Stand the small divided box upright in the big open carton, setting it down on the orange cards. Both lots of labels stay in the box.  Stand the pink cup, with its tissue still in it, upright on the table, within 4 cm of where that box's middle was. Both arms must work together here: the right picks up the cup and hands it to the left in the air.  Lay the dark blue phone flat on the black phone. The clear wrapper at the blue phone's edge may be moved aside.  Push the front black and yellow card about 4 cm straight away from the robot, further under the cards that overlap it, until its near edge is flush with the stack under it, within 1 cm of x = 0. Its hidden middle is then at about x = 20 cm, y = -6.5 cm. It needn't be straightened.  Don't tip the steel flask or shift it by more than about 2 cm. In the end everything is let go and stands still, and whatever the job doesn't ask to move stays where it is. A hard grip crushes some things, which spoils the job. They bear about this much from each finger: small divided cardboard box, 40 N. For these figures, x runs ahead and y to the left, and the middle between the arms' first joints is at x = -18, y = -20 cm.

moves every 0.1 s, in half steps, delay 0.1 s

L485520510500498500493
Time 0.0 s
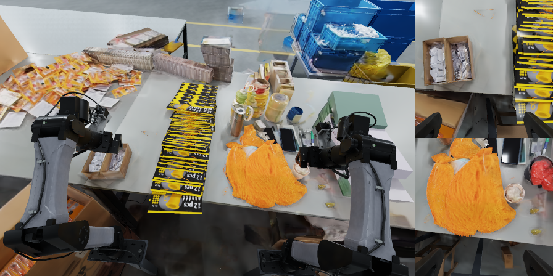C549 R594636344501588548600501496092 L411637356503588548600500493092

L470542518498498500493
L455560528498496500485
L450558536502498500489
L451558546506500499494
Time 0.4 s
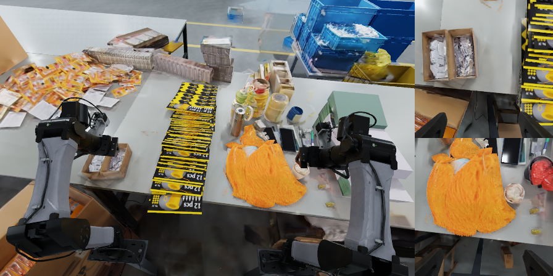C549 R594636344501588548600501496092 L405647357500590543600501498075

L469538542508504499500
L469540542508504499488
L465542545510504499488
L455556544506502499494
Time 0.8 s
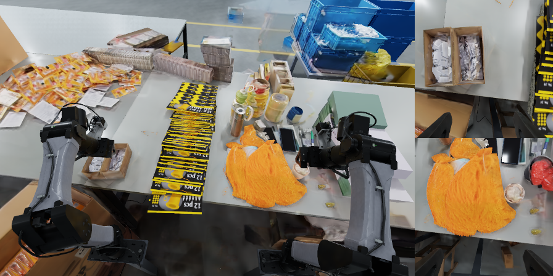C549 R594636344501588548600501496092 L399655362499590543600501499064

L465544539506502499500
L465542541506504499488
L461544543508502499488
L453558544506500497494
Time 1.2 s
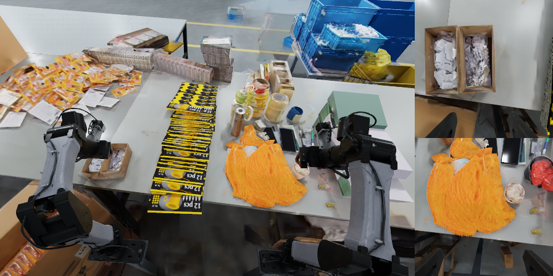C549 R594636344501588548600501496092 L392664366498591542600501501052

L464550537
L466544536506502497489
L470536536508504499489
L468538534506502499494
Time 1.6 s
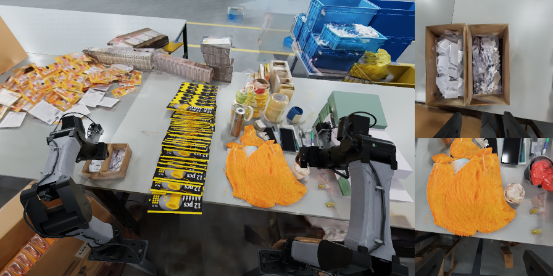C549 R594636344501588548600501496092 L386672370498591541600501503042

L471540530
L479530525
L482524520506502497494
L486520518504502498494
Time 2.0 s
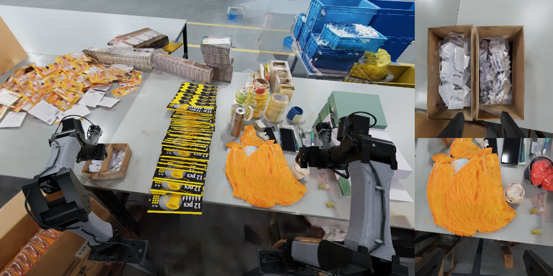C549 R594636344501588548600501496092 L382678373497591541600502504039

L488518516
L490518513
L490518513
L488518514
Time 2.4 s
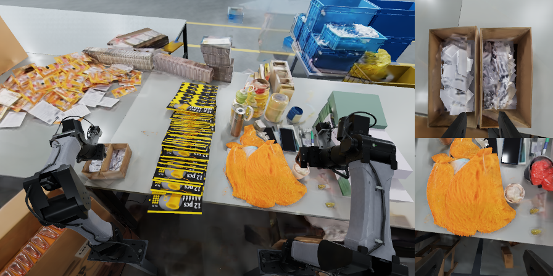C549 R594636344501588548600501496092 L380680374497591541600502504036

L489518511
L493514509
L499508506503504496500
L501506506503504496500
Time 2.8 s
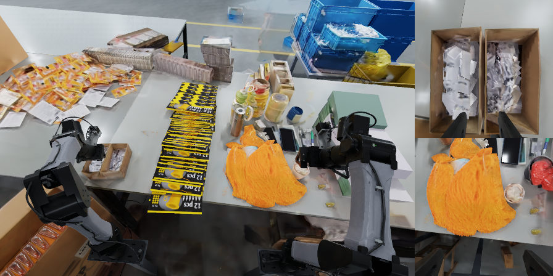C549 R594636344501588548600501496092 L379681375496591541600502504036

L502506504
L502506504
L500506502
L500504502
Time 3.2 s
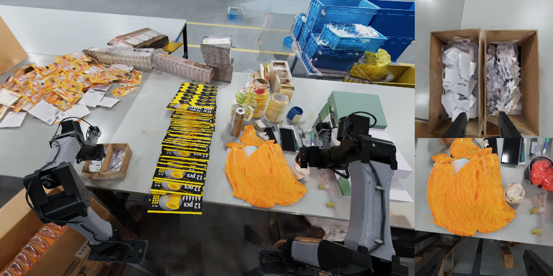C549 R594636344501588548600501496092 L379682376498591542600501503036

hold
hold
hold
hold
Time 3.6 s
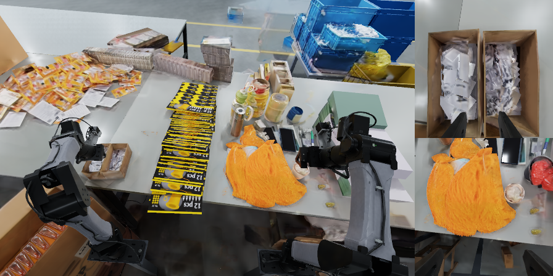C549 R594636344501588548600501496092 L379682376499590543600500503036

hold
L497524510
L497546521
L497544521
L497540523
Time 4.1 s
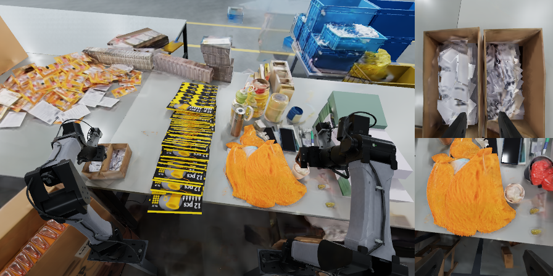C549 R594636344501588548600501496092 L379688377500591541600499502036

L497528527
L498528529
L501526522
L503522522
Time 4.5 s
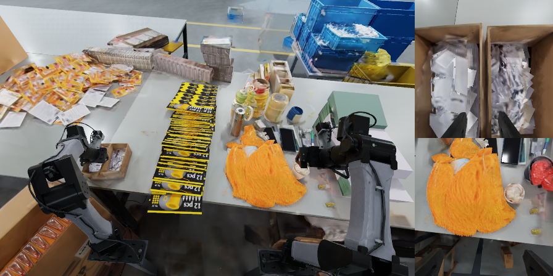C549 R594636344501588548600501496092 L377694379500591542600499502036

L504516520
L506514519
L508516517
L508516515
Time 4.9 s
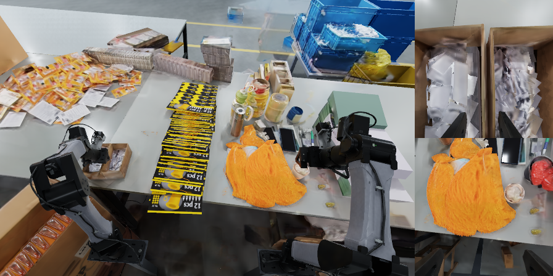C549 R594636344501588548600501496092 L377696381499591543600500502036

L506516515
L508516513
L507510511498496500495
L509504507498496500495
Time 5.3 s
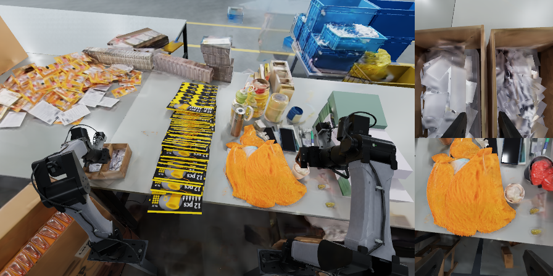C549 R594636344501588548600501496092 L377699383500591543600500502034

L507500505498496502491
L507498505500496502491
L507498505500498502491
L507498505500498502494
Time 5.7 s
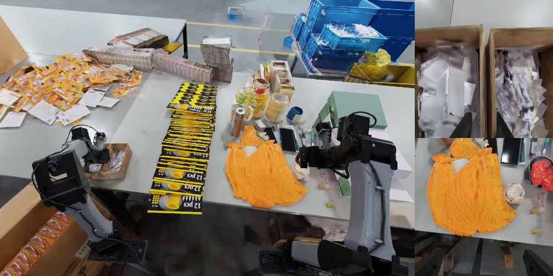C549 R594636344501588548600501496092 L377699383500590543600499502022

L504498503
hold
hold
hold
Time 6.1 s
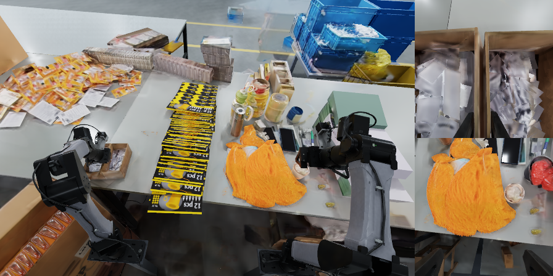C549 R594636344501588548600501496092 L378699383499591542600500503019

L498498500500500500495
L500498500500500500495
L500498500500500500492
L500498500500500500493
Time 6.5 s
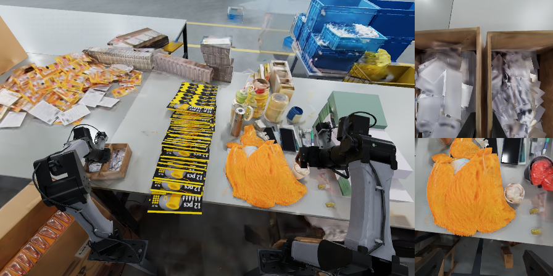C549 R594636344501588548600501496092 L378699383499591542600500503012

hold
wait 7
L500472500
L498446498
L495402493
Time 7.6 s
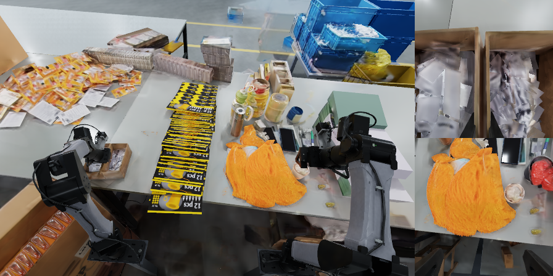C549 R594636344501588548600501496092 L378699383499591541600499504011

L491360489
L485330480506502503500
L489362477506502503500
L487366461
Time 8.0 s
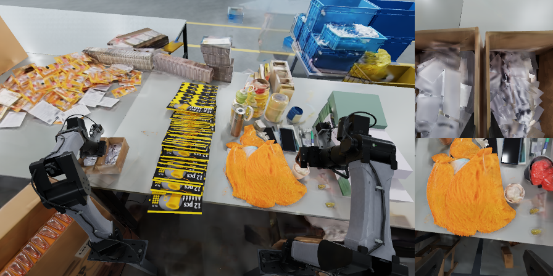C549 R594636344501588548600501496092 L376681383498591542600501504011

L477390430
L464390406
L459408394504504500500
L465426398506508499500
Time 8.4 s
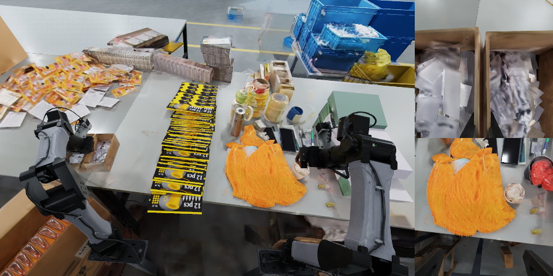C549 R594636344501588548600501496092 L369669372496592539600501507011

L477446410508512499500
L495462440508514497500
L495472440508512497500
L492478435507512495500
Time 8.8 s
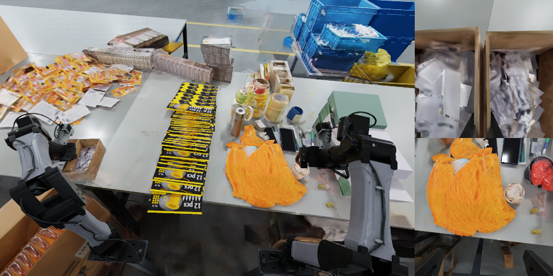C549 R594636344501588548600501496092 L363665361496592539600502506011

L482480418507510495500
L490478435508510497500
L494478438508512497500
L496478438508512497500
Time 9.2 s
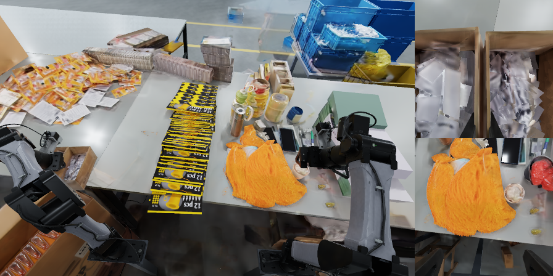C549 R594636344501588548600501496092 L356665350496592539600501507011

L491478425510512497500
L494478438508510497500
L499476440508512497500
L499476442510512497500
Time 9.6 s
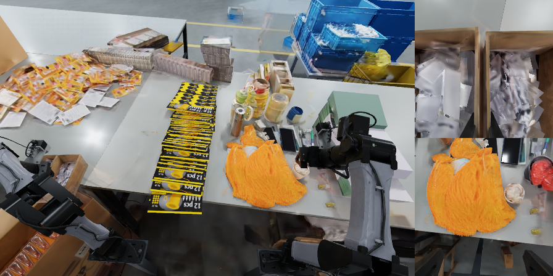C549 R594636344501588548600501496092 L350665339496592538600502506011

L491476431510510497500
L493474446510508499500
L492474451510512499500
L488472449512512497500
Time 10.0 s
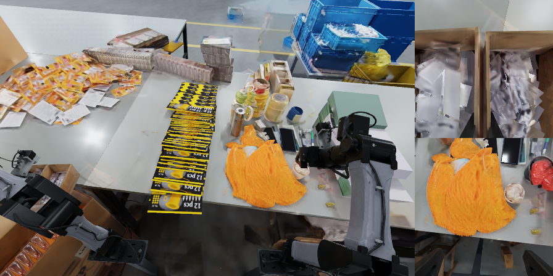C549 R594636344501588548600501496092 L346665328496592538600502506011

L476474436512510497500
L484484452509508495500
L490494455509512493500
L492498453511514493500
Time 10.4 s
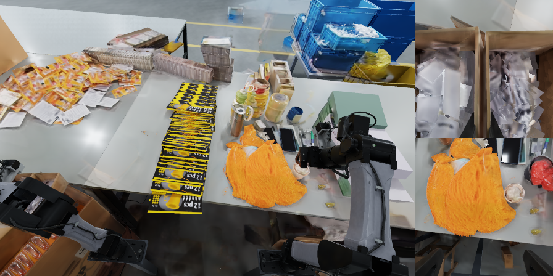C549 R594636344501588548600501496092 L340664317495592538600503505011

L483500442511514493500
L488498455511510495500
L496516468511516495500
L501534478511520495500
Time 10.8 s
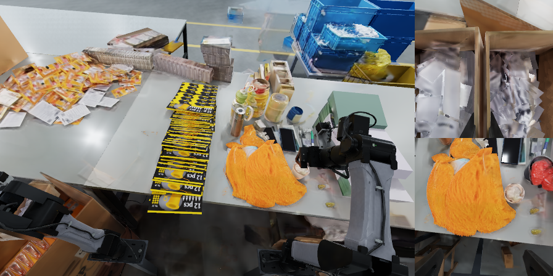C549 R594636344501588548600501496092 L335667307496592538600503503011

L497554472511520493500
L501546480511516491500
L503556492511518495500
L504564503512520499500
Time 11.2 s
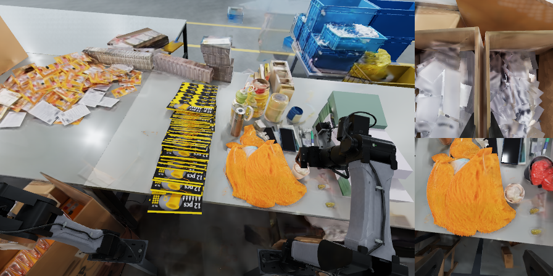C549 R594636344501588548600501496092 L334675303501592538600500495011

L507580505512520497500
L503562506512516497500
L499564506512514499500
L501566506512516500500
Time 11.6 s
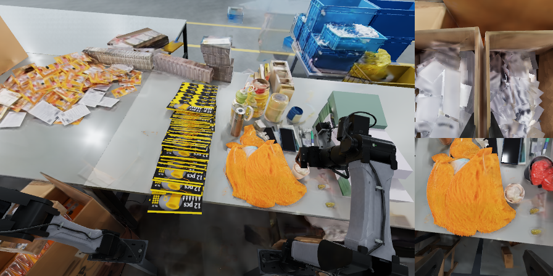C549 R594636344501588548600501496092 L334686303506592538599500486011

L505582507512518499500
L507564507512514497500
L505566507512510499500
L503568508510506499500
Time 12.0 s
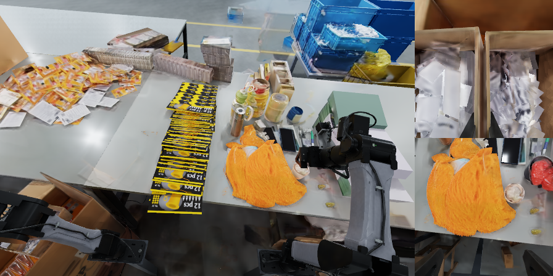C549 R594636344501588548600501496092 L334698303508592538598500480011

L505582507510506497500
L507566507509504495500
L507566507510504497500
L505568507510502499500
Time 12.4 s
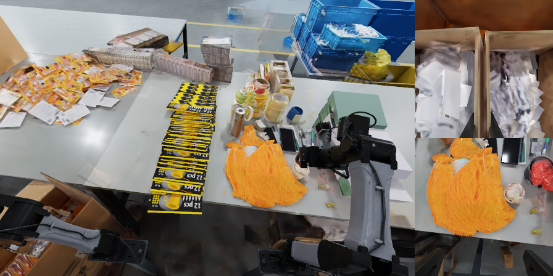C549 R594636344501588548600501496092 L334709302509592538597500478011

L509584507510502497500
L511568507509500495500
L509566507510500497500
L505560507510500499500
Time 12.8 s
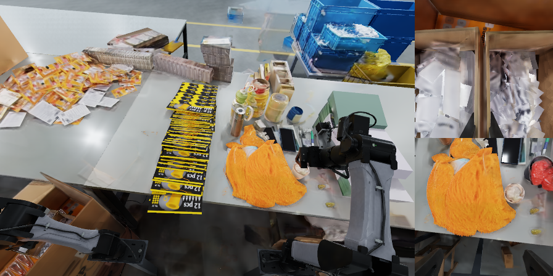C549 R594636344501588548600501496092 L334721302509592538597500477011

L507566507510500497500
L513554508509500495500
L515544508509500495500
L513534508509500495500
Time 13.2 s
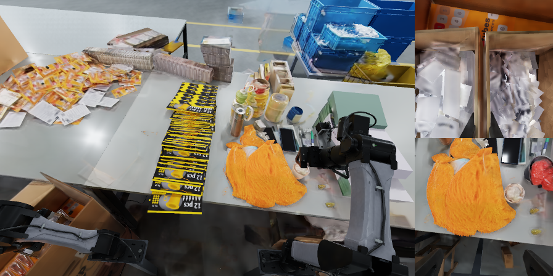C549 R594636344501588548600501496092 L333730302508592538597501477011

L515532508509500495500
L519530508509500491500
L521526507509500491500
L521522507509500491500
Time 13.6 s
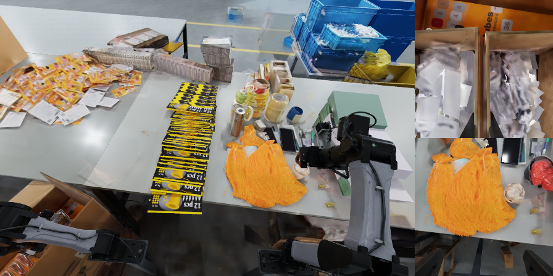C549 R594636344501588548600501496092 L333735302507592538597502477011

L521522507509500491500
L523522507509500491500
L525524507509500491500
L525520507509500491500
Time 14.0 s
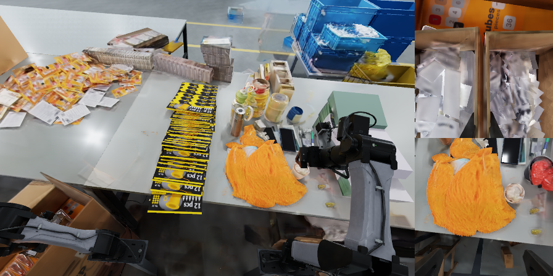C549 R594636344501588548600501496092 L332737302506592538597503477011

L525516507509500491500
L525514507509500491500
L525514507509500491500
L523514507507500491500
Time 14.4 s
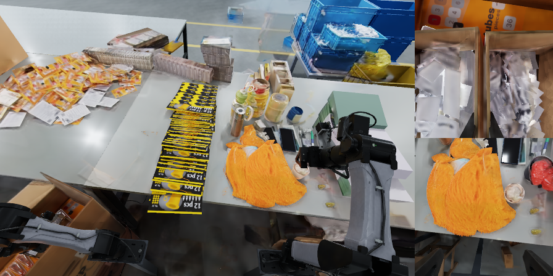C549 R594636344501588548600501496092 L333737303507591540597503478011

L521510505505502491500
L519508504503502492500
L516506502501502494500
L516506502501502494500
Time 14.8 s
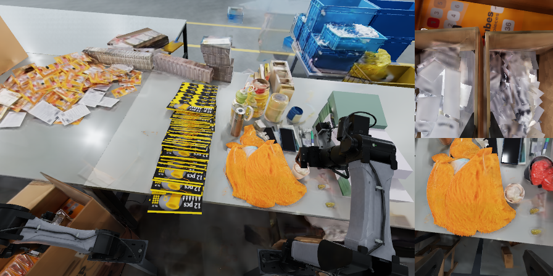C549 R594636344501588548600501496092 L333738303507591542597502478011

L516506502501502494500
R511520507504500500500 L516506502501502494526
R520538514510502499500 L516506502501502494526
R531558520516502498500 L512502500501500494515
R538552528528502497500 L500492502
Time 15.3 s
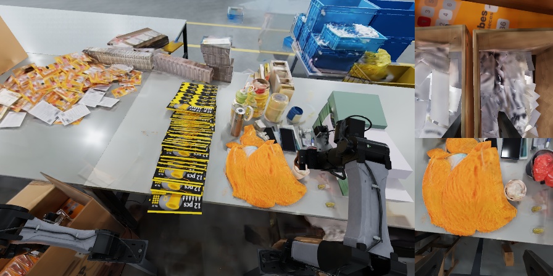C549 R596645344501590544600501494092 L336740303510590542597500477036

R536536534534500496500 L496488500
R535532542537498493500 L496472500
R536532548539496493500 L498454500
R538534548539496493500 L496442499
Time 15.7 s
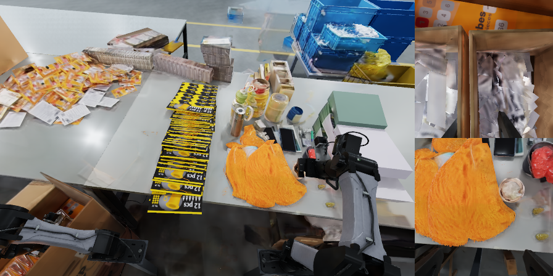C549 R602658347503586551600502491092 L336740304511590542597499477036

R540532549539496493500 L492414499
R541530551541496491500 L490392499
R541528551541496491500 L488382500
R540526549541496489500 L490378499499494504500
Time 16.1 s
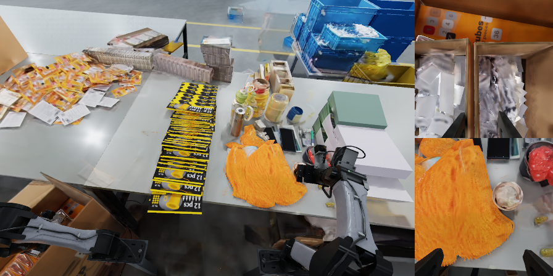C549 R608671350504581559599503489092 L336730304511590542597499477036

R543522551541496489500 L496380499498492502500
R543526551539496489500 L500380500500490500500
R543528551537496489500 L498380498500488498500
R540530549533496490500 L498380498500486498500
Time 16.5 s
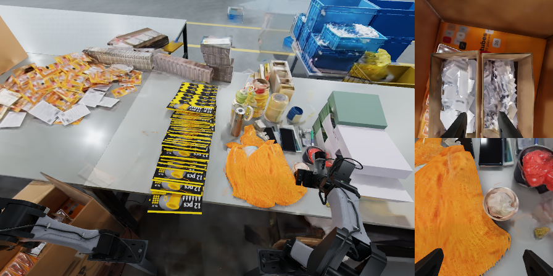C549 R613681354507573568599503487092 L335715304509590542598501478036

R540526545533496490500 L502380498500484498500
R535514542531496490500 L506378497500482498500
R531506538529496490500 L506376497500482498500
R527500535527496491500 L506376497500482498500
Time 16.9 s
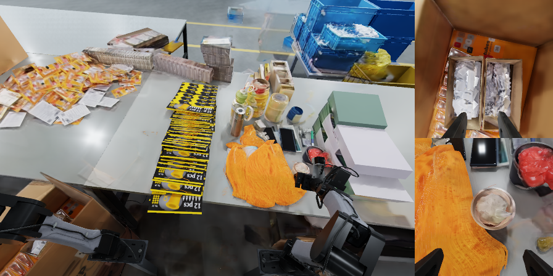C549 R618689358508567573599503486092 L334700304507590543599501483036

R520492528523496491500 L506376499500482498500
R513486521517496494500 L512378502500482496500
R508480515515494494500 L515378504500482496500
R505482511512496497500 L522390517500484498500
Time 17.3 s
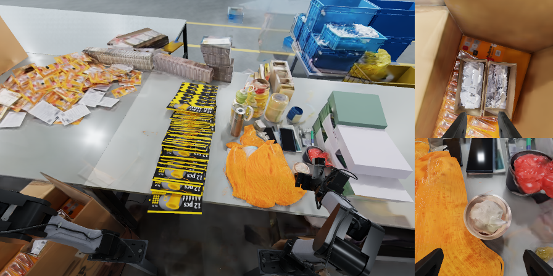C549 R620690360510562577599501487092 L333685304504590543599501489036

R503486510510496497500 L528404527500486498500
R501490508508496499500 L530420531500488498500
R501494506506496499500 L524430531500490500500
L517440526500490502500
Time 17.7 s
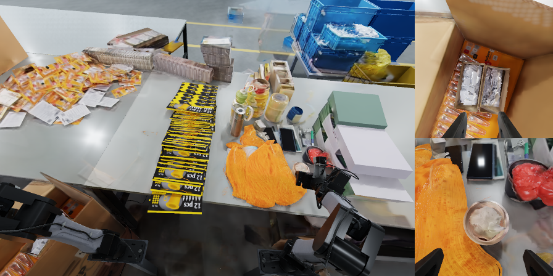C549 R620688361510560580599501488092 L336676307504590543600498493036

L515444522500490504500
L511448521500492504500
L511450521501494506500
L509452521501494508500
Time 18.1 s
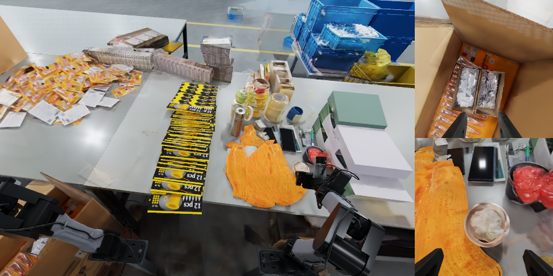C549 R620688361509559580599501489092 L337674310505590543600497495036

L511452521499494508500
L511452521499494508500
L508454517501494508500
L505458509501494508500
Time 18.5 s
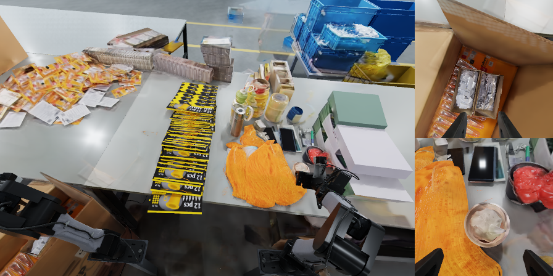C549 R620688361509559580599501489092 L338672313505590543600496496036

L503462506499496508500
L503462506499496510500
L501462506499496510500
L502464504499496510500
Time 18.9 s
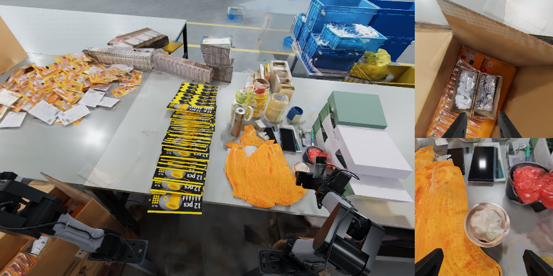C549 R620688361509559580599501489092 L339671313505590543600496497036

L500468502499498508500
L500482500
L500496500
L502506498
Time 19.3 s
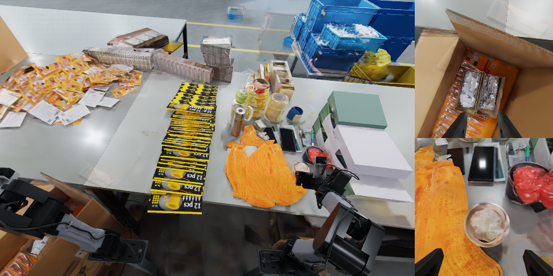C549 R620688361509559580599501489092 L339666314500590543600500498036

L500506498
L500506496
L500506496
L500506498
L500504498
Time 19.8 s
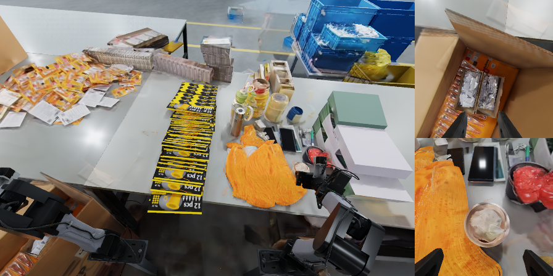C549 R620688361509559580599501489092 L339667314501590543600500498036

L500504498
L500504500
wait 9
R504512514
R508524529
R512532547
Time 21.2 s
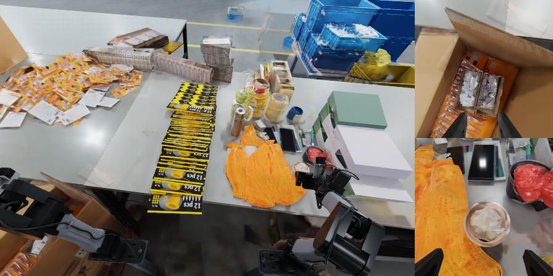C549 R620692362508561579599502489092 L339667313501590543600500498036

R517518558505502495500
R515492559511500491500
R518474562515500490500
R520466562517502490500
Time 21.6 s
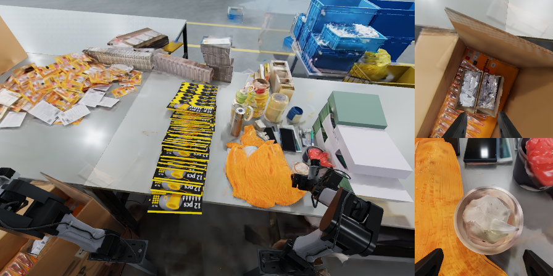C549 R621701365506565576599504489092 L339667313501590543600500498036

R518472560515502490500
R514474551515502492500
R512472547513502492500
R514470547513502492500
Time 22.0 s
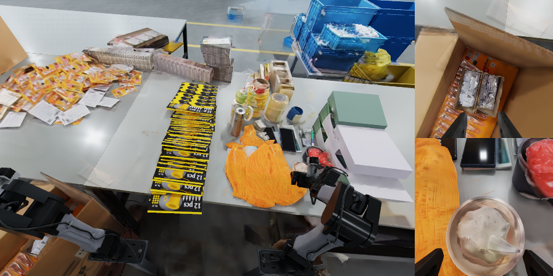C549 R622702368507564576599502488092 L339667313501590543600500498036

R512472549513500494500
R510474547513500494500
R510476545513500494500
R507472541513500494500
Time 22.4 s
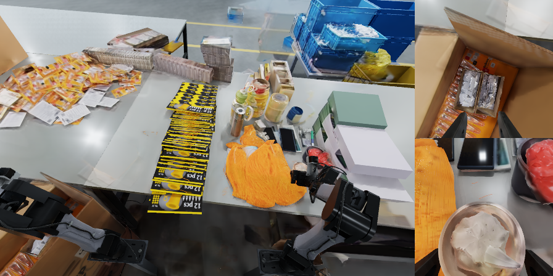C549 R622704371508564576599502488092 L339667313501590543600500498036

R509466539513500494500
R509464537513500494500
R508464535511500495495
R506466533511500495495
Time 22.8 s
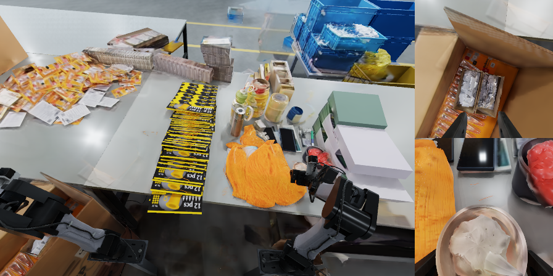C549 R623704372508563577599502488090 L339667313501591543600500498036

R506468532511500495492
R503474524509500495492
R504484514506502497492
R503492506502502500492
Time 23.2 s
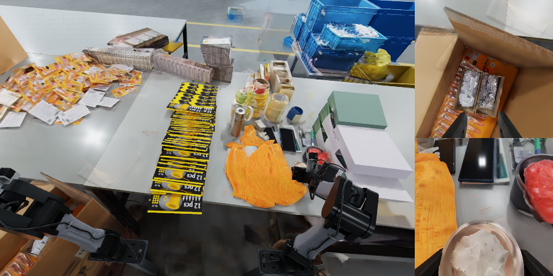C549 R623700375509560580599500489079 L339667313501591543600500498036

R502496504500500500492
R502498502500500500492
R500500500500500500495
R500502498500500500495
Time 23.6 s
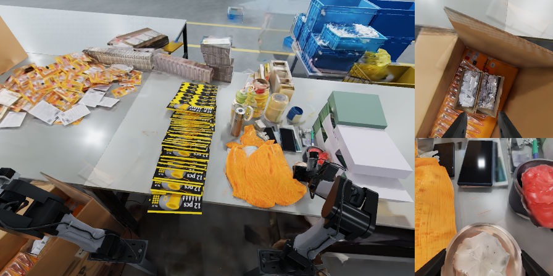C549 R624699376509559580599500488075 L339667313501591543600500498036

R498502498500500500506
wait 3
R498476498500492500500 L519500520502500500500
R498450498500484500500 L539500537504498501500
R494422499500476500500 L555494556506498503500
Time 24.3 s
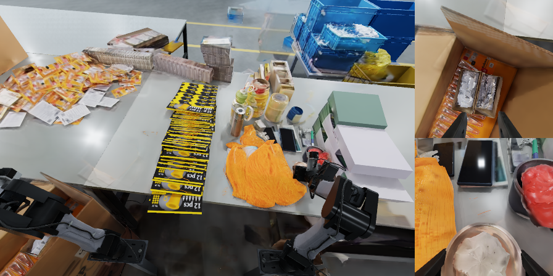C549 R623699376508560579599501489075 L342670316506591542600495497036

R490398497502468500500 L556472563509494511500
R487390490502466500500 L549460566512492517500
R482420484498470500500 L530464549514490514500
R463444476496468502500 L531472551514490512500
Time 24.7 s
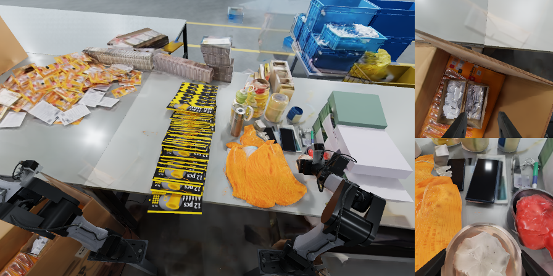C549 R625684379500557582600498501075 L353670325506590543600495495036

R448456472495464505500 L533474556515488510500
R442448471497462504500 L547474569515492510500
R453442478500468502500 L533468556516492512500
R443446477502466502500 L531468555516490512500
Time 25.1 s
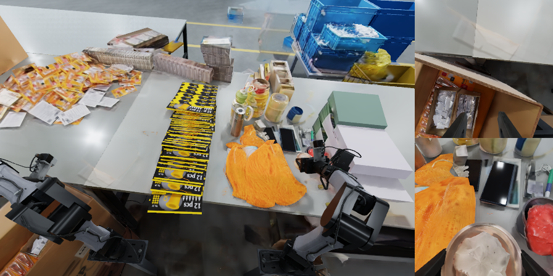C549 R619680378488560579599500515075 L363670333507589544600494496036

R430458474500464504500 L533470558518490512500
R416462472500460504500 L547472567517492510500
R426462475502466504500 L531470553516490512500
R418460476504464503500 L528470549515490510500
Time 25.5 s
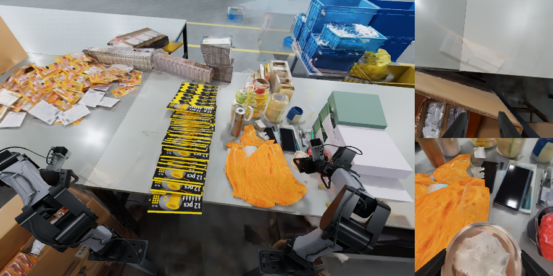C549 R612678375478561576596501527075 L372670341508588547600494495036

R416460476504464501500 L533472550517492510500
R408458475504460501500 L547474557519496510500
R423460477504466503500 L534472546517496510500
R422460475504466503500 L534470544519496510506
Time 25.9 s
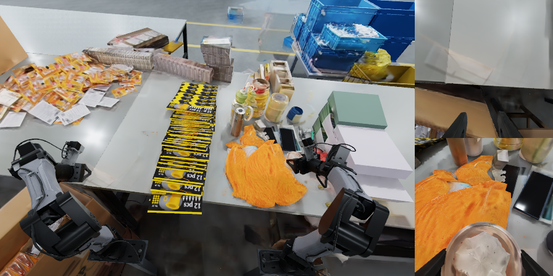C549 R602676374467561572591501541075 L382670348511587549599492492036

R420462472504464503500 L538472546521500509506
R408460471504460503500 L557474549525504507500
R422460473505466505500 L539470541523502507500
R424460471505466505500 L539468539527506505505
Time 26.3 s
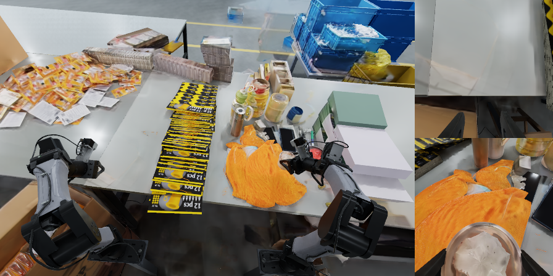C549 R592674373458561567584500554075 L393671353515585551599491487041

R420462470503464506500 L545468541529510504505
R409460467503460506500 L566472542530518500500
R423462467503466506500 L551466538530514500500
R419464466503466508500 L553464536532516498506
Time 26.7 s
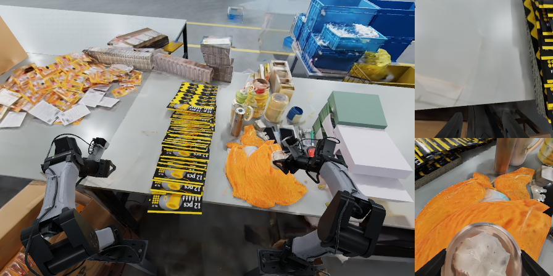C549 R582673372448561560576500566075 L403673355521583553597489478045

R411464463501462508500 L560464531534520496506
R403460464503460508500 L570464530533526494500
R399460462503458508500 L572464525535528492506
R399466462501460508500 L570462526537528491506
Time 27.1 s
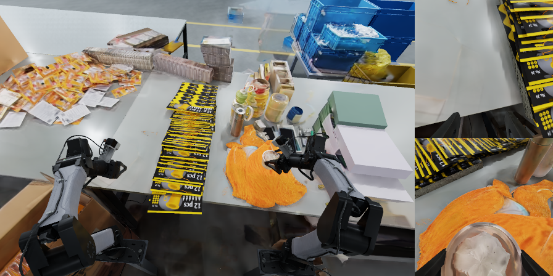C549 R570671370440561551564499577075 L413674357531578554593487466054

R401468462499460508500 L569464522537528489500
R401470462497460508500 L571462523537530489507
R401476464495460509500 L571460523537530489506
R401484464493460509500 L573460523537532489500
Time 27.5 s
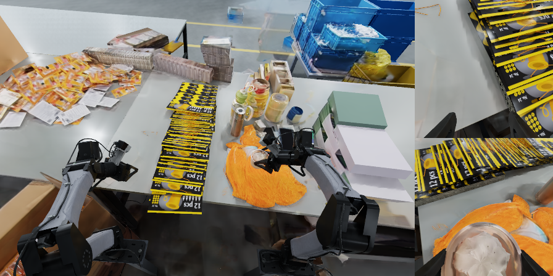C549 R555667368432560541549496587075 L425676356544573553586484451062

R429494467491470509500 L549458522533522492500
R431494466489472509500 L549458522535522492506
R425492467491470509500 L553458522535524490506
R407490467491464507500 L569462518535530488500
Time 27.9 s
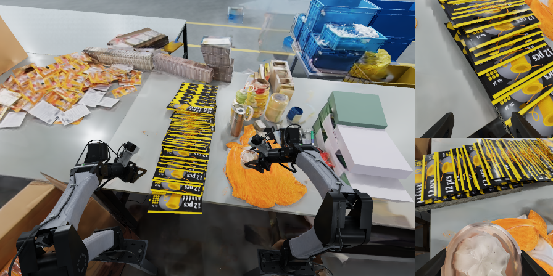C549 R544667367427560531536496593075 L433676357553568550578483440068

R425490467491470507500 L553458520533522490500
R430492469491472507500 L553460520533522488506
R428492469489470507500 L557462519533524488506
R411494469489466507500 L571464517532530486500
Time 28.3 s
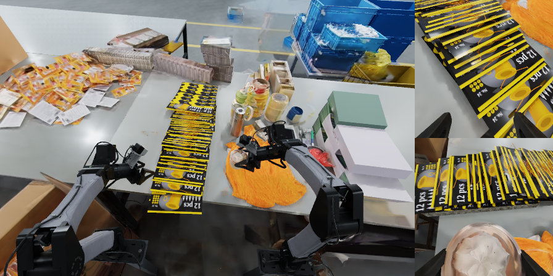C549 R532666366423560521523496597075 L442677356562562547569484430073

R429494467489472507500 L555464519529522488500
R433494464489472505500 L553466522529522486506
R431494466489470505500 L557468519530524484506
R415492468489466505500 L571470517530530482500
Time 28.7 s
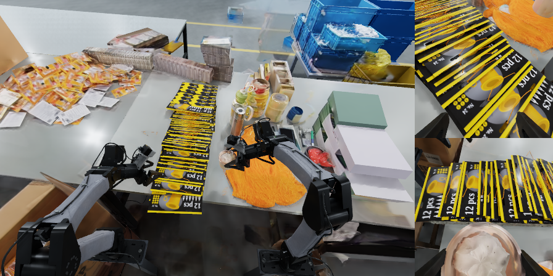C549 R520666366421560511511496599075 L451677356571557542559486421078

R435496464487472506500 L557468517526522485500
R439498463487472506500 L559464519530524484506
R435496464486470504500 L567464518532528482506
R425494467486468504500 L574468515530530482500
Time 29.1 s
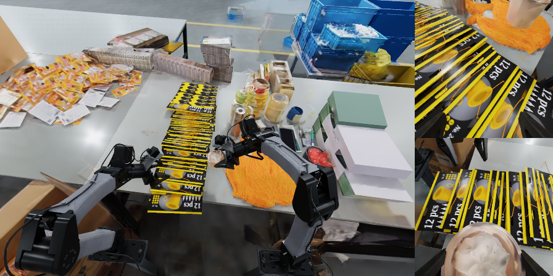C549 R508666365420560501498496600075 L460678356578551535547487413084

R435496460486470504500 L572468513530530482506
R457498459484476504500 L564462514530526482506
R475498463484482502500 L556462515530524482500
R480496468484484502500 L546462514526520483500
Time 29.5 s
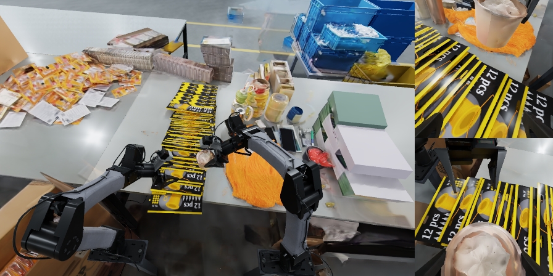C549 R498666364421561493487495599075 L470680356585546526534489407089

R484498468484484502500 L538460515526516485500
R490498467484488504500 L532458514524514485500
R498500466484490504500 L530456514525512487500
R502498468484492504500 L530458514523512487500
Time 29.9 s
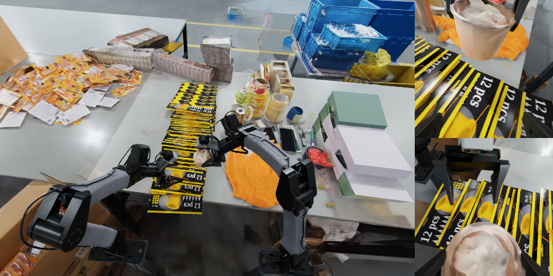C549 R496666364421561490484495599075 L475680356588543522528491404089

R502498468484492502500 L530460514523512487500
R502498468484492502500 L528458517523512487500
R502498468484492502500 L527456519523510487500
R503498473486492504500 L521452520523508487500
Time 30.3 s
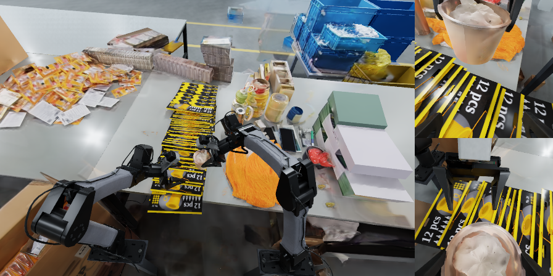C549 R496666363421560488483497599075 L477681355589542518524491403089

R501500480490494501500 L517450520523506487500
R500500488494496501500 L513450521523506489500
R501500496 L513452521521504489500
L512452519521504489500
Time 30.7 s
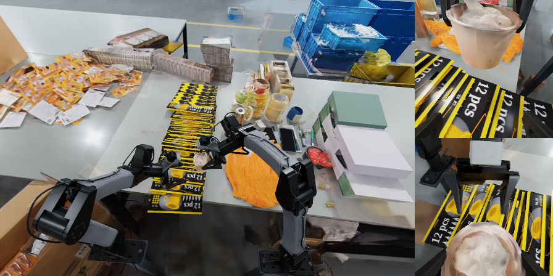C549 R496666360421558483480501598075 L478681355589541518523492403089

L512452519519504490500
L510456519519504492500
L508464515515502492500
L503480508510502497500
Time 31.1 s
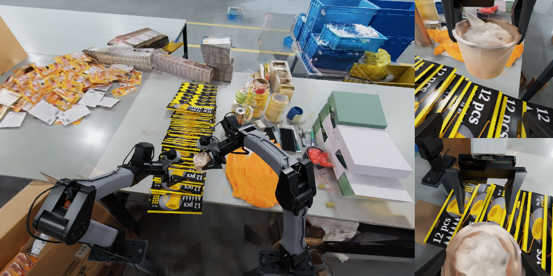C549 R496666360421558483480501598075 L479676358591536519521498402089

L500492502
hold
hold
hold
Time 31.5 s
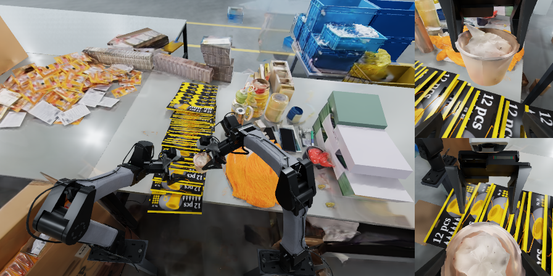C549 R496666360421558483480501598075 L480675358592535519520500402089

hold
L522498501
L547496502
L565496506
L563502518498492500500
L539510525494488503500
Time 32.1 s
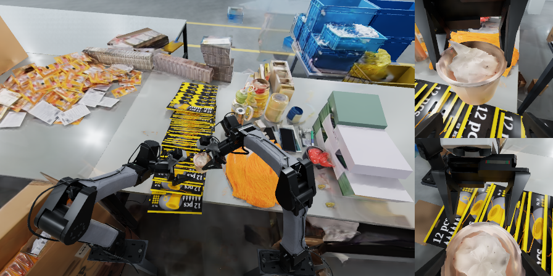C549 R496666360421558483480501598075 L489673356593534515515502401089

L532512528494486503500
L530510529496488502500
L533510526498490502500
L525512523496490502500
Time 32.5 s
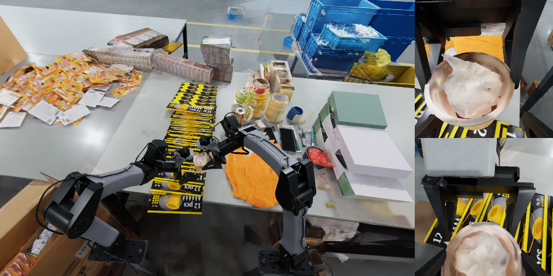C549 R496666360421558483480501598075 L494673357592535515516501401089

L519512522496488502500
L517512520498488500500
L519512520498490500500
L519512520498490502500
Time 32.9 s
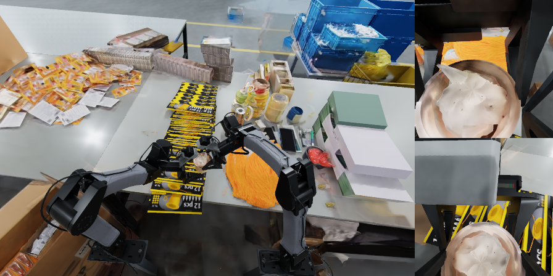C549 R496666360421558483480501598075 L497673358592535516517501401089

L519512522498490502500
L517510522498492502500
L510512519496492502500
L506514517496492502500
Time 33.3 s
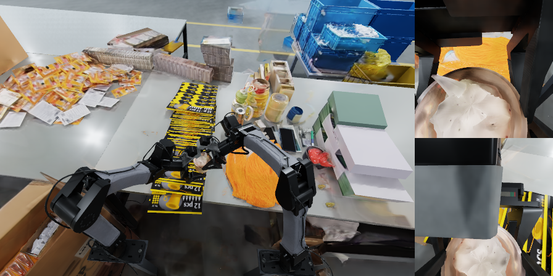C549 R496666360421558483480501598075 L500673359592535516517501401089

L502514514496492502495
L502516514496492502495
L502516514496492502492
L502516514496492502492
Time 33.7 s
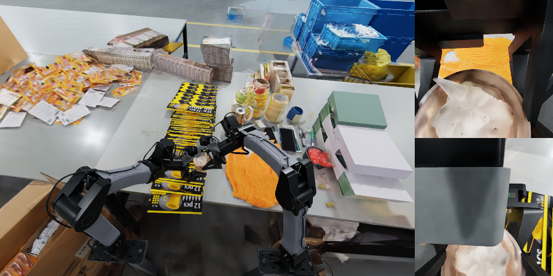C549 R496666360421558483480501598075 L500673359592535517517501402083

L501512512498492500492
L501504508500494500492
L500500504500496500492
L500502500500498500492
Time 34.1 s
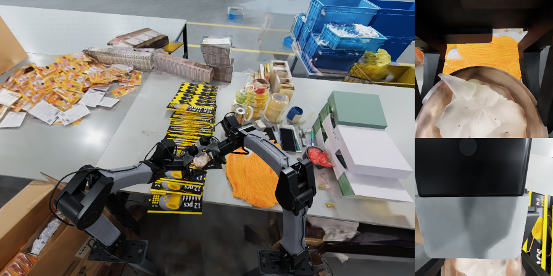C549 R496666360421559483480501598075 L500674361591536519521500402070

L498504498500500500492
L498502498500500500492
L498504498500500500495
L498504498500500500495
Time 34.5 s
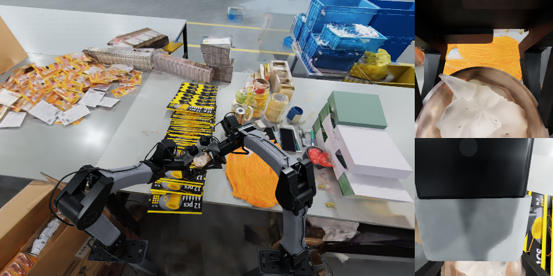C549 R496666360421559483480501598075 L501674361591536520521500402067

L498504498500500500506
hold
hold
hold
hold
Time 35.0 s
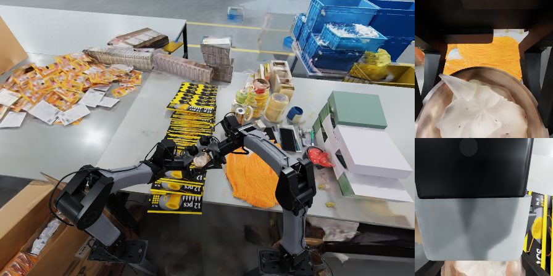C549 R496666360421559483480501598075 L501674361591535520521500402067

hold
hold
hold
R500500500500500500517
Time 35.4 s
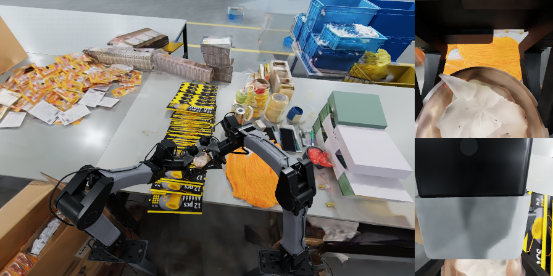C549 R496666360421559483480501598075 L501674361592535520521500402067

R500500500500500500517
R500500500500500500511
hold
hold
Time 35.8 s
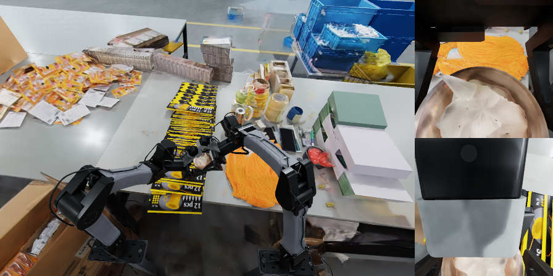C549 R496666360421559483480501598091 L500675361591535520521500402067

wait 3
R527496505 L479498509500492500500
R554490509 L460498515500482500500
R577488517500504500500 L440498520500474500500
R593486521500510500500 L427484529502468498500
R595484516498510502500 L428466535505466495500
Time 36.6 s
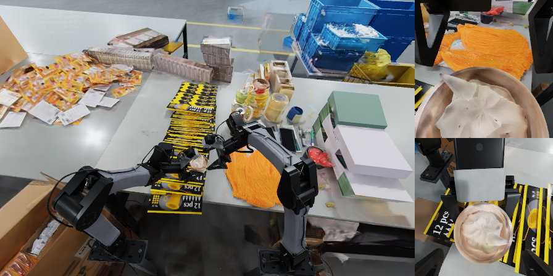C549 R505666364421560487484501599091 L493679362588539526530498405067

R566482500498506502500 L447462529507474493500
R562484498498512502500 L441468530507470493500
R564486500500522502500 L429474531505466493500
R566486500500526502500 L426472533505464493500
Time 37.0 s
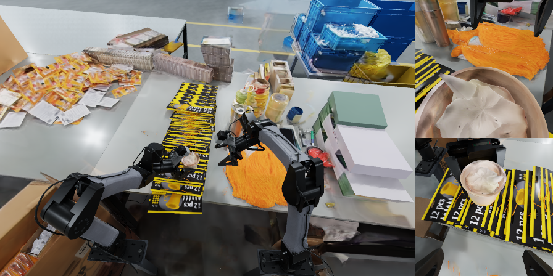C549 R516668367421561490491504600091 L484679365583540539543498410067

R575480517504534501500 L422466538507462493500
R574480529508538501500 L420464538509460495500
R568486528506536499500 L424468534507462495500
R572492531506540497500 L420470534507460495500
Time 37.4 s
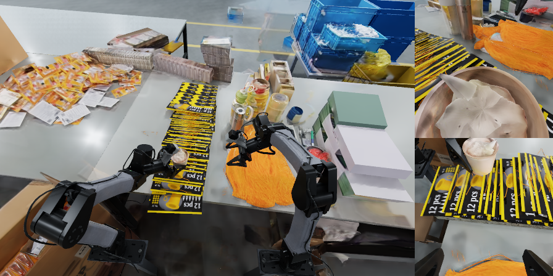C549 R527668370420560503509506599091 L471678370574540554559499419067

R577494535505542495500 L416474535507458493500
R570492530507538495500 L423476530507462493500
R575490533507540495500 L421474530507460495500
R579492536507542495500 L419470530509458495500
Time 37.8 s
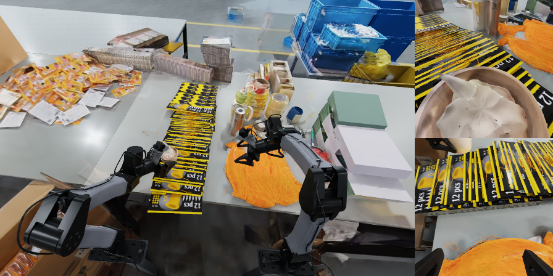C549 R538669375423562517527506596091 L460679374563541566572499431067

R572492531507538495500 L425468528509462495500
R577492535507540493500 L421474528509460495500
R579492536507542493500 L419476528509458495500
R572490531507538493500 L426476523509462495500
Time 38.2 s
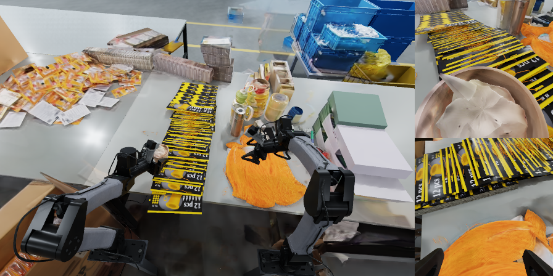C549 R549671381429564530545507589091 L448680377550541576584500445067

R577494537507542493500 L424474522511460495500
R578494541507542493500 L422470522513458494500
R573494539509540495500 L426470521514460496500
R576496547509542495500 L426472521514460496500
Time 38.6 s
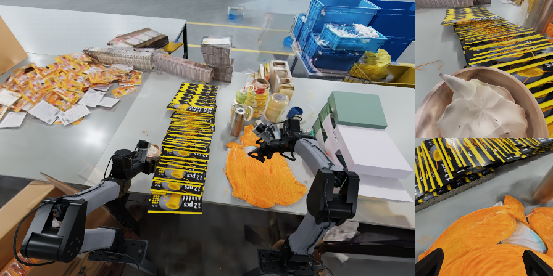C549 R559673386438566542561507579091 L438682379536542583592500461067

R579502553507542495500 L424472520514458496500
R578502557505542493500 L424474518514458496500
R578512563503542494495 L425476515514458496500
R580520573501542494495 L425476515514458496500
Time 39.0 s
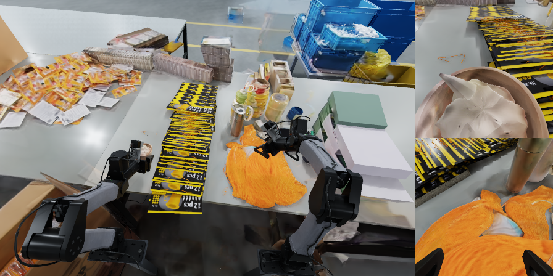C549 R569674392447567552574506567090 L428683380520542589597501477067

R583520580503544496500 L425480513514458496500
R567504566507534495500 L441480511514468496500
R565500566507534495500 L443484511512468497500
R566500574507534495500 L441490509510466497500
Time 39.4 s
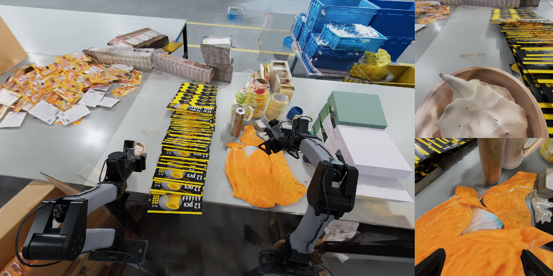C549 R577679400456569557583508555087 L421683381507540591600502492067

R573506588507538495500 L435492510510462497500
R565508570507532495500 L442490507510466497500
R567510570505534495495 L440490507512466497500
R568508574505534495495 L436490506512464497500
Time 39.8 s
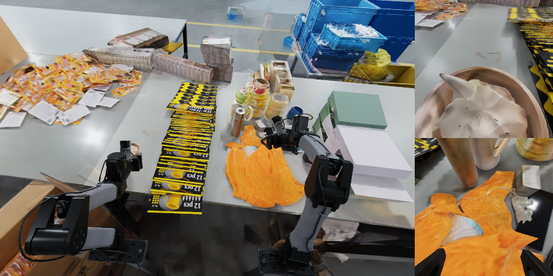C549 R584683409464571561590508543085 L414684381494540591600503505067

R575508587507538493495 L428494507512460497500
R567508570505534495500 L440490505512466497500
R567512568505534495500 L438488506512464497500
R567514572505534495500 L432488506512460499500
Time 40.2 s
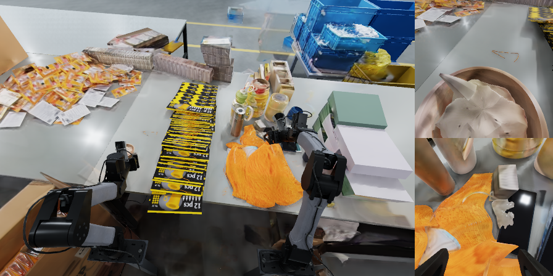C549 R591687419473572564595508531080 L407687382482540590598503519067

R568516576505534495500 L426490505512458499500
R562526577503534496500 L412490507512450499500
R558534573501532496500 L403484510516444500500
R545542571501530496500 L393484515518440500500
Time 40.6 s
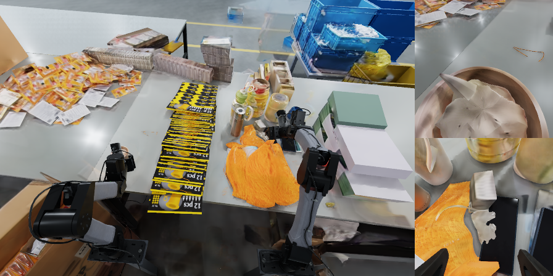C549 R597691432481571568598507519080 L397692380465543583593505537067

R532552564501526496500 L390480520520438501500
R521552552500522496500 L402494520522444501500
R516544544500518496500 L416508521522454501500
R507530539501514496500 L432518519520462501500
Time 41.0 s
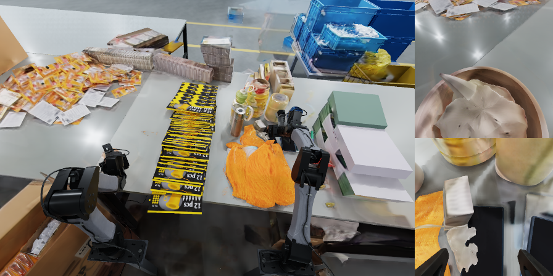C549 R602700440488572568599507510080 L384698381446543572582507558067

R501512528503510496500 L448512519522472501500
R500504516503508496500 L463498523525480503500
R501500510501508496500 L471490524527486503500
R503498510503508496500 L475486523525488503500
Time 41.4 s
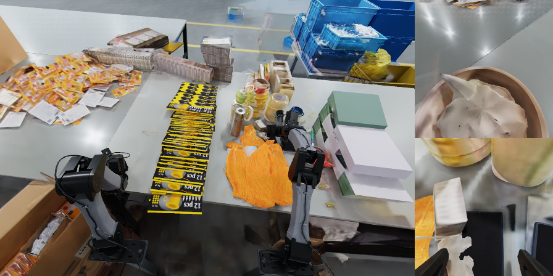C549 R602702442489572568599508508080 L380707382440543568577507563067

R503498510503506496500 L476476521523490503500
R503500510503506496500 L478476519520490501500
R501498510503504496500 L480482515518490502500
R501498510 L482490514516490502500
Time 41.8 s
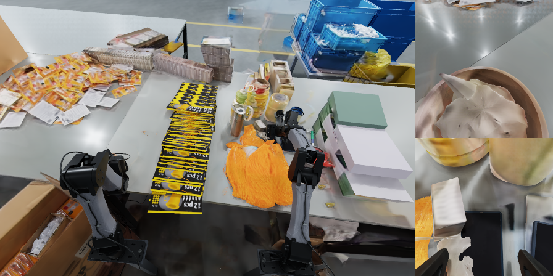C549 R601702442491572568600507506080 L380708383440541569577506564067

R503498508 L481492512516490500500
R505496507 L483498510512492500500
R505494507 L485502506510492499500
R502494504 L485502506508492499500
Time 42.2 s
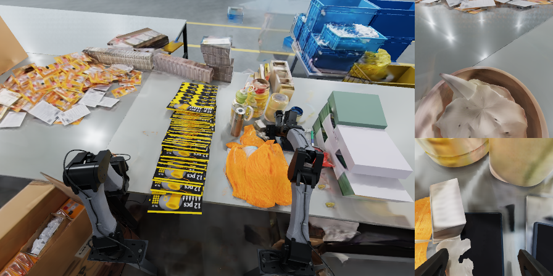C549 R602702443492572569600506506080 L379709384439537570576503565067

R502498502 L486500504506492499500
L486500502504492500500
L486500502504492498500
L486500502502492498500
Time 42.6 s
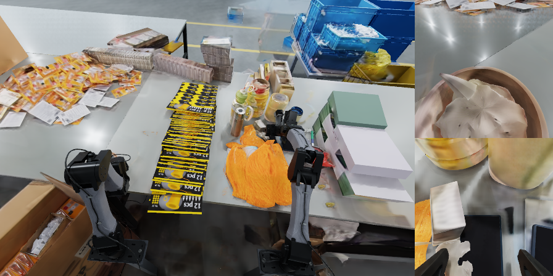C549 R602702443492571570600505506080 L379709384439536570576503565067

L486500502504492498500
L488500500502494500500
L490500497
L494500497
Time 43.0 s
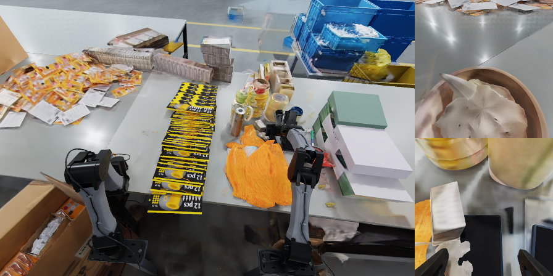C549 R602702443492571570600505506080 L378709385438536570575501566067

L496500499
hold
hold
hold
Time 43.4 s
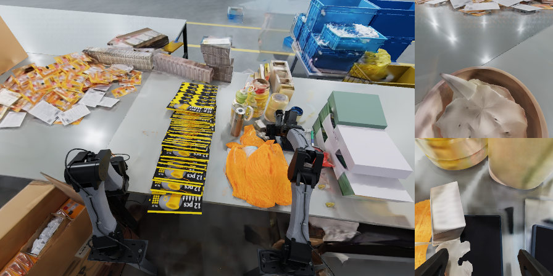C549 R602702443492571570600505506080 L377709384437536569574502567067

R500516496496500500495 L500500500500500500521
R497532494492500501495 L500500500500500500521
R497540492490500501500 L500500500500500500513
R499544490490500501500
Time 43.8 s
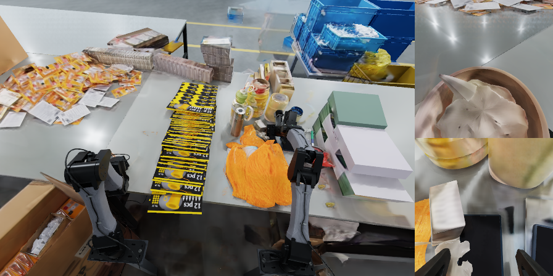C549 R602705443492572569600506506076 L377709384437536569574502567087

R499538488492500501500 L516488484
R499530488494500501500 L532476468
R496532486494500501500 L550464449
R496536484492500503500 L563448442
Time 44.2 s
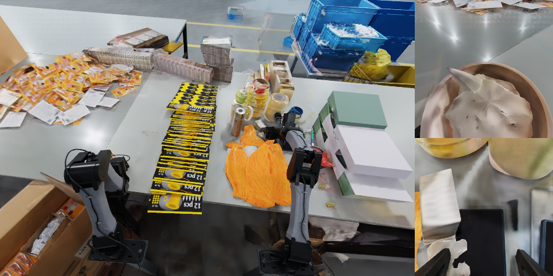C549 R601708442492574567600506505076 L379708380436537568573503568088

R496534486494500501500 L563444442502502498500
R496532484492500501500 L543466454
R496532484492500501500 L535478457492502497500
R496532482490500503500 L533488460485504496500
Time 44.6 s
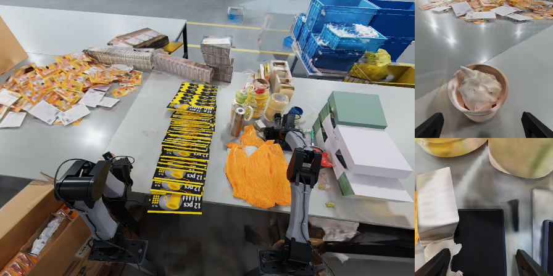C549 R602709443492573568600506505076 L387699376437534570574499567088

R496532482490500503500 L539486459485508494500
R496532480490500501500 L536486463487508494500
R496532480490500501500 L526504467485506496500
R498530480488500501500 L524512469481506496500
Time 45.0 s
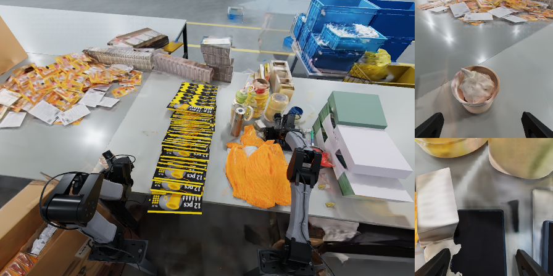C549 R602709443492572569600506505076 L391693373440536571576498565088

R497528478488500501500 L525512471483506496500
R497528478488500501500 L525502475487508496500
R497528478488500501500 L524496481489508495500
R498524480488500501500 L524496483489508495500
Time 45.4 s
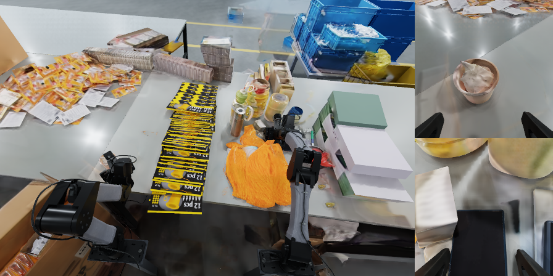C549 R602710443492571569600506505076 L393693370441541570577501564088

R498522480486498502500 L529494486491510495500
R498522480486498502500 L527492491493510495500
R496520480488498501500 L524492495498508496500
R496518482488498501500 L520492500498508496500
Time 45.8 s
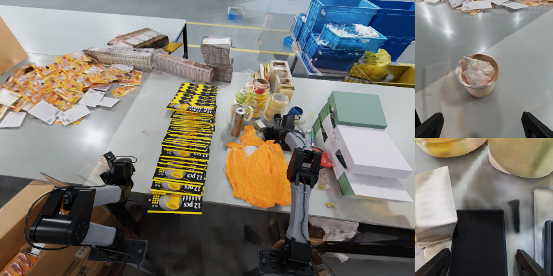C549 R602710443492571569600506505076 L394694368442544569577503563088

R496520482488498501500 L519492504500508496500
R496520482488498501500 L517490504501506496500
R496518482488498501500 L517486506503506496500
R496518482488498501500 L515488506504506498500
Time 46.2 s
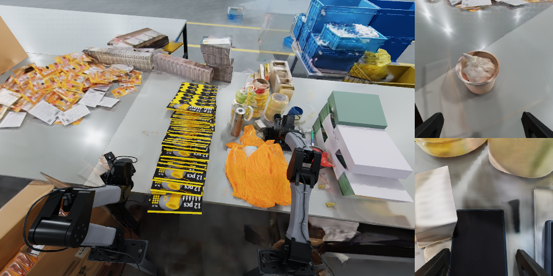C549 R601710443492572569600506505076 L395694368443545569578503563088

R496518482490498501500 L511492505
R496518482490498501500 L506500501
R496520482488498501500
R496518482488498501500
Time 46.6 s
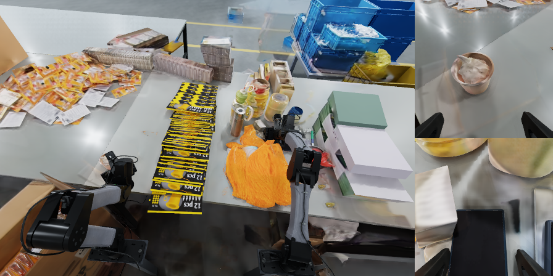C549 R601710443492572569600506505076 L396693368445545570579502561088

R496518482490498501500
R496518484490498501500
R496518484490500501493 L515492492494506497500
R496518484490500501493 L530484484487512494500
R501500490494500501486 L553474473478518489500
R506480497498504498486 L564476462470524486500
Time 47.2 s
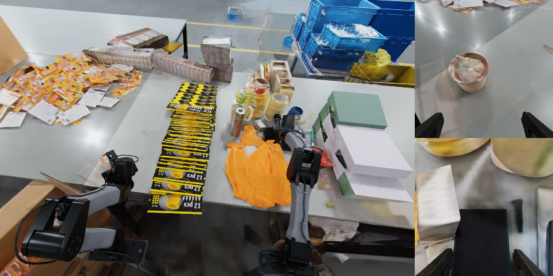C549 R600710443490572569599508507065 L401688368450547573582500557088

R510480499498504498488 L548500462468518490500
R511472505500508496489 L546514450461518491500
R514464512501510496493 L553520441456520489500
R514462514504510498493 L550510447463518491500
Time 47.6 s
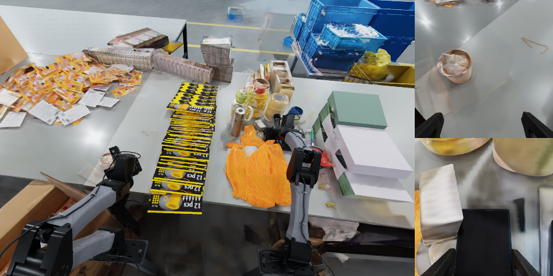C549 R600710442491573568600508506063 L410684364462558572589501546088

R517458524508514497493 L551504443467518490500
R518458532512516499490 L552512433463518493500
R519454538514518496490 L558514428463520493500
R519446540518518496490 L555512425465518494493
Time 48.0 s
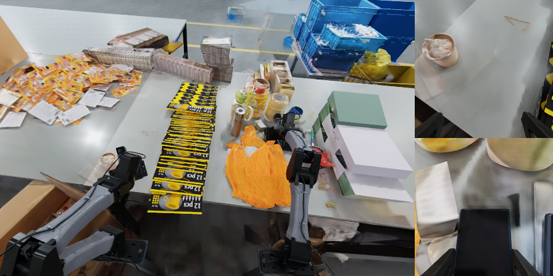C549 R602709442493576565600508501063 L421681357475569568594500534088

R517436540522516495490 L552516419467516496493
R515428538526514495490 L552518415467516496494
R515428538526512495490 L530518434474508499500
R515416538530512494490 L526516434476506501492
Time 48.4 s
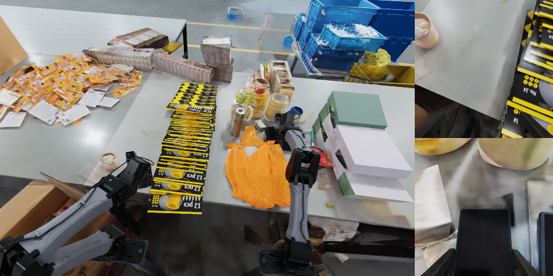C549 R603709442496576565600508496063 L432681347486577562598500522080

R516404534532512494490 L530518432476506501493
R516392532535512494490 L541516422476510501500
R516388532533510494490 L523512441482504502500
R514390532532508494490 L521514439482502504493
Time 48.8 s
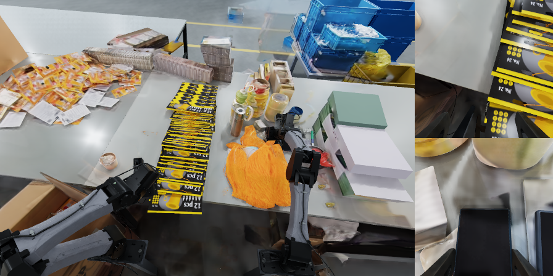C549 R603710442499575566600507494063 L440682337493583556599500513073

R511390537532506494490 L522516435480504504493
R511390537532506494490 L535516425478508505495
R511390537532506494490 L519516443483502506500
R511390537532506496490 L517520441481502508493
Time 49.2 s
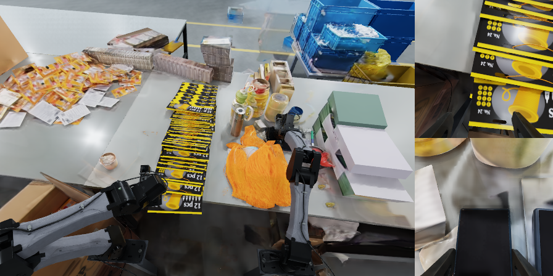C549 R604710442499575566599507493063 L448682328500586551600497505066

R509392537532504496490 L520522437481504508493
R507394537532502496490 L533522427479508509500
R502404536530500496490 L519520445483502510500
R502430532524498497490 L515526456485500510500
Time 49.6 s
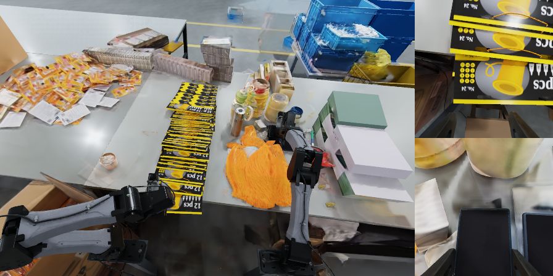C549 R605701444502571571599506491063 L456684318505590544600496498059

R501464524516498498490 L513530462487500512500
R498492514508498499490 L517532462487502512500
R497502510 L518530468489502509500
R497504506 L513524478493500507500
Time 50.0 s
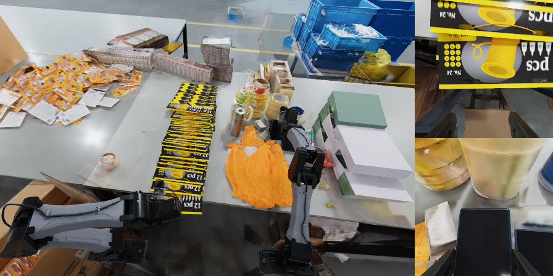C549 R606695446503566575599506491063 L460688312503592539600498495059

R497508504 L514522486495500505500
R498508502 L513522492497500506500
R498510502 L513522494497500506500
R498510502 L511522495
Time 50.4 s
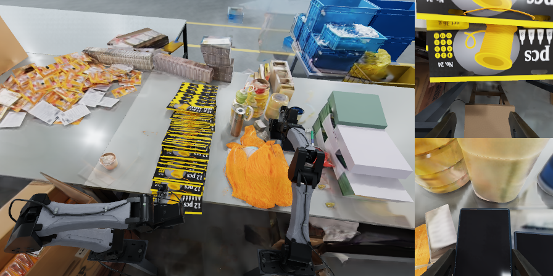C549 R606695447503565576599506491063 L462690310503593536600499494059

R498510502 L512522497
R498510500 L510522497
R498516498 L508522497
R498518498 L502518498499500506500
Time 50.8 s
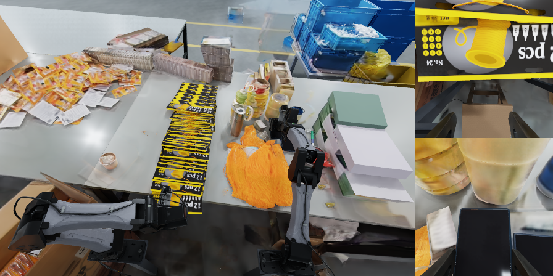C549 R606694447503564577599505491063 L465692310504593536600498494059

R498518498 L498516500499500506500
R498516498 L494514501499500506500
R498516498 L492514501499500508500
R498516498 L490514501499500508500
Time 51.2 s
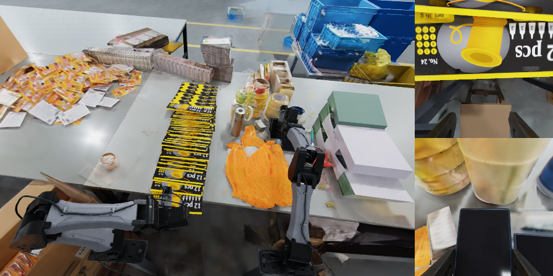C549 R606694447503564576599505491063 L465692309505593535600497494059

R498512498 L488514501499500510500
R500506498 L490514501501500508500
L490512503501500508500
L492508503
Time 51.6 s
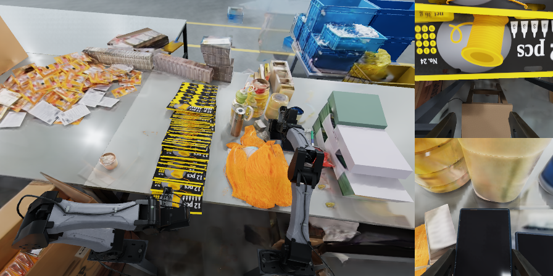C549 R605696447503565576599506491063 L465693309503594535600499494059

L492506503
L492504501
L492504501
L494502503
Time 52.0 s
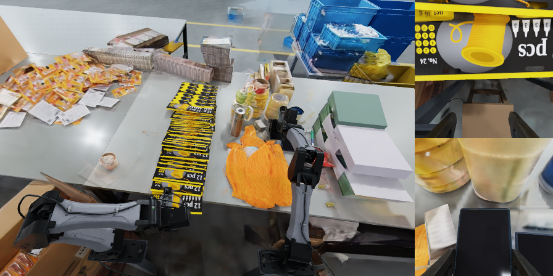C549 R605696447503565576599506491063 L465694309502594535600500494059

L496500502
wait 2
R523498487496502500490
R545492476494504501490
R568488463490506501490
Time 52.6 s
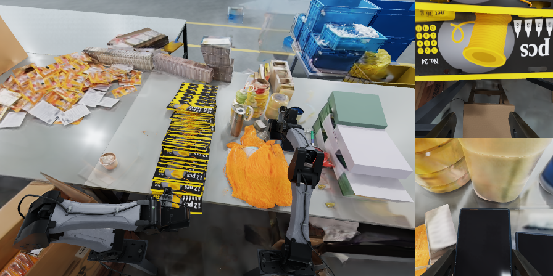C549 R605696447503565576599506492063 L465694309502594535600500494059

R587484451486508502490
R603480441484510502490
R603470439484510500490
R569460455490504499490
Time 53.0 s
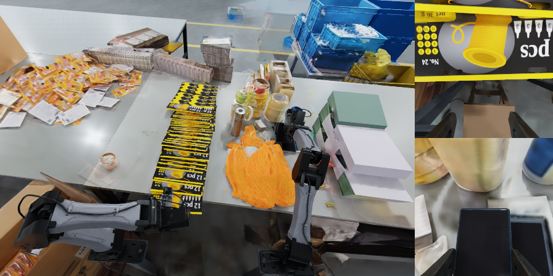C549 R619700440505571570599507486063 L465694309502593536600500494059

R544470466
R528480478500498498490
R516482482
R512492486
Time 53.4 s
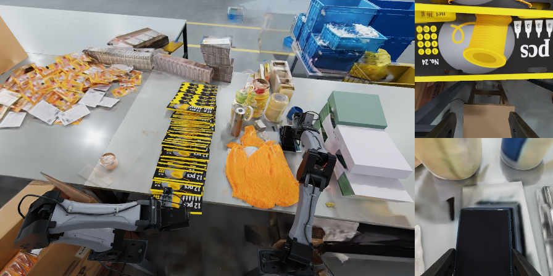C549 R624702437505574567599507485063 L465694309502593536600500494059

R513492490
R516490496506500497490
R516488496506502497490
R516488498506502497490
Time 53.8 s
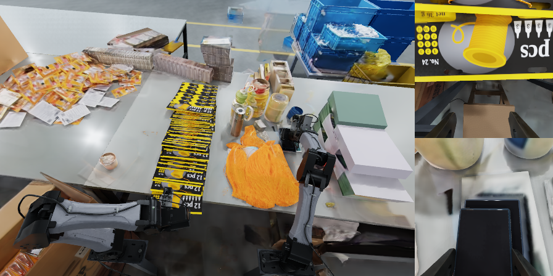C549 R624705436505574567599507485063 L465694309502593536600500494059

R515496494
R515500492
R515506490
R515512488
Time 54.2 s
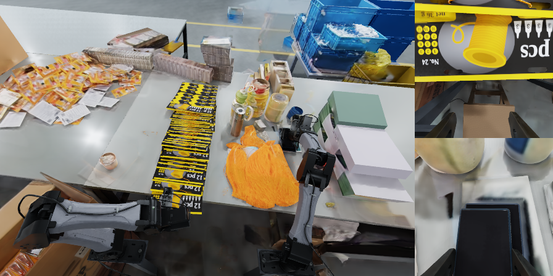C549 R624705437505572569599507486063 L465694309502593536600500494059

R514512486
R514512484
R514512482
R514512482494504499490
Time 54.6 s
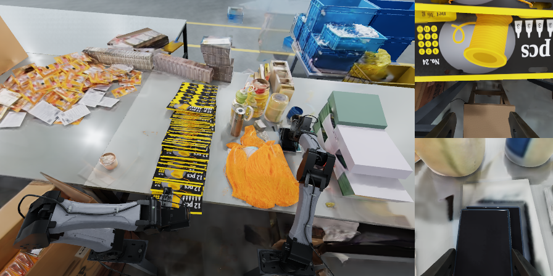C549 R624705438505571570599507486063 L464694309502593535600501494059

R514512480494504499490
R516512480494504499490
R514512480494504499490
R514510482492504499490
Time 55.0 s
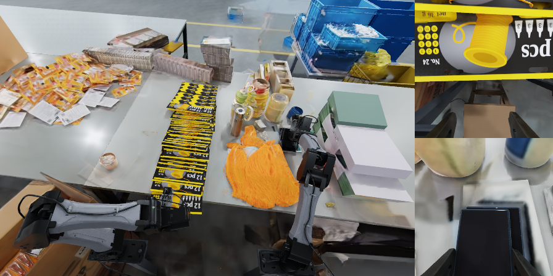C549 R624705438505570571599507487063 L464694309501593535600501494059

R512512482492502501490
R510512483492502501490
R510510483492502501490
R508510485492502501490
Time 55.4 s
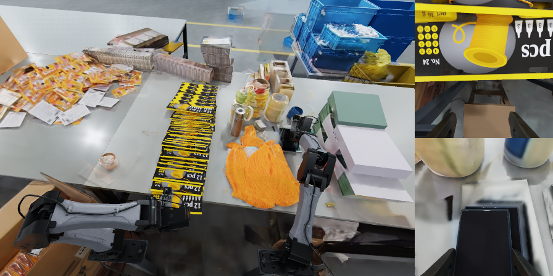C549 R625705437505570571599507487063 L464694309501593535600501494059

R504510487492502501490
R501510490494502499490
R499510492494502499490
R499508492
R499508494
R499508494
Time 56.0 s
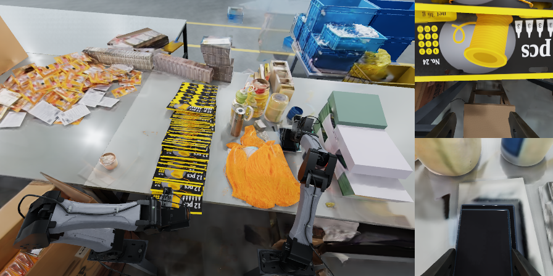C549 R625705437505571571599507486063 L464694309501593535600501494059

R498508496
R498508496
R498508496
R498506498
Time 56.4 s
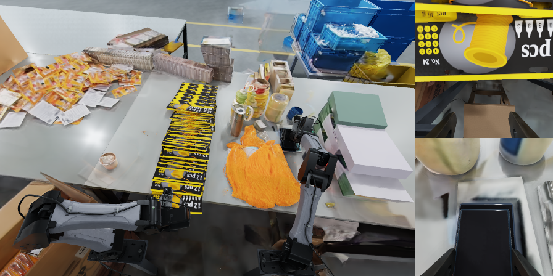C549 R626705436506571570599506485063 L464694309501593535600501494059

R498506498
R498506498
R498506498
R498506498
R498506498498500500516 L500522504
R498506498498500500516 L499544508
R496502502500498502512 L500562516
R493494511506496503500 L505566524
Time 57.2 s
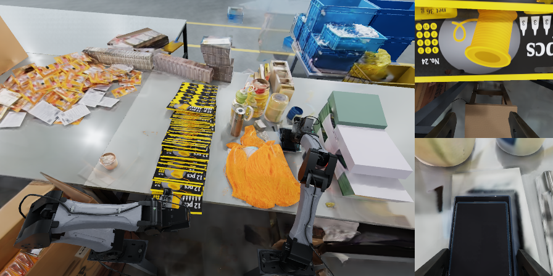C549 R626707434508574567599504484078 L462698310498594535600504494059

R494472513508496503500 L516544534501500490500
R493452511506496503500 L523526539500502488500
R490432503506496503500 L526512543500504488500
R492408497508496503500 L523510541501506490500
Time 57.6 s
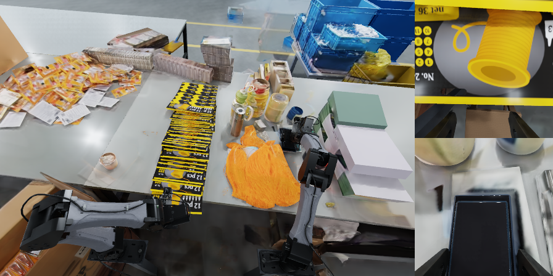C549 R626708433507576565598505484078 L462703316498593536600504497059

R493392489512496500510 L521508536499508492500
R495374491518498498510 L522506530499508492500
R497370492524498497505 L523504523499506492500
R502380500526498497500 L525502521499506490500
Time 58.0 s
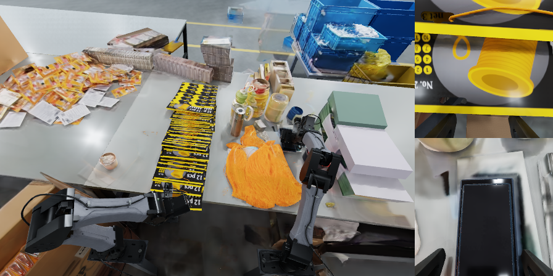C549 R624702427505579561598506483087 L461704320496593535600506496059

R503402508524498497500 L526500517499506488500
R505414511524498497500 L529496519499504488500
R503420512522496497500 L529496519500504488500
R503418512522496497500 L529496519500504488500
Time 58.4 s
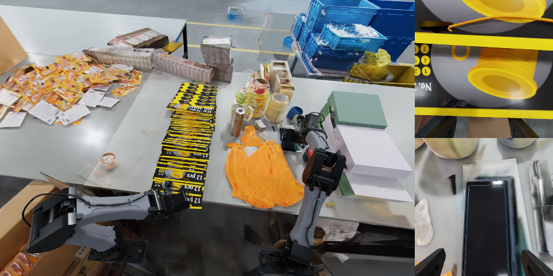C549 R623698424505580560598506483087 L461705322495594535600507495059

R504410516526496497500 L531494520500504488500
R504406514526496497500 L531494520500502488500
R502406514526496497500 L531494522500502486500
R502410520526496495500 L531492518500502486500
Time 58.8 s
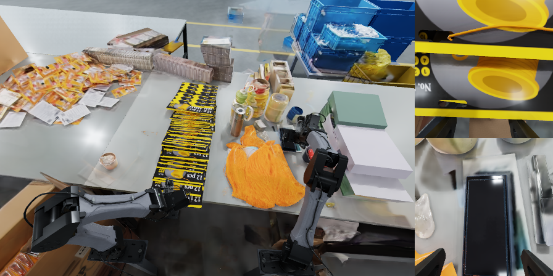C549 R623696422506580560598506483087 L461705324495594534600507495059

R503418522526496497500 L530492516502502486500
R503424524524496497500 L532492512502504486500
R503428524524496497500 L530494510502504488500
R503428526524496497500 L530494510500502488500
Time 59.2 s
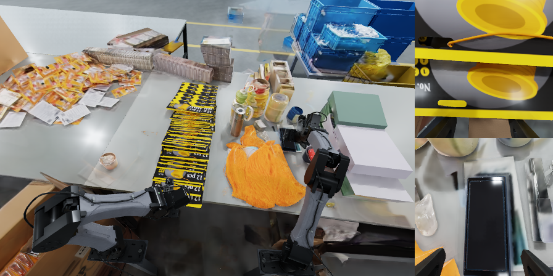C549 R623695421506580560598506483087 L461705324496594535600507494059

R505426526526496497500 L528494511500502488500
R503430526524496497500 L525494509500502488500
R503444526522496497500 L517496506501502492500
R501466522516498498500 L510496503
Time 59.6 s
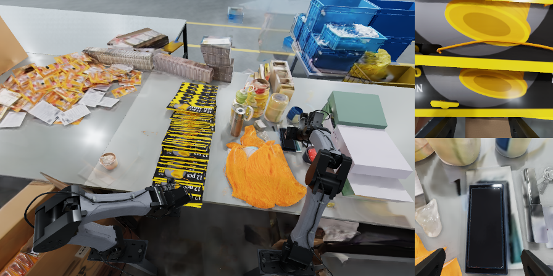C549 R624687423506575565599506484087 L464705325500594535600502493059

R500488516510498499500 L506496501
R499498510
R499502506
R498506502
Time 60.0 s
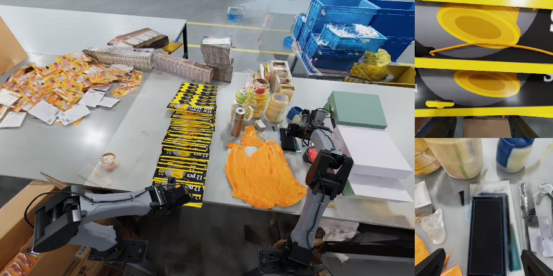C549 R624685425506572569599506485087 L465704326501594535600501493059

R498508500
R498508498
R498508498
R498508498
R500508498
R500508498
R498508498
R498508498
R500508498
R500506500
R500504500
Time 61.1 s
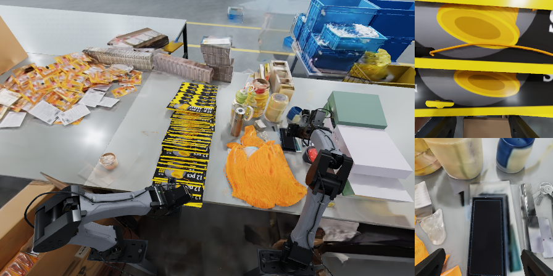C549 R624685425506572569599506485087 L465704326501594535600501493059

R500504500
R500504500
L495488478
L495476458
L494438452502498500521
L489408457500496502521
L480406472500494504523
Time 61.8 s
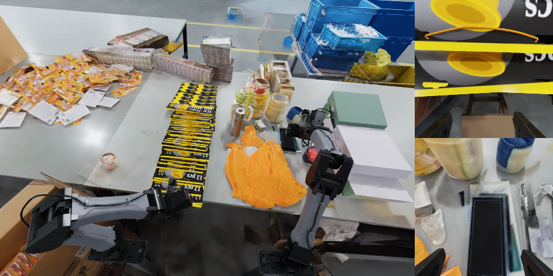C549 R624685425506572569599506485087 L468697320506593535600497491079

L469424476499494510513
L457464479498494514507
L460488483498496516500
L465500490498496512500
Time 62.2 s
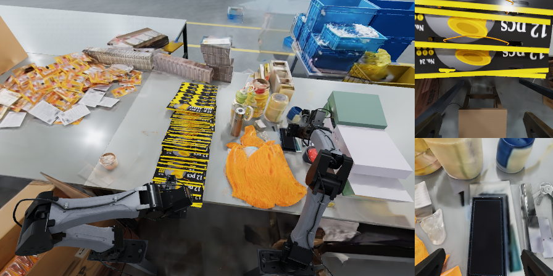C549 R624685425506572569599506485087 L468687318506593535600497493091

L475500493499498510500
L481498494501498506500
L483498496501498506500
L488498498
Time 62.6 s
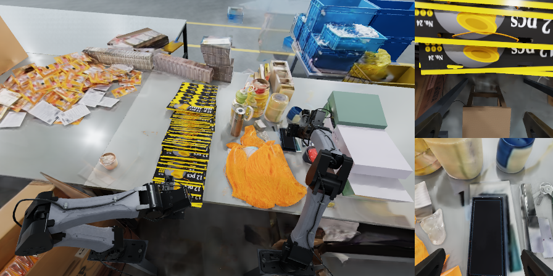C549 R624685425506572569599506485087 L466687318503594535600499494091

L490498499
L496498499
hold
hold
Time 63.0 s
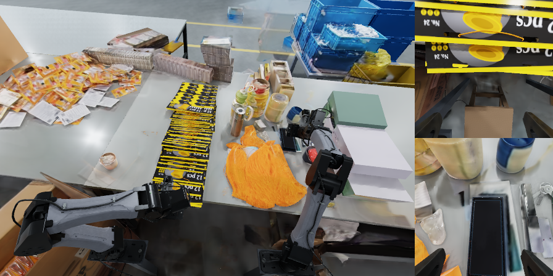C549 R624685425506572569599506485087 L464687317501594535600501494091

hold
hold
hold
hold
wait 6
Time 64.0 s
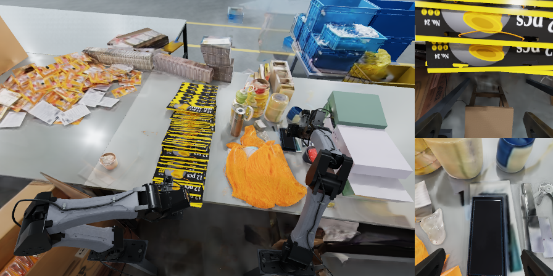C549 R624685425506572569599506485087 L464687317501594535600501494091

hold
hold
hold
hold
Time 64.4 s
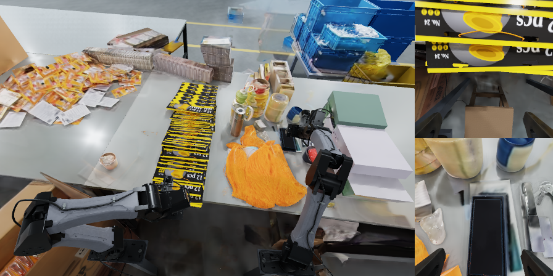C549 R624685425506572569599506485087 L464687317501594535600501494091

done
